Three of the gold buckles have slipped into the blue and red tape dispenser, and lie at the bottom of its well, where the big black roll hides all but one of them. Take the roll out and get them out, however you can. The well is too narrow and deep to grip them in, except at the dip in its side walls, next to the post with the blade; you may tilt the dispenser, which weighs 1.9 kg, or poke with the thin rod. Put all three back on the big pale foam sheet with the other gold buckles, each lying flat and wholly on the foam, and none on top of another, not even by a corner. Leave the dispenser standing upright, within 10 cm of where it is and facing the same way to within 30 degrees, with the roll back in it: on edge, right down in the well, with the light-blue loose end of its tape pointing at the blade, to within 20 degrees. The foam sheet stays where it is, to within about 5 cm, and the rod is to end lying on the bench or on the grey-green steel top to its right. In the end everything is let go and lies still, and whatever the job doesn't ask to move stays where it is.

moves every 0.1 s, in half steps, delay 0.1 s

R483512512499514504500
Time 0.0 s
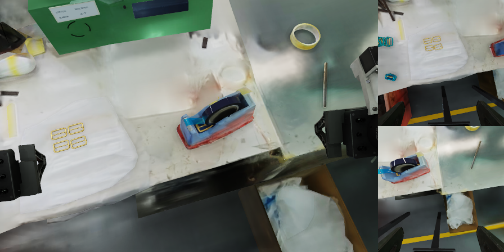C568 R565613297492589545599502514092 L431613280496589546599499511092

R467522525499528506500
R456532537498542508493
R458536539496554509493
R459538540496560509493
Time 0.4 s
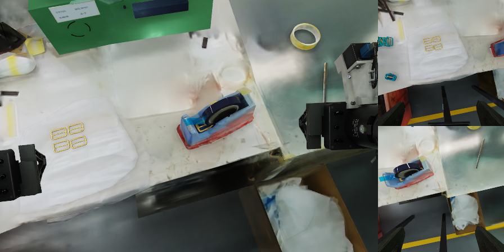C568 R556618302495589545600506499085 L431613280496589546599499511092

R463536540498562510500
R463534540500564510494
R463534540500564508495
R463534542500564508494
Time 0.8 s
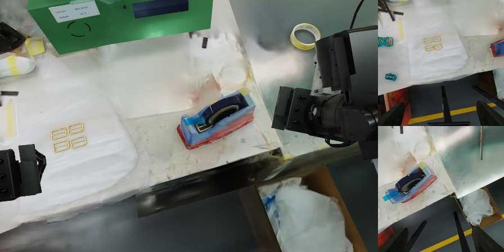C568 R548623307501591542597509476079 L431613280496589546599499511092

R462528546502562509500
R459520550506562510494
R456508553512562509500
R454506553512562509494
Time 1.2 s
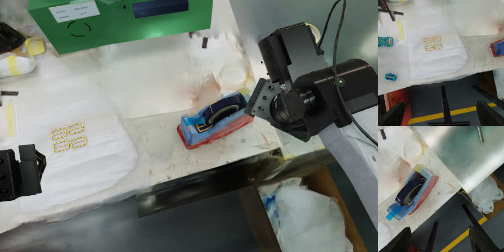C568 R539632314510593536585511448071 L431613280496589546599499511092

R454508553512560509500
R455512549508560508495
R456514547508560508500
R453516550508560508494
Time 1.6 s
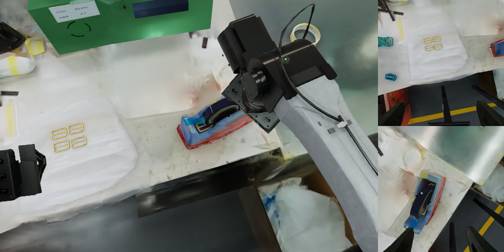C568 R532637320516594532569512429066 L431613280496589546599499511092

R453518550508558508495
R456526547507552506494
R461530540505544503500
R470530532506534501500
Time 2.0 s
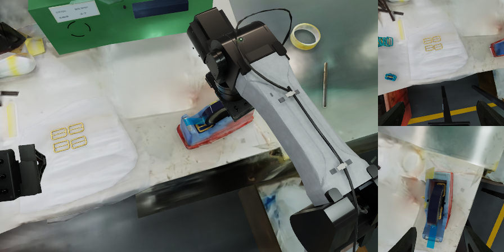C568 R524644326520595525549512414059 L431613280496589546599499511092

R474522529506528501500
R482516522504518499500
R487512519505512497500
R490510514503508497500
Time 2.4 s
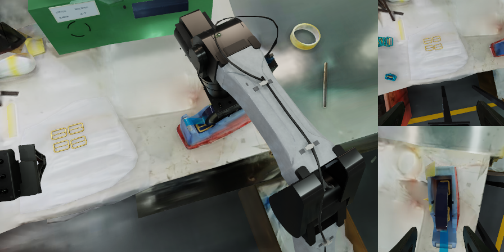C568 R521649329523595521539511409059 L431613280496589546599499511092

R491508512503504497500
R491508512
R491508510503502497500
R489510510
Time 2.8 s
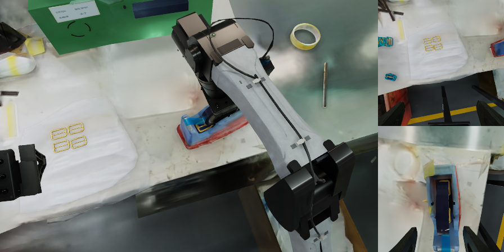C568 R521652329523595520538510408059 L431613280496589546599499511092

R489510512501502496500
R491504510
R493496511
R494494509507500498500
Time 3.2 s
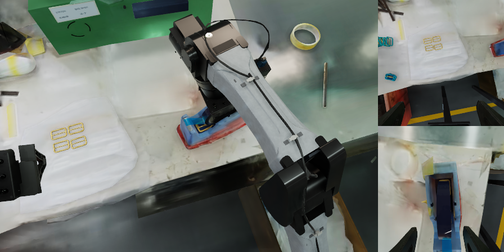C568 R520653330524595518537508407059 L431613280496589546599499511092

R494492509507500498500
R496494507
R498494508
R501496506
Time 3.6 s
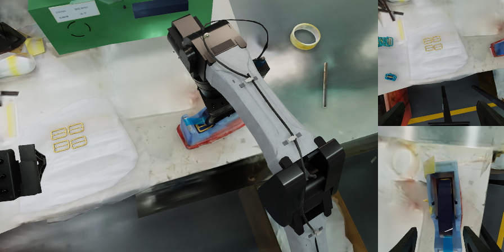C568 R519653330525595519537509408059 L431613280496589546599499511092

R501498504
hold
hold
hold
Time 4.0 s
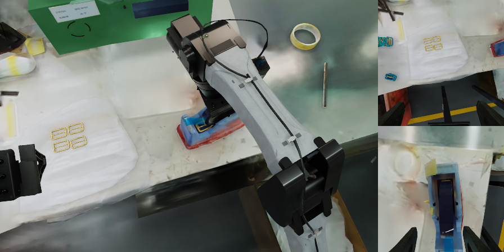C568 R520652330526594520537510408059 L431613280496589546599499511092

hold
R500516498494496499500
R502530499490494498500
R503542497489492495500
R506550493485490494500
R509554488483490494500
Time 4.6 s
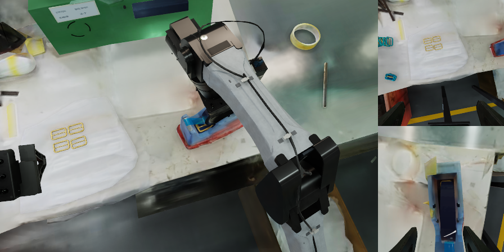C568 R519656331527595519539507408059 L431613280496589546599499511092

R510558486481490493500
R509546488485492494500
R509530490488494497500
R508518492490496500460
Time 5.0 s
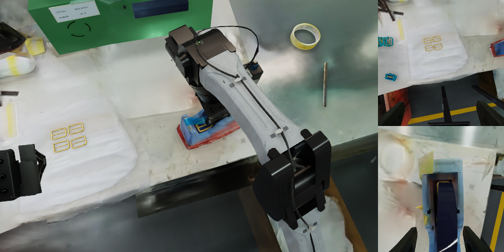C568 R520661330529595515542501409059 L431613280496589546599499511092

R508516492492498500460
R506516491492498500462
R504514491492498500480
R504514491494498501482
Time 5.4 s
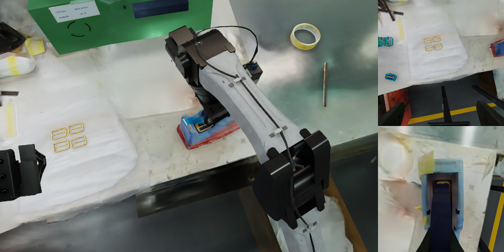C568 R520662330529595515543501410018 L431613280496589546599499511092

R502514490494498501482
R502514490494500501482
R500514492494500501490 L523512514498514501491
R500514492494500501490 L545524525495528505491
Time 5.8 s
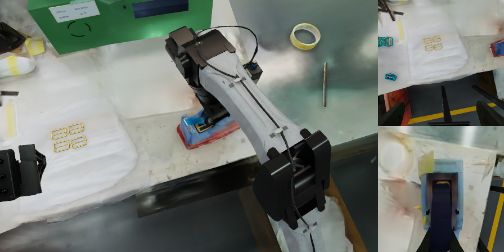C568 R520662330529595515544501410018 L431613280497589546599499510088

R500514492494500501490 L563536538490540506485
R500512492494500501490 L566538543492544508489
R500512492494500501490 L544528531494532507494
R500496490496500501490 L544526529496532507489
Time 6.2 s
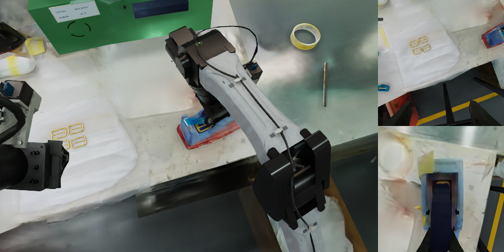C568 R520662330529595515544501410018 L442619286504591540599500489074

R500478490498500501490 L552528533496538509489
R500478492 L545524527496532507495
R499452494507500506490 L546528530494534507489
R500424498516500510490 L553528536496538509489
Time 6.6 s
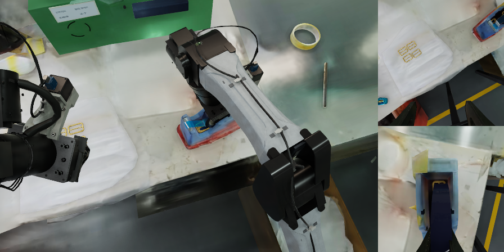C568 R520662328530595512544498410018 L449623289508593536596502473058

R500424498516500510490 L544522531496532507495
R504396493524500512490 L543520533499532506489
R507378489530500513490 L547514536501536506489
R509382490528502511490 L547508536503534505495
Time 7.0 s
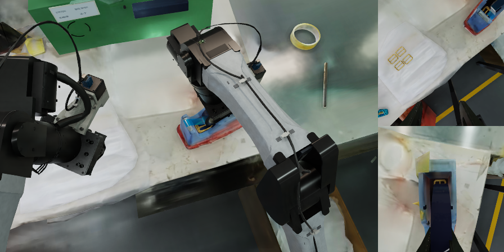C568 R521655327526595516544503410018 L457629293511595528590502457043

R535398498525496506490 L550508539503536505490
R562418509520492501490 L554504542505536505490
R569432511517488498490 L552502541505536503494
R588440519514486495490 L550504541503534503489
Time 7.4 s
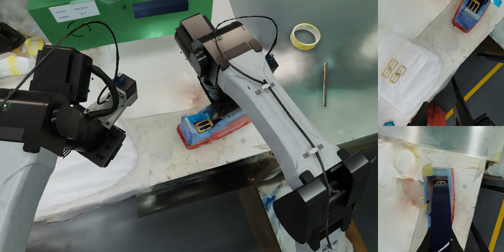C568 R525647327523595523547510412018 L464634298513597522581502442033

R592448520512482493490 L548504540503534503489
R596454521509480490490 L554506540503536503495
R570454515508484492490 L541500526504528501500
R570454515510482492490 L541502526502528500489
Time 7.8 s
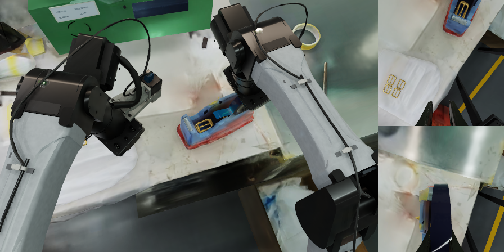C568 R539646331524594524554508416018 L471638303514597518571503429020

R576458517510480492490 L546502530502530500489
R592456518509480490490 L556508534500534500494
R573456512508484492490 L544506523500528500500
R567456512508482492490 L549510528500526498488
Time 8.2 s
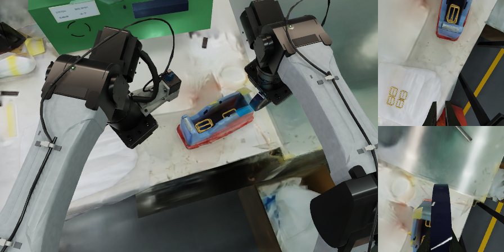C568 R551647334526594524559504420018 L477641307514598513561502421012

R570454515510480492490 L559512535502528499488
R584452518510478492490 L574520541500532498500
R569452511510484494490 L557516526499524498500
R567452510508482492490 L556518530501518496500
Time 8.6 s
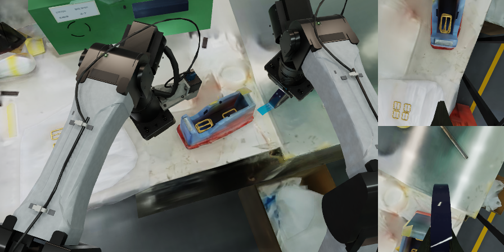C568 R563647337527593525567501425018 L486646312514599509550501414000

R568452515510480492490 L563518536505514495500
R580452519510478492490 L576526541505514495500
R565454512510484492490 L560522531503510495500
R553456511508484494490 L559522535506506493500
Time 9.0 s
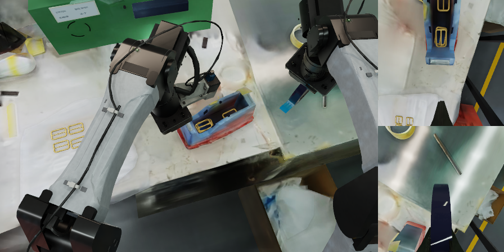C568 R574647339527593526572499430018 L494651315514599507545500411000

R544458513510484494490 L564520542508502492500
R545458517510484494490 L577526548508500492500
R540458514512490495490 L560522531506500493500
R524458512511494497490 L555532530503498495514
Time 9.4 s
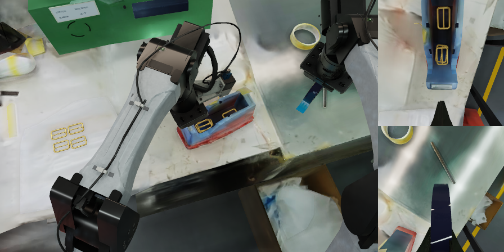C568 R580646339527592527577496436018 L502657321515598508544501410000

R509458513513496499490 L552536533503498495509
R505460512513498499490 L551540535505498495505
R505460512513500499490 L537552524500500498500
R505458512513502499490 L521550515
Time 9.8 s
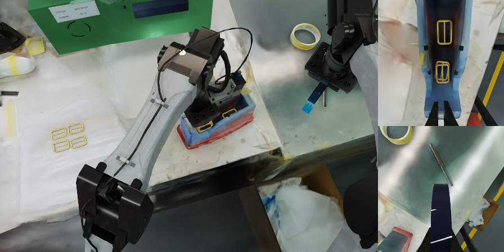C568 R581646340527592528578496438018 L508666325516598508544501410008

R505460512513502499490 L513542514500500498500
R506468508511502498490 L505538503
R504480499506502499490 L502536500496498501500
R502482499 L502540500
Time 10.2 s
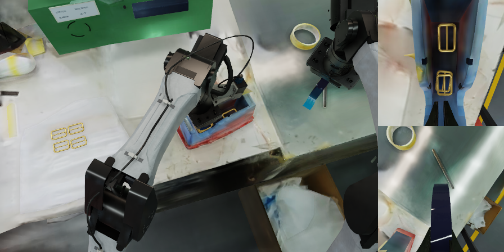C568 R581644341527591530578498437018 L509670326516598509544501410008

R502482499 L502538500
R500486500 L500538500496500501500
R500490500 L500534498
L500532500496500501500
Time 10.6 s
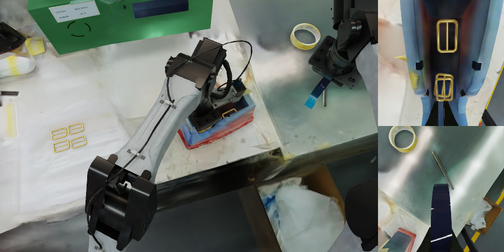C568 R581642341527591532578499437018 L509674325515599508544500410008

L500534500
L500530502
L502526500
L502520500
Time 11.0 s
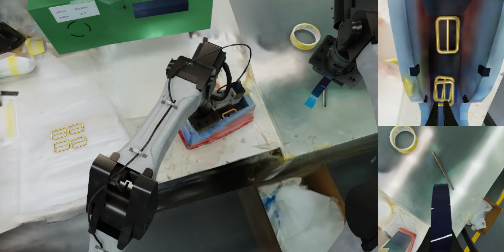C568 R581642341527591532578499437018 L509676325515599507544500410008

L502518500
L502518500
L502516500
L502512500
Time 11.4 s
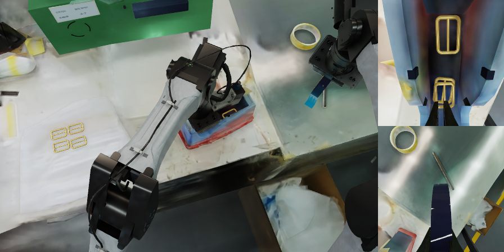C568 R581641341527591532578499437018 L509677325515599506544499410008

L502508500
hold
hold
hold
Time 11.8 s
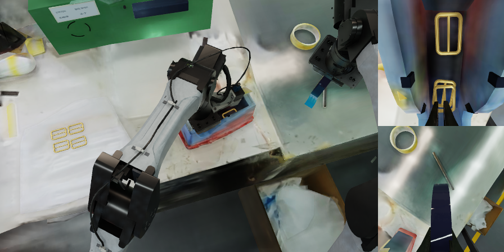C568 R581641341527591532578499437018 L509678325515599506544499410008

hold
L505498497
L509498496498502500500
L505502495
L505502495
L505500495
L505504495498500501500
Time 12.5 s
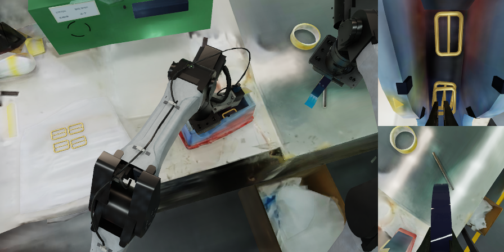C568 R581641341527591532578499437018 L509679325514599506544499410008

L503506495
L503508495
L503508495
L503508495
L503506495
L503508495
L503506495
L503506495
L503506495
L503506497
L503506497
L503506497
L503506497
L501506496
L503506497
L503506497
L502494499
L504482501502502499500
L505476505505502495500
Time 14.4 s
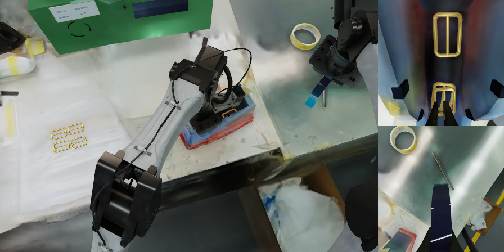C568 R581641341527591532578499437018 L509679325514599505544499410008

L503470505507502496500
L506470501505502495500
L509470498505502497500
L509476498
L506482499503502497500
L504482499
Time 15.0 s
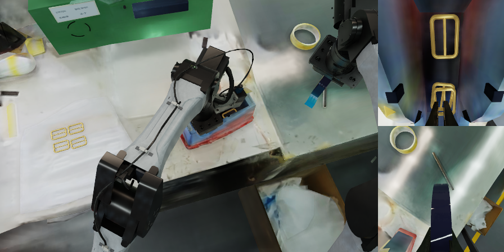C568 R581641341527591532578499437018 L510679325514599505544499410008

L502486500
L502492499500502498500
L502490499
L502490500
L501490502
L501490504
L501490504
L501490502
L501490502
L501490502
L501490502
L501490504
L501490504
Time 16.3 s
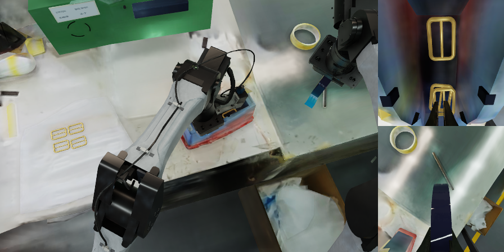C568 R581641341527591532578499437018 L511679324514599505543498410008

L499492504
L499490506
L497490503
L497490503
L497492503
L497492503
L497492503
L497492503
L499492504
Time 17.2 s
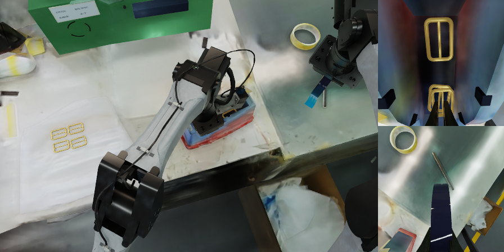C568 R581641341527591532578499437018 L511679324515599504543498410008

L499494504
L498494501
L498494501
L500494502
L500496502
L502496500
L505496497
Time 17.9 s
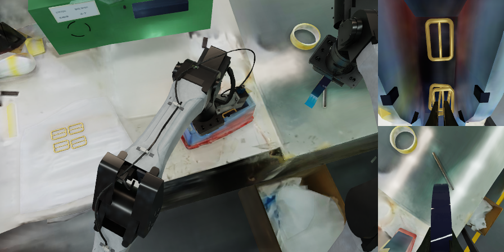C568 R581641341527591532578499437018 L511679324514599505543498410008

L503498497
hold
L503502497
L501508496498500500500
L501510496
L501510496
L501510496
L501510496
L501510494
L501510496
L501510494
L499510494
L499508494
L501504494
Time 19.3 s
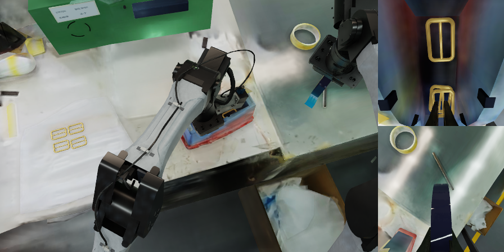C568 R581641341527591532578499437018 L511680324514599504543498410008

hold
hold
L502500499500500500492
L502500499500500500492
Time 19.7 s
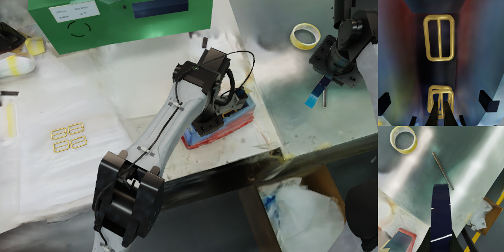C568 R581641341527591532578499437018 L511680324514599504543498410002

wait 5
L502490500
L501482502502500499499
L503464505507500498499
L504448507512500495499
L504420507512500493499
L502398509514500491499
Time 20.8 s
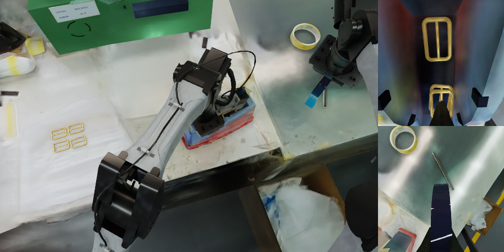C568 R581641341527591532578499437018 L511676324515599506542499409002

L503390513516498492499
L506386518517498490499
L506410518516500492499
L504440517514500493499
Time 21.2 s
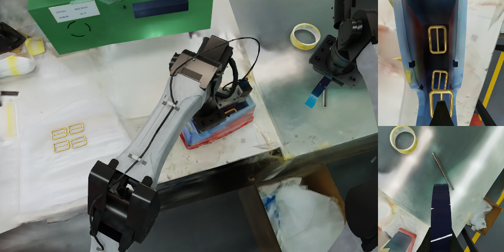C568 R581641341527591532578499437018 L512665324517598510542502409002

L502466511507498496499
L500472508507498496499
L502472511507498496499
L500474508507500496499
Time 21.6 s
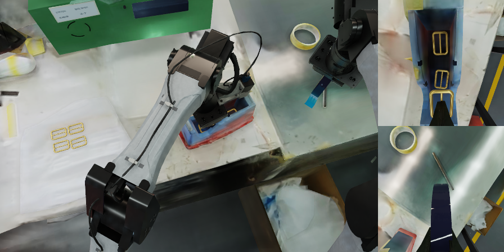C568 R581641341527591532578499437018 L512664324517598510542502409002

L500474508507500496499
L500478508505500497499
L500484508
L499492504
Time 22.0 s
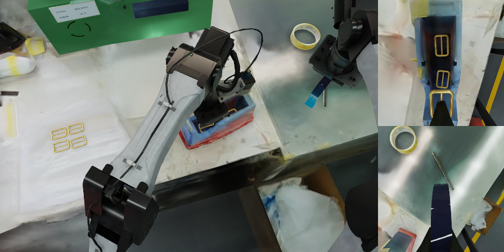C568 R581641341527591532578499437018 L513660326520597514542505409002

L497508497
L497508497
L497508497
L499508498
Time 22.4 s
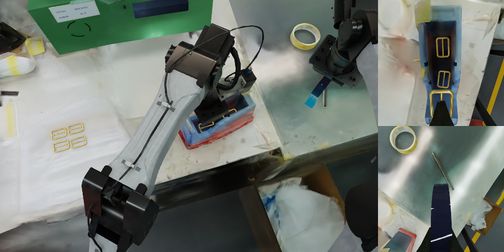C568 R581641341527591532578499437018 L512660325519597513542504409002

L500508500
L500506500
L500506500
L500506500
L500506502
L500506502
L500506500
L500508500
L500508500
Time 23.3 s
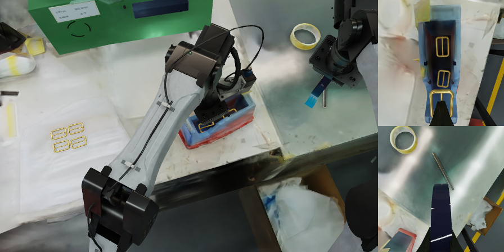C568 R581641341527591532578499437018 L512659325520597514542504409002

L500508500
L500508500
L471506501498500501499
L442504502493500504499
L413504503490500506499
L400494504493500504499
L406490504493500504499
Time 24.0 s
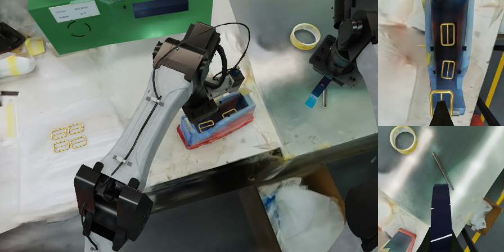C568 R581641341527591532578499437018 L500662327516598508544500410002

L411488495493502504499
L416482500
L418484501500504500499
L414490498
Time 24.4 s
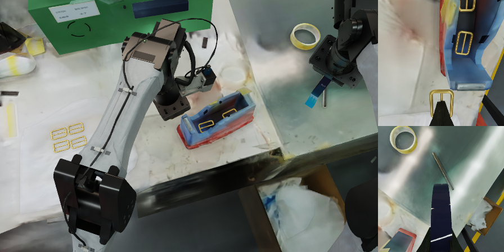C568 R581641341527591532578499437018 L487664327514599503544496410002

L414494498504506499499
L418498497504506499499
L420502497504506499499
L420506497506504499499
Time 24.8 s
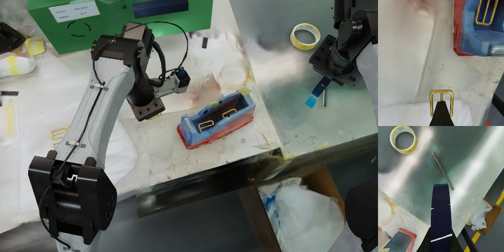C568 R581641341527591532578499437018 L473668328514599501544495410002

L422506498506504499499
L421506495504504499499
L422506498506504499499
L424508498507504498499
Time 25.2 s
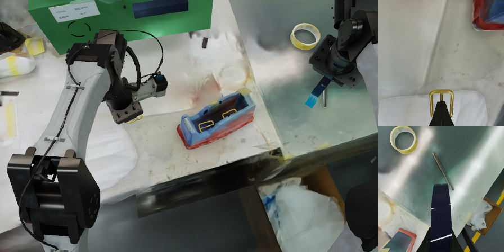C568 R581641341527591532578499437018 L460674328515599501544495410002

L423510496506504499499
L423510496506506499499
L425512494504506499499
L452506494504506499499
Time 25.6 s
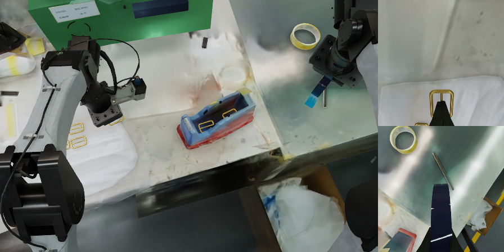C568 R581641341527591532578499437018 L446677329515599504544497410002

L462514495
L469524492
L467528490
L466532488
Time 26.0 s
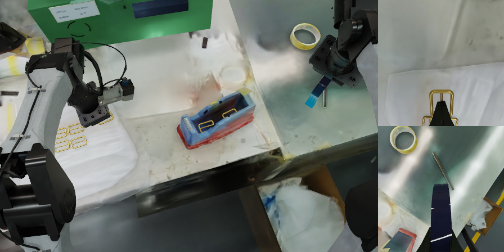C568 R581641341527591532578499437018 L441679330515599506542499409002

L479528487
L488532489494500499499
L493536488494500499499
L493542488492500498499
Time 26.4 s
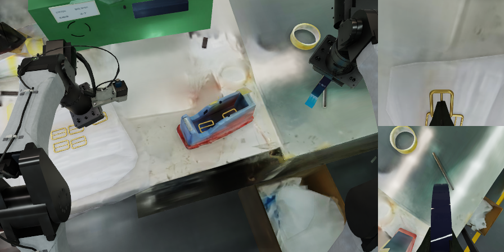C568 R581641341527591532578499437018 L439680330515599507542500409002

L491542486492500498499
L491542486495500497499
L489540485495500497499
L492536484492500498499
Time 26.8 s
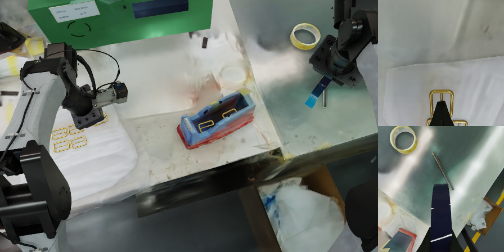C568 R581641341527591532578499437018 L438683330515599507542500409002

L496530485494498499499
L497528485494498499499
L497524485494498499499
L497520487494498499499
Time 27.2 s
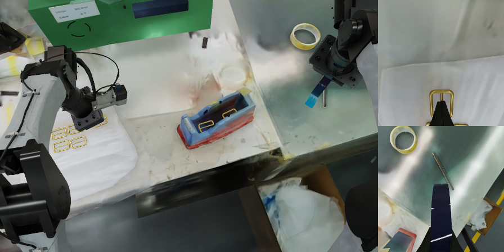C568 R581641341527591532578499437018 L438684330515599506542499409002

L497520487494498499499
L497520487
L497518487
L498514491
L499506496
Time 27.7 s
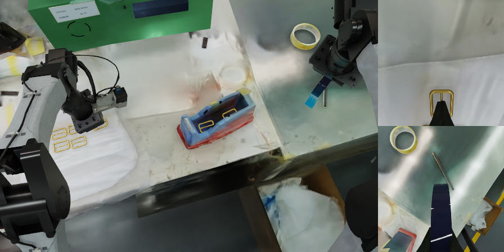C568 R581641341527591532578499437018 L437687328515599504542497409002

L500502500
hold
hold
hold
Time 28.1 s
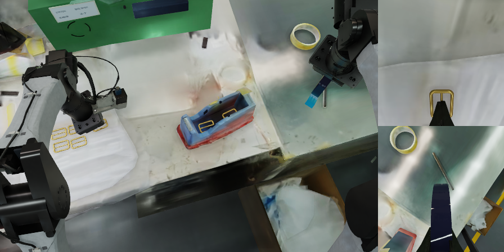C568 R581641341527591532578499437018 L437687328516599504542497409002

hold
hold
L500498500500500500514
L500498500500500500508
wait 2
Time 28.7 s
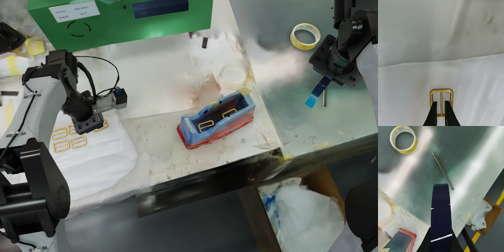C568 R581641341527591532578499437018 L437687328516599504542497409009

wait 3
L499484504504500501500
L498470508508500502500
L497452512512500501500
L497436514516500502500
L518414513516502502500
L538392511516502502500
L562388515516502502500
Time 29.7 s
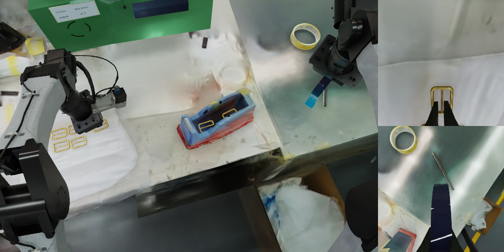C568 R581641341527591532578499437018 L438684327516599504543496410009

L584392520516504502500
L594402519514504501500
L567420514514502501500
L561420513514500501500
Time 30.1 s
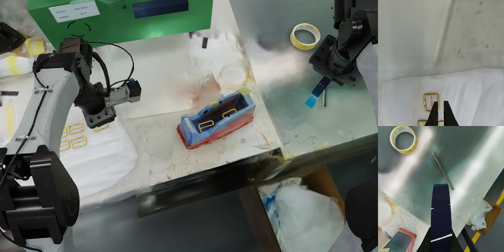C568 R581641341527591532578499437018 L451676328516599504540497408009

L566414510514500501500
L577406513516500500500
L565418514516500500500
L566418510515500499500
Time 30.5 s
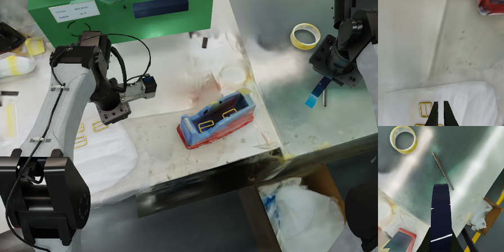C568 R581641341527591532578499437018 L462671328516599503539496408009

L570416507515500499500
L580416509515500499500
L566432506512502501500
L568444506513500499500
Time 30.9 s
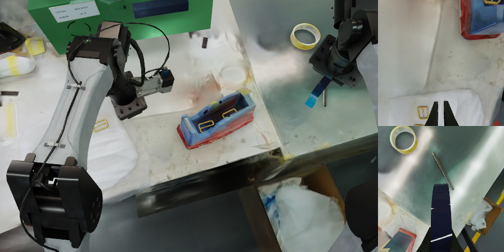C568 R581641341527591532578499437018 L472662329517598506538499408009

L571458503508500500500
L584460500508500500500
L569472502506500499500
L568486498504498501500
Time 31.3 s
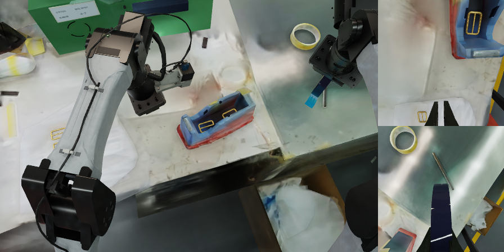C568 R581641341527591532578499437018 L483657328519598509537501407009

L572494499504498501500
L582494499506498499500
L566492498506498501500
L568492500508498500500
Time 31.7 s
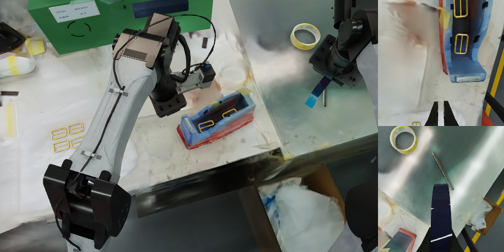C568 R581641341527591532578499437018 L494658327519598508537500407009

L573492503510498500500
L585494506510496500500
L567494504508498500500
L554520499
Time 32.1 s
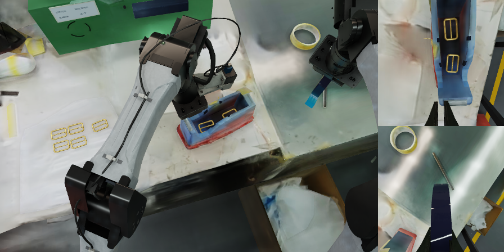C568 R581641341527591532578499437018 L506659327521597510537502407009

L542542498501498504500
L526540496499498506500
L519548490496498509500
L513556491494500509500
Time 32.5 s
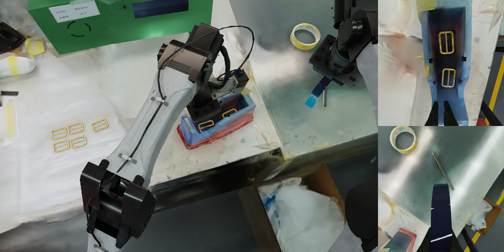C568 R581641341527591532578499437018 L510664327521597511539502408009

L508562492494500509500
L506554491494500509500
L506542491496502507500
L508534494498502508500
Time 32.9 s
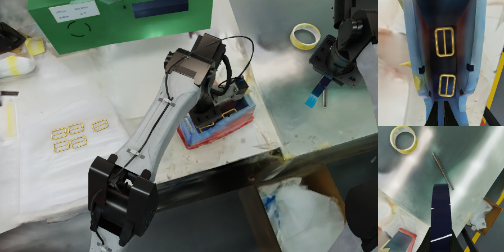C568 R581641341527591532578499437018 L510672326519598506539499408009

L508530494499502506500
L508530492499502506500
L506530491498502508500
L506528491498502508500
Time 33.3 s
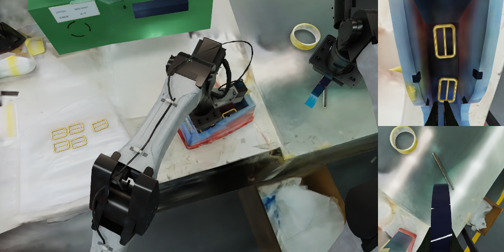C568 R581641341527591532578499437018 L510675326518598505539498408009

L508528492499502506500
L508524494499502506500
L506520493501502506500
L508514494
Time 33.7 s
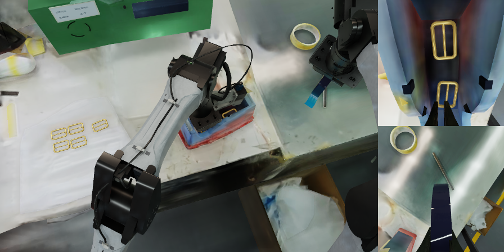C568 R581641341527591532578499437018 L510678326517598504540497408009

L508508494
L507504496
L507504496
L507504496
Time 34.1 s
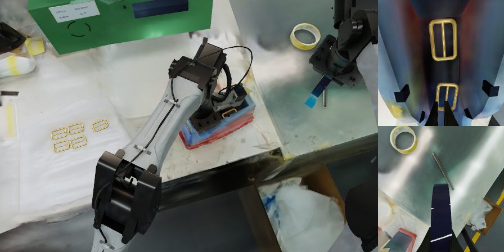C568 R581641341527591532578499437018 L510679326517599504539497408009

L505502495
hold
hold
L500496502
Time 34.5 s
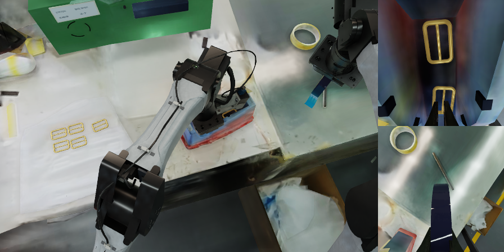C568 R581641341527591532578499437018 L511680325515599504539498408009

L500496502
L500496502
L500496500
L500496500
L500496500
L500494502
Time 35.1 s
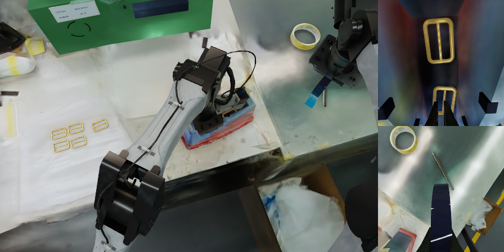C568 R581641341527591532578499437018 L511680325514599504539498408009

L500494502
L500494502
L500494502
L501494502
L501494502
L500494502
L500494502
L501494502
L502494500
L506494499
L509494496500502498500
L509494496
L509494498
L509494498
L509496496
L509502496498502500500
L508508494
L507510496
L505514495496502501500
L503518495
L505518495
L505518495
L505518495
L505518495
L505518495
L505518495
L503518495
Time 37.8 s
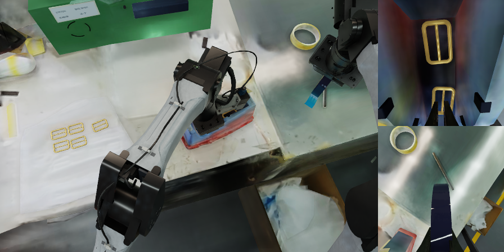C568 R581641341527591532578499437018 L512680325515599504538499408009

L503518497
L501514496
L501512496
L499510496
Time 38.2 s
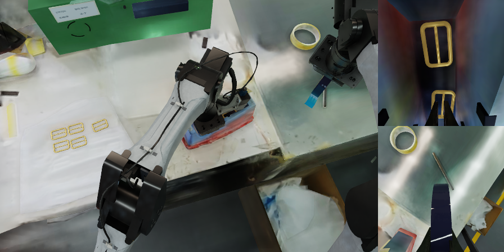C568 R581641341527591532578499437018 L512681325514599504538498408009

L499508496
L499508496
L501508496
L501506496
L501504496
L501504496
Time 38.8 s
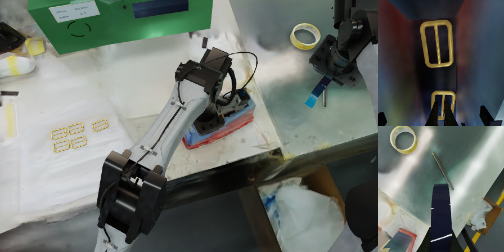C568 R581641341527591532578499437018 L512681325514599504538498408008

L501504496
L501504496
L500504498
L501504496
L501504496498500500492
L501504496498500500492
L499504498
L497504497
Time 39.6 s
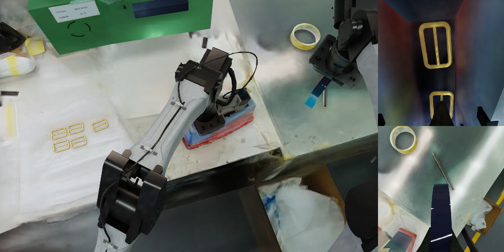C568 R581641341527591532578499437018 L512681325515599503538497408002

L499504498
L497504497
L497504497
L498494500502500500499
L500482500
L500466502507500498499
L504448509512500495499
L501418506514500495499
L499388506516500494499
L499360512521500491499
L503338515526500486499
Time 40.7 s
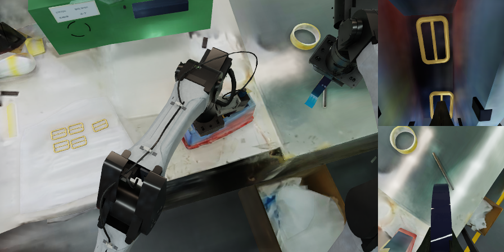C568 R581641341527591532578499437018 L510677323512599502538497408002

L510356519527500484499
L512378519525500483499
L510398519522500487499
L506408518521500489499
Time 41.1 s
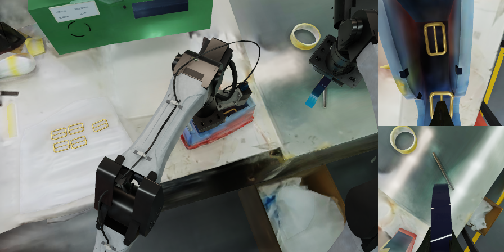C568 R581641341527591532578499437018 L511671324514599504538498408002

L506412518521500489499
L504418517521500491499
L501422515520500493499
L501434515518500494499
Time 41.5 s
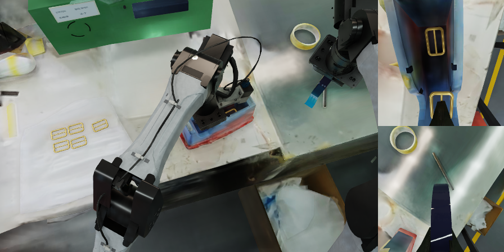C568 R581641341527591532578499437018 L512666324517598507538500407002

L500460510511500497499
L498492508
L495512503
L496516501
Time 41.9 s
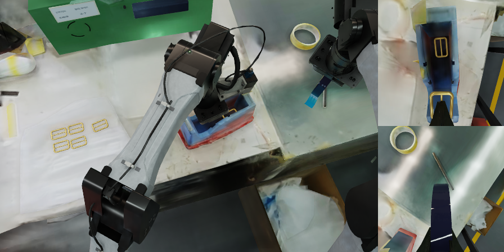C568 R581641341527591532578499437018 L513659325520597513538505407002

L496514501
L496514501
L496514501
L496514501
L496514501
L498514500
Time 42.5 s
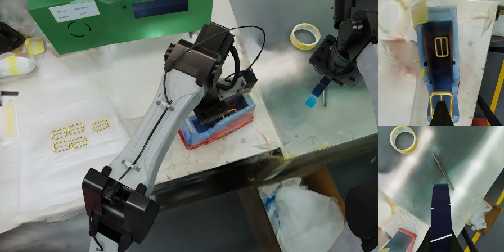C568 R581641341527591532578499437018 L512659325520597513538505407002

L498514500
L500512498
L500512498
L500512498
L498512500
L498512500
L499508498
L500506498
hold
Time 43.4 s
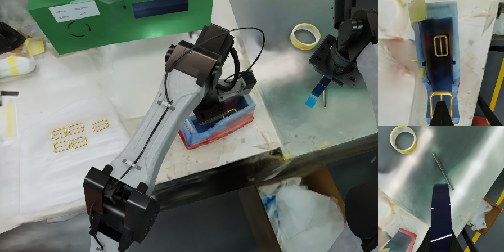C568 R581641341527591532578499437018 L512660325519597512538504407002

hold
hold
L472494497498498501499
L444488495495496503499
L419476493495496503499
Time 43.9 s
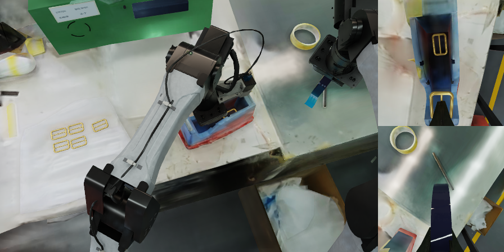C568 R581641341527591532578499437018 L510664324517598508538501407002

L406452496500494500499
L411430495502496499499
L399434494503496503499
L405442493504498501499
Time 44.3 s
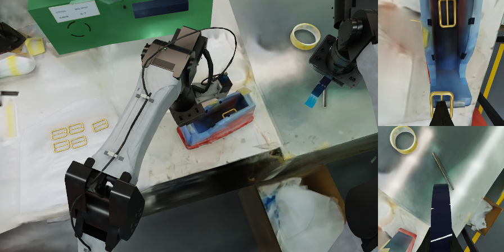C568 R581641341527591532578499437018 L495663324515599503542496409002

L415448487
L417458486506500499499
L417468484506502499499
L422472491509502498499
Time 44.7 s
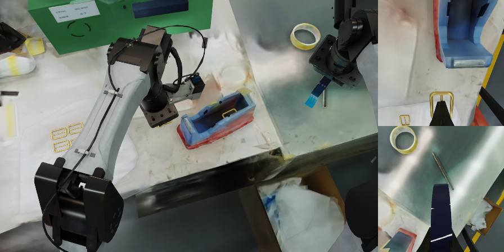C568 R581641341527591532578499437018 L481664321513599499543494410002

L424484492511502498499
L424490492511502497499
L429492489511504497499
L428494491511504497499
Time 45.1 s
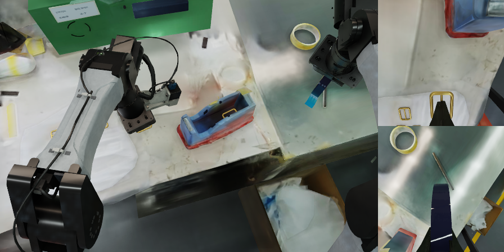C568 R581641341527591532578499437018 L466671319513599499544493410002

L430496491511504497499
L434494492511504497499
L434496494511504497499
L434496494511504497499
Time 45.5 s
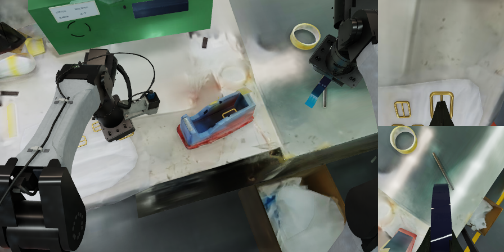C568 R581641341527591532578499437018 L456678317513599499544493410002

L435494495511504497499
L459480498511504497499
L470480503511504497499
L476484506512504495499
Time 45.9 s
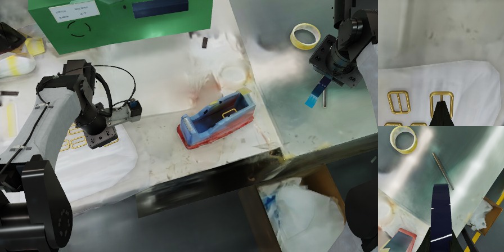C568 R581641341527591532578499437018 L446683316513599499543494410002

L472490504511502497499
L473490502509502496499
L485484501507502496499
L493486504507502496499
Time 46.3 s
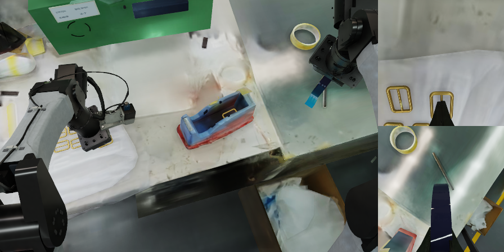C568 R581641341527591532578499437018 L443685315514599500543494410002

L497490505507500496499
L497494503507500496499
L496496501505500495499
L496496501505500495499
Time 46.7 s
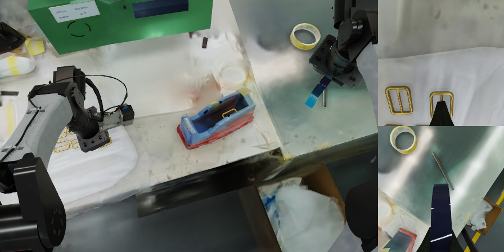C568 R581641341527591532578499437018 L442687315513599501542496409002

L495498503505498495499
L497496503503498495499
L498494501
L497492503
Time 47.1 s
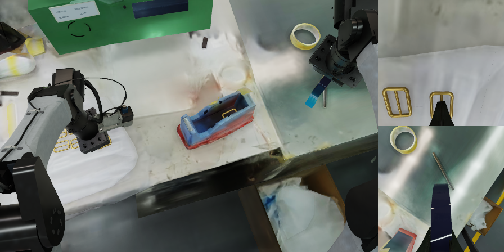C568 R581641341527591532578499437018 L442687316514599502542496409002

L498492501
L498492501
L498492501
L498494501
L498494501
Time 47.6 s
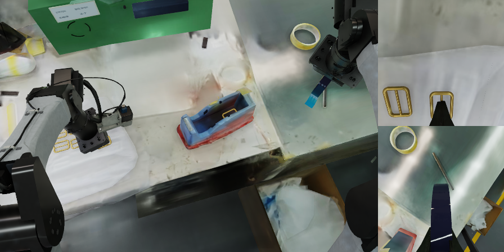C568 R581641341527591532578499437018 L441687316515599503542496409002

L500494502
L500494502
L500494502
L500494502
L500494502
L500494502
L500494502
L500494502
L500496502
L500496502
L500496502
L500496502
L500496502
L500496502
L500496502
L500496502
L500496502
L500496500
L501496502502500500514
L500496500502500500508
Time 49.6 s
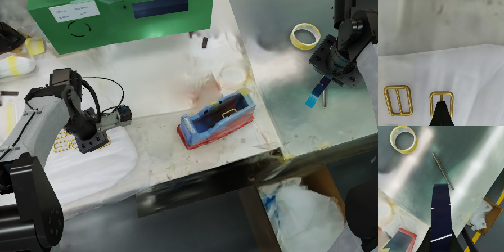C568 R581641341527591532578499437018 L441687316516599503542496410005

hold
hold
hold
L501506496
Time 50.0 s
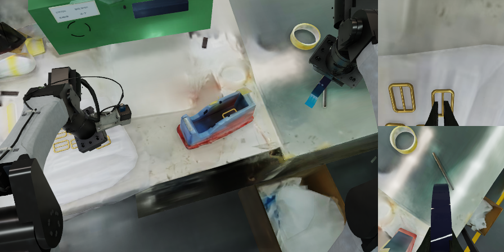C568 R581641341527591532578499437018 L441686316516599504542497410009

L500504498
L501488502504500501500
L501474506508500502500
L500456510512500503500
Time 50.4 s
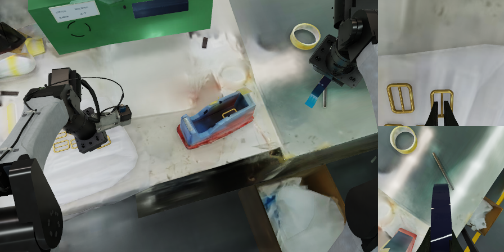C568 R581641341527591532578499437018 L441686316515599505542498409009

L499446514514500503500
L519440513510500500500
L540436512507500498500
L562438515506500491500
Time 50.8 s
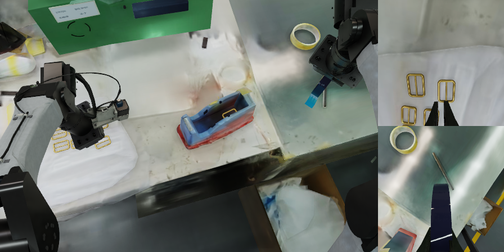C568 R581641341527591532578499437018 L443677317515598511542503409009

L582436526511500488500
L590438526512498484500
L567454520507496487500
L568454519506496485500
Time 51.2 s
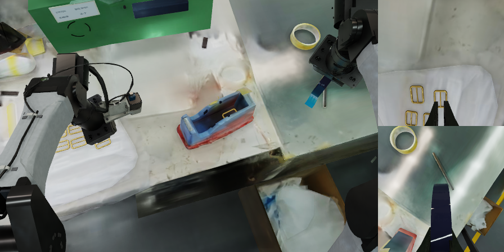C568 R581641341527591532578499437018 L453671319520597514541505409009

L573450520508496485500
L589444522508496483500
L570450517508496485500
L570450517508496485500
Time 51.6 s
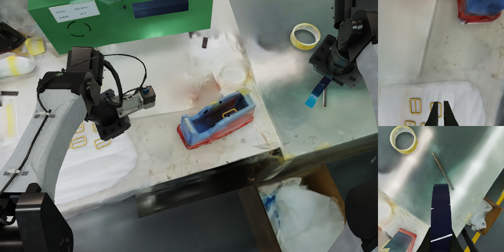C568 R581641341527591532578499437018 L464666320526595516542504409009

L576450517508496485500
L590446520508496483500
L572454516507498487500
L574458516505496489491
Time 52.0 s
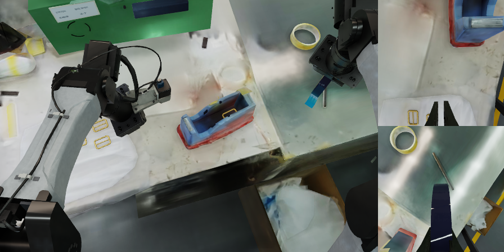C568 R581641341527591532578499437018 L474661322530594519543504410004

L580462519505496489491
L596462519505496489500
L573478512502498490500
L573492514499496494500
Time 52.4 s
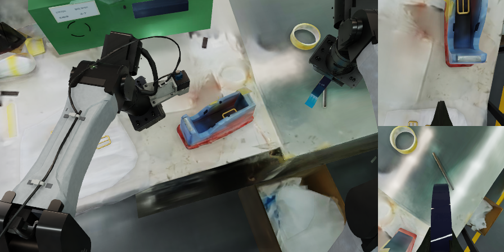C568 R581641341527591532578499437018 L485656323534592522543506410000

L580500517497496495500
L595502525
L572518518494496499500
L567530514491494502500
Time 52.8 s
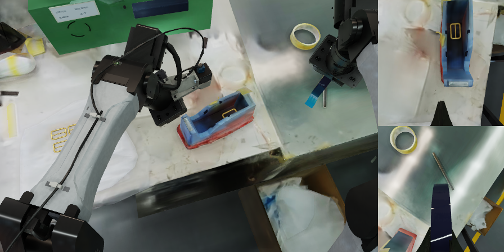C568 R581641341527591532578499437018 L497653325537590524542507409000

L572530516493494502500
L588528519495494503500
L569528511493496504500
L567532512493494504500
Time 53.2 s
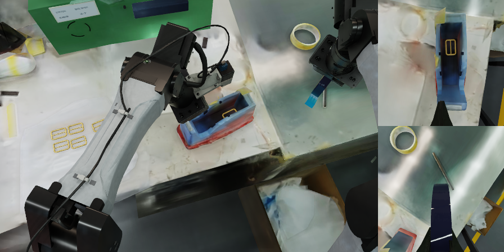C568 R581641341527591532578499437018 L508653326537590523542506409000

L570534517493494504500
L579538521495494505500
L576564517495496505500
L562586515495496505500
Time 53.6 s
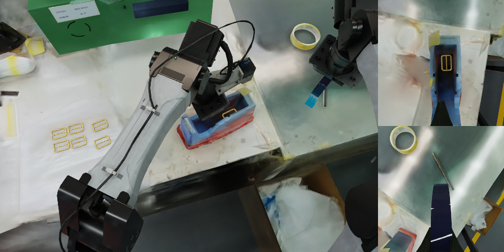C568 R581641341527591532578499437018 L519655329537590523542506410000

L537578515495494505500
L525582514493494504500
L523580514495496505500
L524584510495496505500
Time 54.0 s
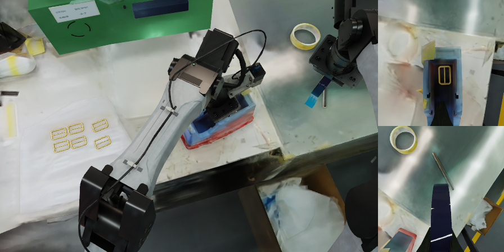C568 R581641341527591532578499437018 L523662332537589525544507410000

L520586501492498506500
L515586496490498508500
L514582493488498507500
L514580495490498508500
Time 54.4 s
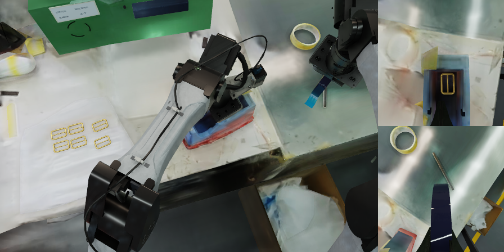C568 R581641341527591532578499437018 L525667334537589526544507411000

L514576493490498508500
L513574491490498508500
L513574491490498508500
L512574493490498508500
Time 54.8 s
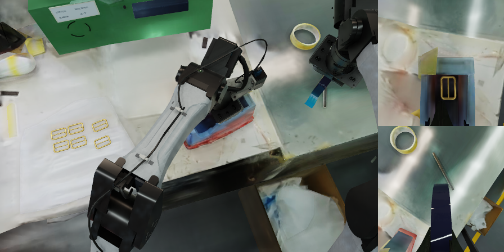C568 R581641341527591532578499437018 L526670334537589526544508411000

L510572492490500508500
L511566490490500506500
L508558492492500506500
L509554490490500506500
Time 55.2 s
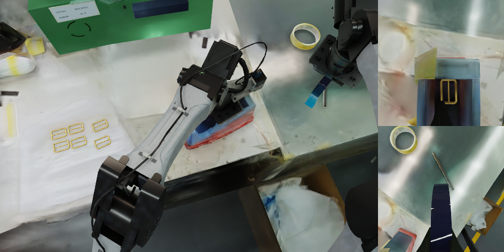C568 R581641341527591532578499437018 L526672335537589526544507411000

L509554488490500506500
L509552490490500506500
L506544491492498506500
L505524495
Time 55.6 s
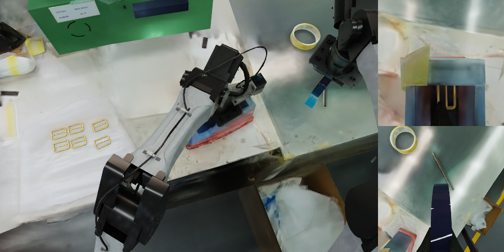C568 R581641341527591532578499437018 L527679333534591522544505410000

hold
L504496501
L504496501
L504496501
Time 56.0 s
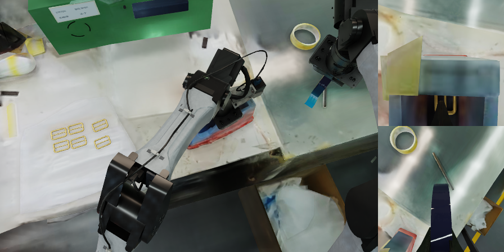C568 R581641341527591532578499437018 L527680333533592522545505411000

L504496501
L504496499
L504496501
L502496499
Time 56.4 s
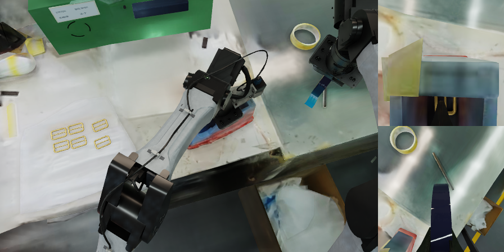C568 R581641341527591532578499437018 L527679333533592522545505411000

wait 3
L503496503503502497500
L504494507
L503502505
L503508503
L501516502500502500500
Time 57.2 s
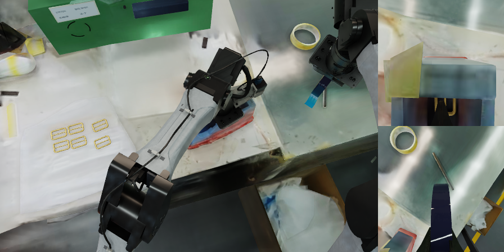C568 R581641341527591532578499437018 L528679334534591523545506411000

L497524497496500501500
L495528497
L495532497495500503500
L493532496495500503500
L495530497493500502500
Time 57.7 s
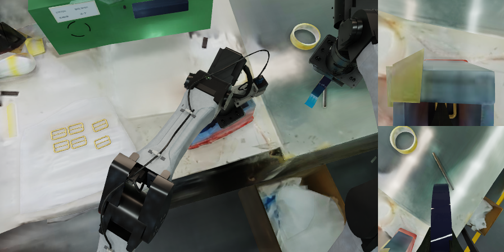C568 R581641341527591532578499437018 L528679334534591524545506411000

L485528492493500502500
L476526490493500502500
L463526483490500508500
L452524476485500513500
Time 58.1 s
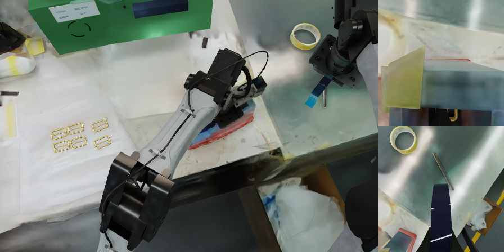C568 R581641341527591532578499437018 L527681334534591523545506411000

L444522470481500518500
L436520468480500522500
L453516482487502518500
L456516487487502518500
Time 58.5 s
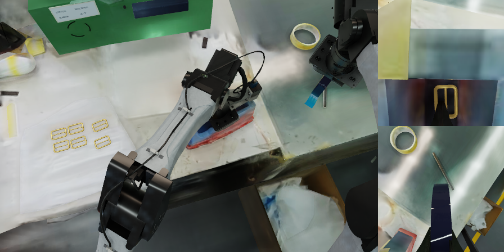C568 R581641341527591532578499437018 L522681330527595516545502411000

L457516490488500516500
L461518492490500514500
L468516494493500511500
L470516495492502508500
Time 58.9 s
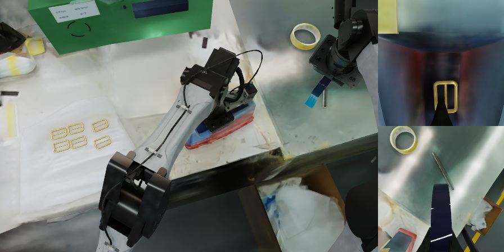C568 R581641341527591532578499437018 L518681329521597512545502411000

L468518494491500510500
L466518494491500510500
L466518494491500510500
L466516494491500510500
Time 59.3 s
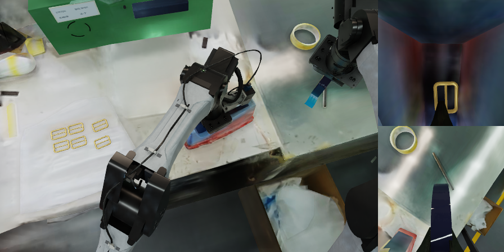C568 R581641341527591532578499437018 L516681327517598509545501411000

L472516495492500508500
L478516499494502507500
L480516499495502505500
L480516499
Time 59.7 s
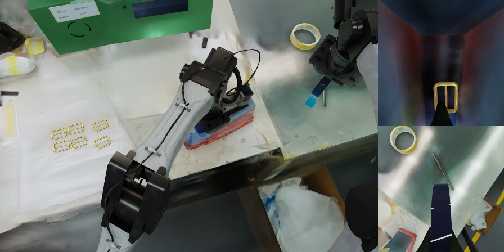C568 R581641341527591532578499437018 L515681327515599507545500410000

L482516500
L482516500
L482516500
L484514500
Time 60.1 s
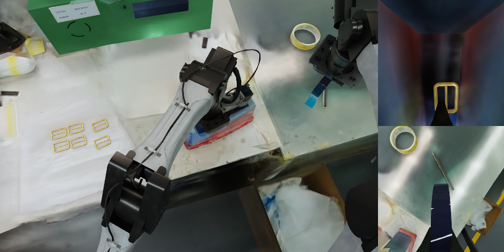C568 R581641341527591532578499437018 L514681327515599507544500410000

L485514501
L485514501
L487514501
L487514501
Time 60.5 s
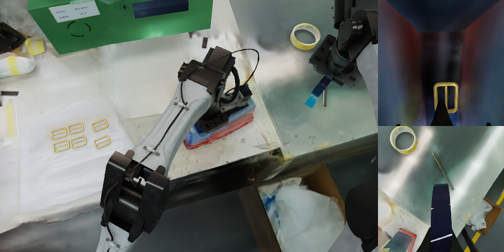C568 R581641341527591532578499437018 L514681327516599506543499410000

L489514502
L490514500
L490514500
L490514500499498504514
L490514500499498504509
L488514499499498504508
L488514499497498505507
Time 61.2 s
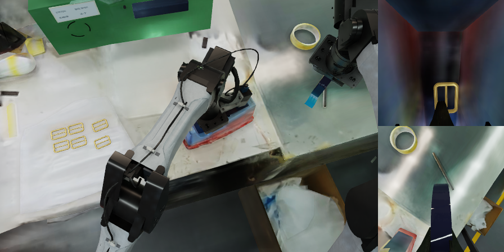C568 R581641341527591532578499437018 L514681327516599506543498410001

L488514497497498505507
L489514502499498504508
L489514502499498504508
L491498502501498502507
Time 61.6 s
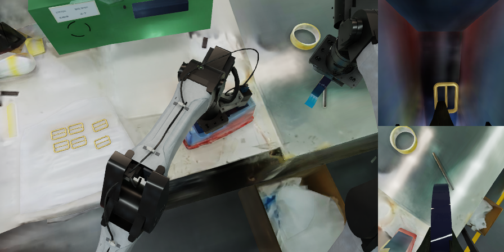C568 R581641341527591532578499437018 L514681327516599506543498410001

L491482504504498501507
L492466506508498500508
L494448509511498498508
L494418507515498496507
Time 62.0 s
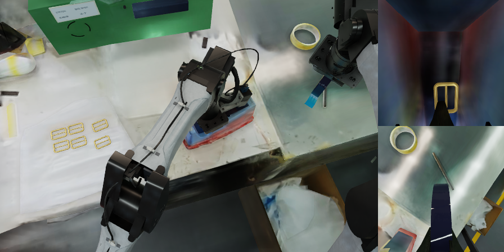C568 R581641341527591532578499437018 L514681327516599506543498410001

L496388509521498491507
L500362510526500488508
L510338509529502484508
L517356508526502486507
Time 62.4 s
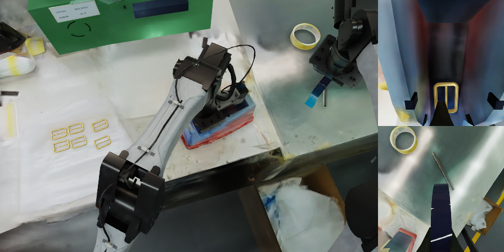C568 R581641341527591532578499437018 L511675327515599507544500410001

L520382511526502486507
L520402511524502487508
L518410509521502489508
L517412506519502488507
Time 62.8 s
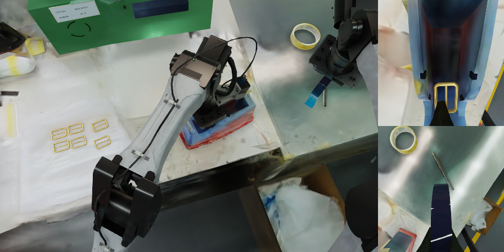C568 R581641341527591532578499437018 L511671327516598509544501410001

L517414506519502488507
L517418506519502488508
L515434506514502491508
L508462500508500494507
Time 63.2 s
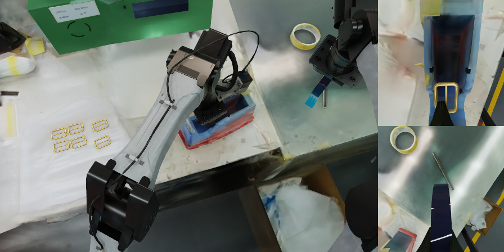C568 R581641341527591532578499437018 L512661329520596518545507411001

L507488498500502498507
L505502495498502500508
L505502497498500500508
L507502498499500498507
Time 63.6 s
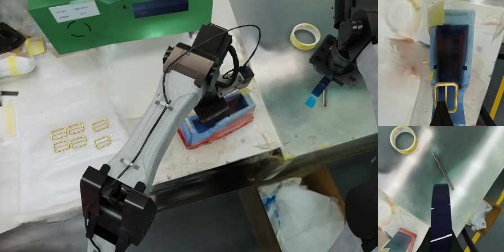C568 R581641341527591532578499437018 L512660329520596518545508411001

L507502498499500498507
L504504499500500500508
L502502500500500500508
L500502500500500500507
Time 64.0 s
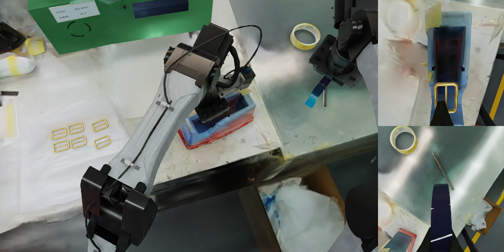C568 R581641341527591532578499437018 L513660328521596518544507410001

L500502502500500500507
L500504502500500500508
L500502502500500500508
L500502502500500500507
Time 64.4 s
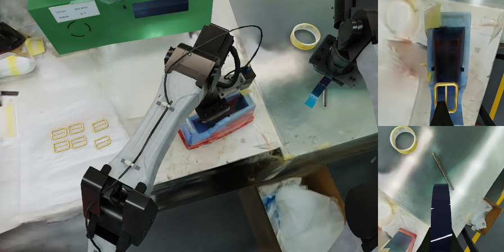C568 R581641341527591532578499437018 L513660328521596518544507410001

L500502502500500500507
L500502502500500500508
L471496491498500501508
L443490482493500504507
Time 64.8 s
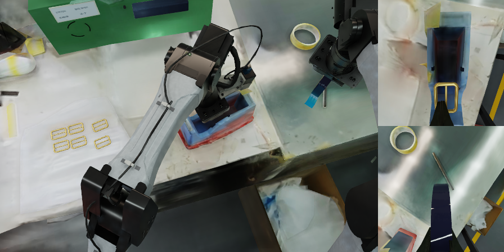C568 R581641341527591532578499437018 L513660328521596518544507410001

L447490481493502504507
R483500496500504502490 L431480481493500504508
R463498491501508504490 L420478472493502504508
R452496486503512505490 L410478466488502505507
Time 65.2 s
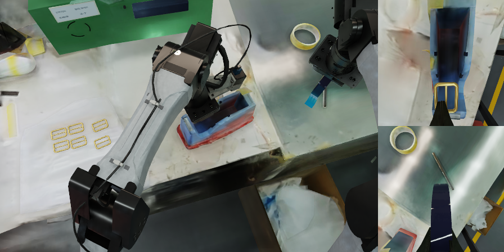C568 R580641341527591532576500435018 L505659326519597514544504410001

R432494483502516507490 L404480464490504506507
R424492475502520509490 L404486464490504506507
R424486475506524510490 L404492462490504506508
R423482477508528508490 L409504461490506506508
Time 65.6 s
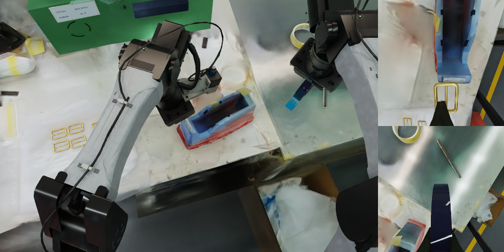C568 R568642338525592529572502431018 L490656322517598510545502411001

R425478478510528509490 L409516459491506504507
R425474480512530509490 L412522462493506504507
R426470482512530509490 L416532465496504501508
R426468484514530510490 L420538466498504501508
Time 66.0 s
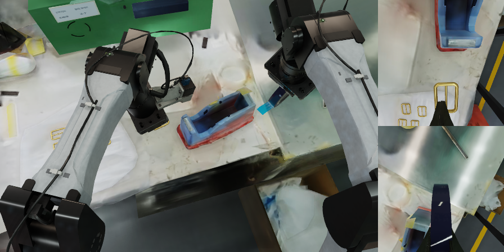C568 R552641333524593527563506423018 L475660317515599507544500410001

R425472488514530510490 L421542462496504501507
R425482488510528509490 L423544463496506501507
R422488489508528508490 L423546463496506499508
R424500492506526508490 L425546463498506500507
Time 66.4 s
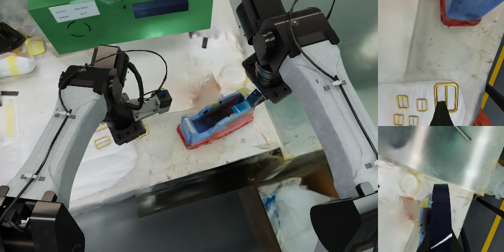C568 R541637330522593529555513417018 L464667313515599507545499410001

R430514493503522505490 L425546461498506500507
R438520493501518502490 L427546460498506500508
R444520495500516502490 L429544460496506499508
R464516497500512500490 L452530468496506499507
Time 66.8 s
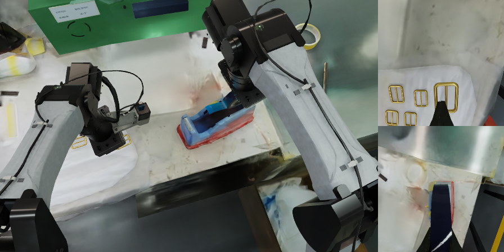C568 R529638328521594528548516414018 L452674309515599507544499410001

R467518500500508500490 L462530472498506500507
R469518499499506498490 L467532474498504500507
R467520498 L464534471496502499507
R469522499 L466530471496502499508
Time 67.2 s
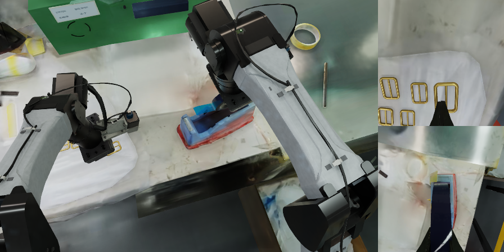C568 R524639327521594528545516412018 L446679308515599507544500410001

R481518502 L477522476496502499508
R491512502 L487524476497504497507
R497510503 L491526479497502497507
R497510503 L491528477494502499507
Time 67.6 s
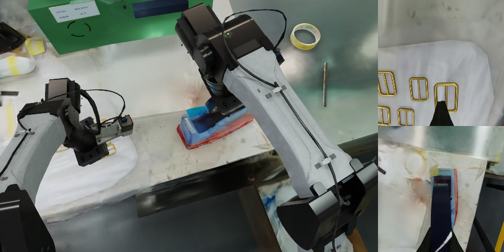C568 R522640326521594528544516412018 L444681307515598508543501410001

R497510503 L491528477494500499508
R497510503 L491532477492500498508
R497508503 L490536475492500498507
R499506504 L490534475492500498507
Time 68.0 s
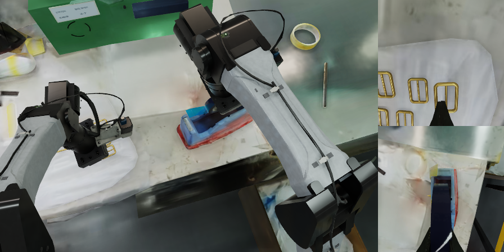C568 R522641327522594527544515412018 L443683307515598510542503410001

L492532473490500498508
L494528474490500498508
L495526476490500498507
L495526476490500498507
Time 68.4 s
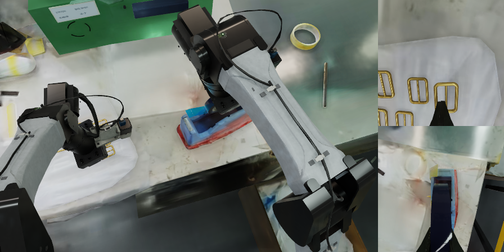C568 R522641327523593527544515412018 L443683307515598510542503409001

L495526476490500498507
L496524481492500498508
L499518487494500499508
L500512492496500499507
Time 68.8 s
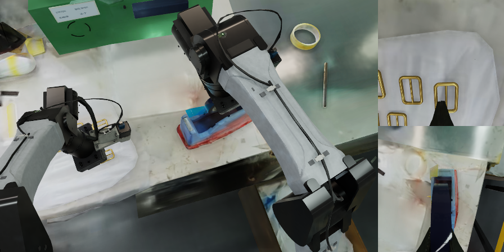C568 R522641327523593527544515412018 L442686305516599507542499409001

L501506496498500500507
L500502500498500500507
L500502500498500500507
L500500500500500500508
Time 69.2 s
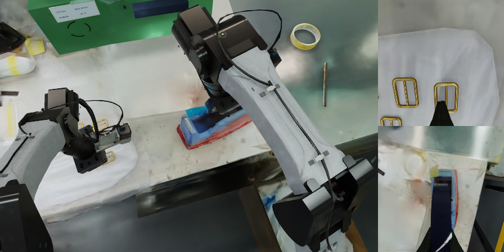C568 R522641327523593527544515412018 L442687304516599505542498409001

L500496502500500500508
L500496502500500500507
L500496502502500500507
L499496504502500500496
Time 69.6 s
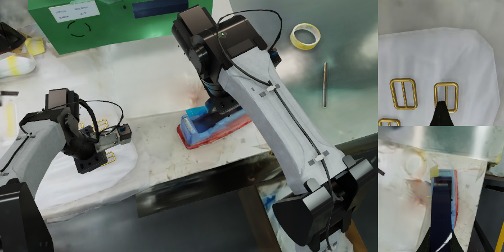C568 R522641327523593527544515412018 L442687304516599505542498409001

L500496502
L500496502
L500496502
L500496502
L500496502
L500496502
L500496502
L500496502
L500496502
L500496502
L500496502
L500496502
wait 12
R500520502496500499490 L499484506504500501500
R497542503490500498490 L498470510510500502500
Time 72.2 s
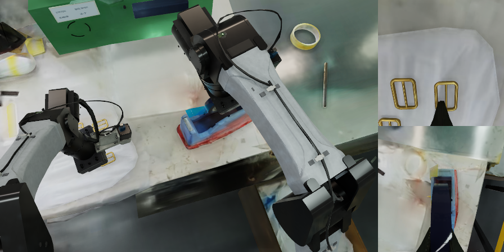C568 R522642327523593527544515412018 L442686304516599506542498409000

R497562505485500494490 L499456514514500501500
R496574507481500493490 L499446514516500502500
R494574507483500494490 L498438500502500500500
R494566509484500496490 L500430484486500499500
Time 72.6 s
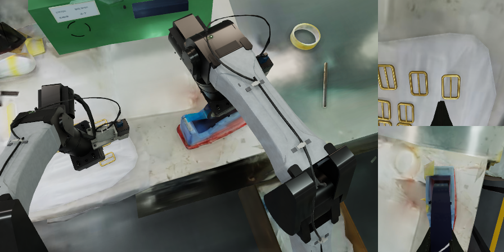C568 R521654328528595517545503411018 L442676304516598509542502409000

R494544507490500500490 L491430477488500497500
R496530507 L484440480
R499518506 L483452475
R501512504500500502490 L489460479
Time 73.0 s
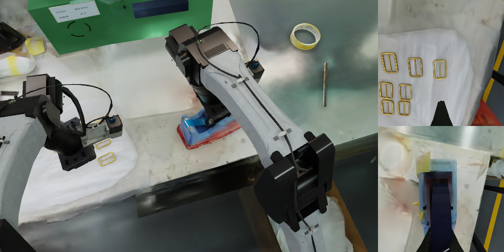C568 R520659329528595515545500411018 L440667300516599506543499410000

R504514501 L493472486
R504518499 L495478488
R504520499496500499490 L494482490
R504522499494500499490 L496482491
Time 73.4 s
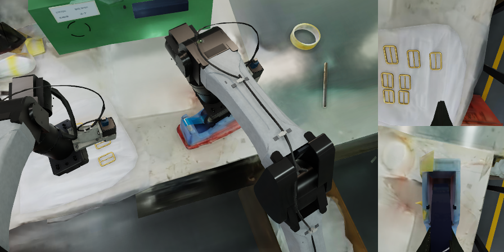C568 R519659329528595515545502411018 L439663297516599506543499410000

R505524497494500499490 L496482493
R507524498494500499490 L496484493
R507518498 L496484493
R507520498 L496484493
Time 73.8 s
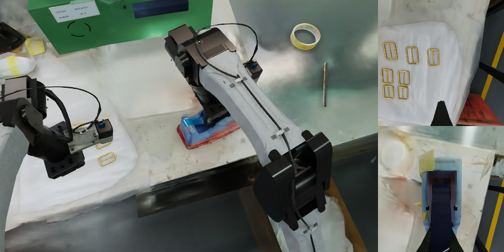C568 R519660329528595515545500411018 L438660295516599506543499410000

R507520498 L497486497
R507520496494500499490 L500492502
R507518496494500499490 L501496504
R507518496494500499490
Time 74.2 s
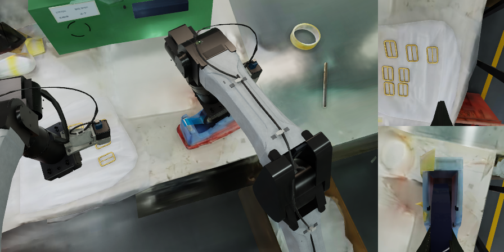C568 R519660330528595515545501411018 L437659295516598507542499409000

R507518496494500499490
R507516496
R507516496
R505512497
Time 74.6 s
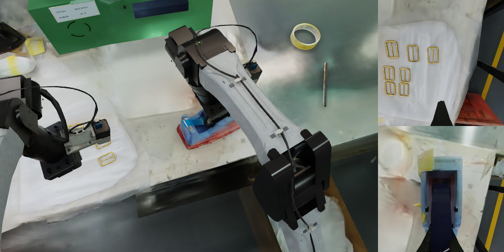C568 R520662329528595513545499410018 L438659295516598507542500409000

R502506499
hold
hold
R500502500500498500540 L500504500498500500540
R500502500500500500540 L500502500498500501540
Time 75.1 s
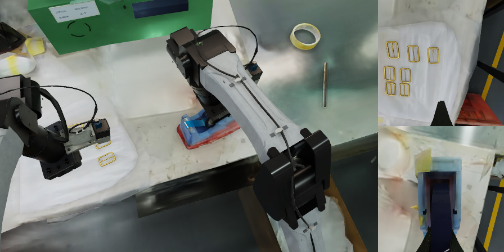C568 R520662329528595513545498411028 L438658295516598507542500409016

R500500498500500500529 L500504500498500501540
R500496500 L500504500498500500519
R500496500 L500506498498500500510
R500494502 L500506498
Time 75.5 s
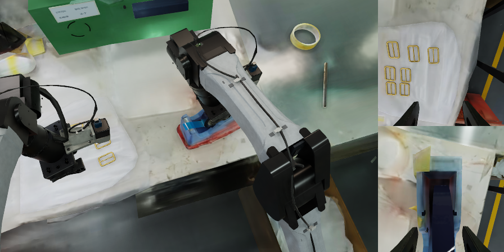C568 R520663329529595512545498411057 L438658295516598507542500409057

R500494502 L500506498
R500494502 L500506498
R498494501 L500506498
R496468501507500504500 L500506498
R494440501515500506500 L500506498
R494412499520500509500 L500504498
R497386497526500512500 L500504498
R514384485524500510500
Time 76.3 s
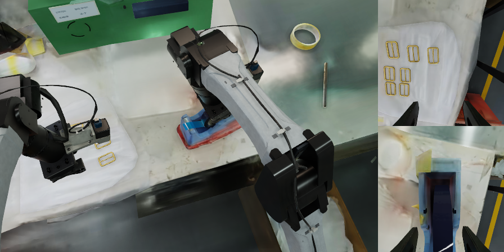C568 R520658329527595516545502411057 L438658295516598507542499409057

R527400476519500507500
R537426468512500503500
R540450471
R530470478
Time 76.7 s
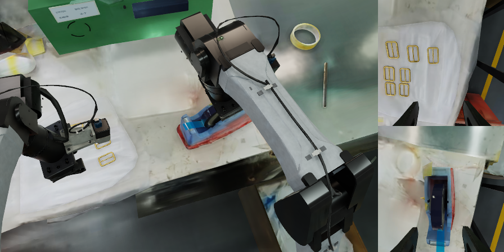C568 R524645325523595523544511411057 L438658295516598507542499409057

R525474481
R523472481
R523468481
R523466483
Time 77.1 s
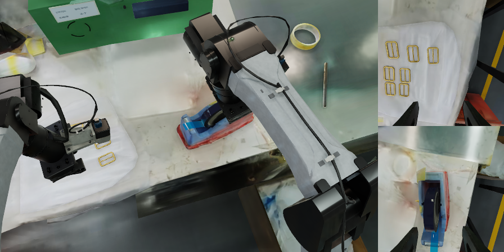C568 R527644323523595522544510411057 L438658295516598507542499409057

R520470484
R520472484
R521474482
R518476484503498497500
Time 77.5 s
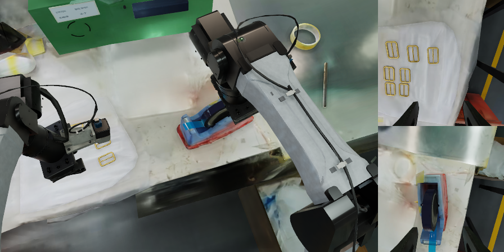C568 R529642322523595523544510411057 L438658295516598507542499409057

R514478487
R511480488
R511482488
R511482490
R511482490
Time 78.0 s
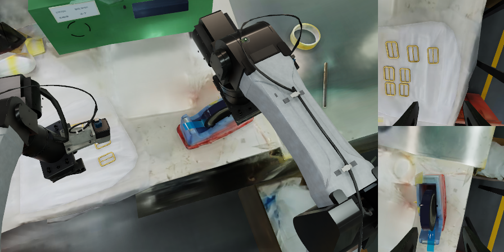C568 R530641321523595523545510411057 L438658295516598507542499409057

R508484494
R505490495
R503498497
hold
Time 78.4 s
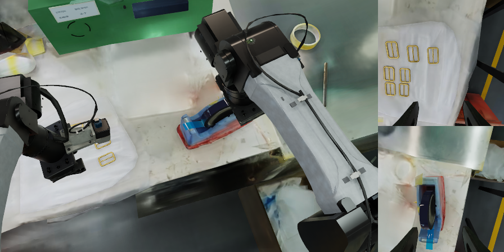C568 R531639321524594524545511412057 L438658295516598507542499409057

hold
hold
hold
hold
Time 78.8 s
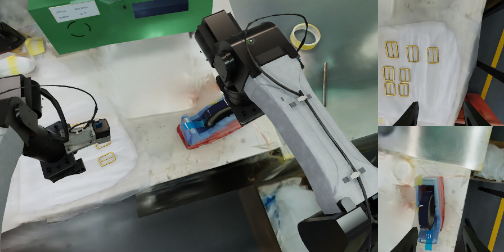C568 R531639320524594524545511411057 L438659295517598507542499409057

hold
hold
hold
hold
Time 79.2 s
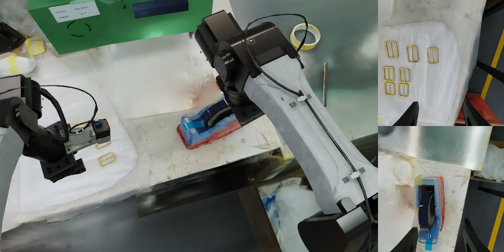C568 R531639320524594524545511411057 L438659295517598507542499409057

hold
hold
hold
hold
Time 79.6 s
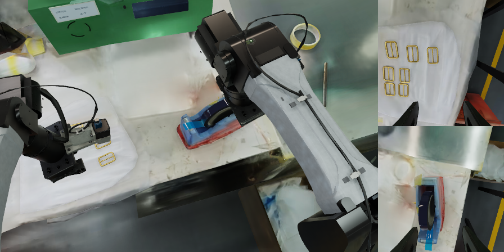C568 R531639320524594524545511411057 L438659295517598507542499409057

hold
hold
hold
hold
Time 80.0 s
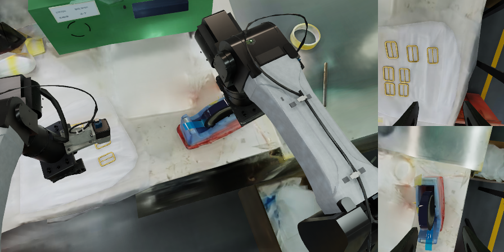C568 R531639320524594524545511411057 L438659295517598507542499409057

done
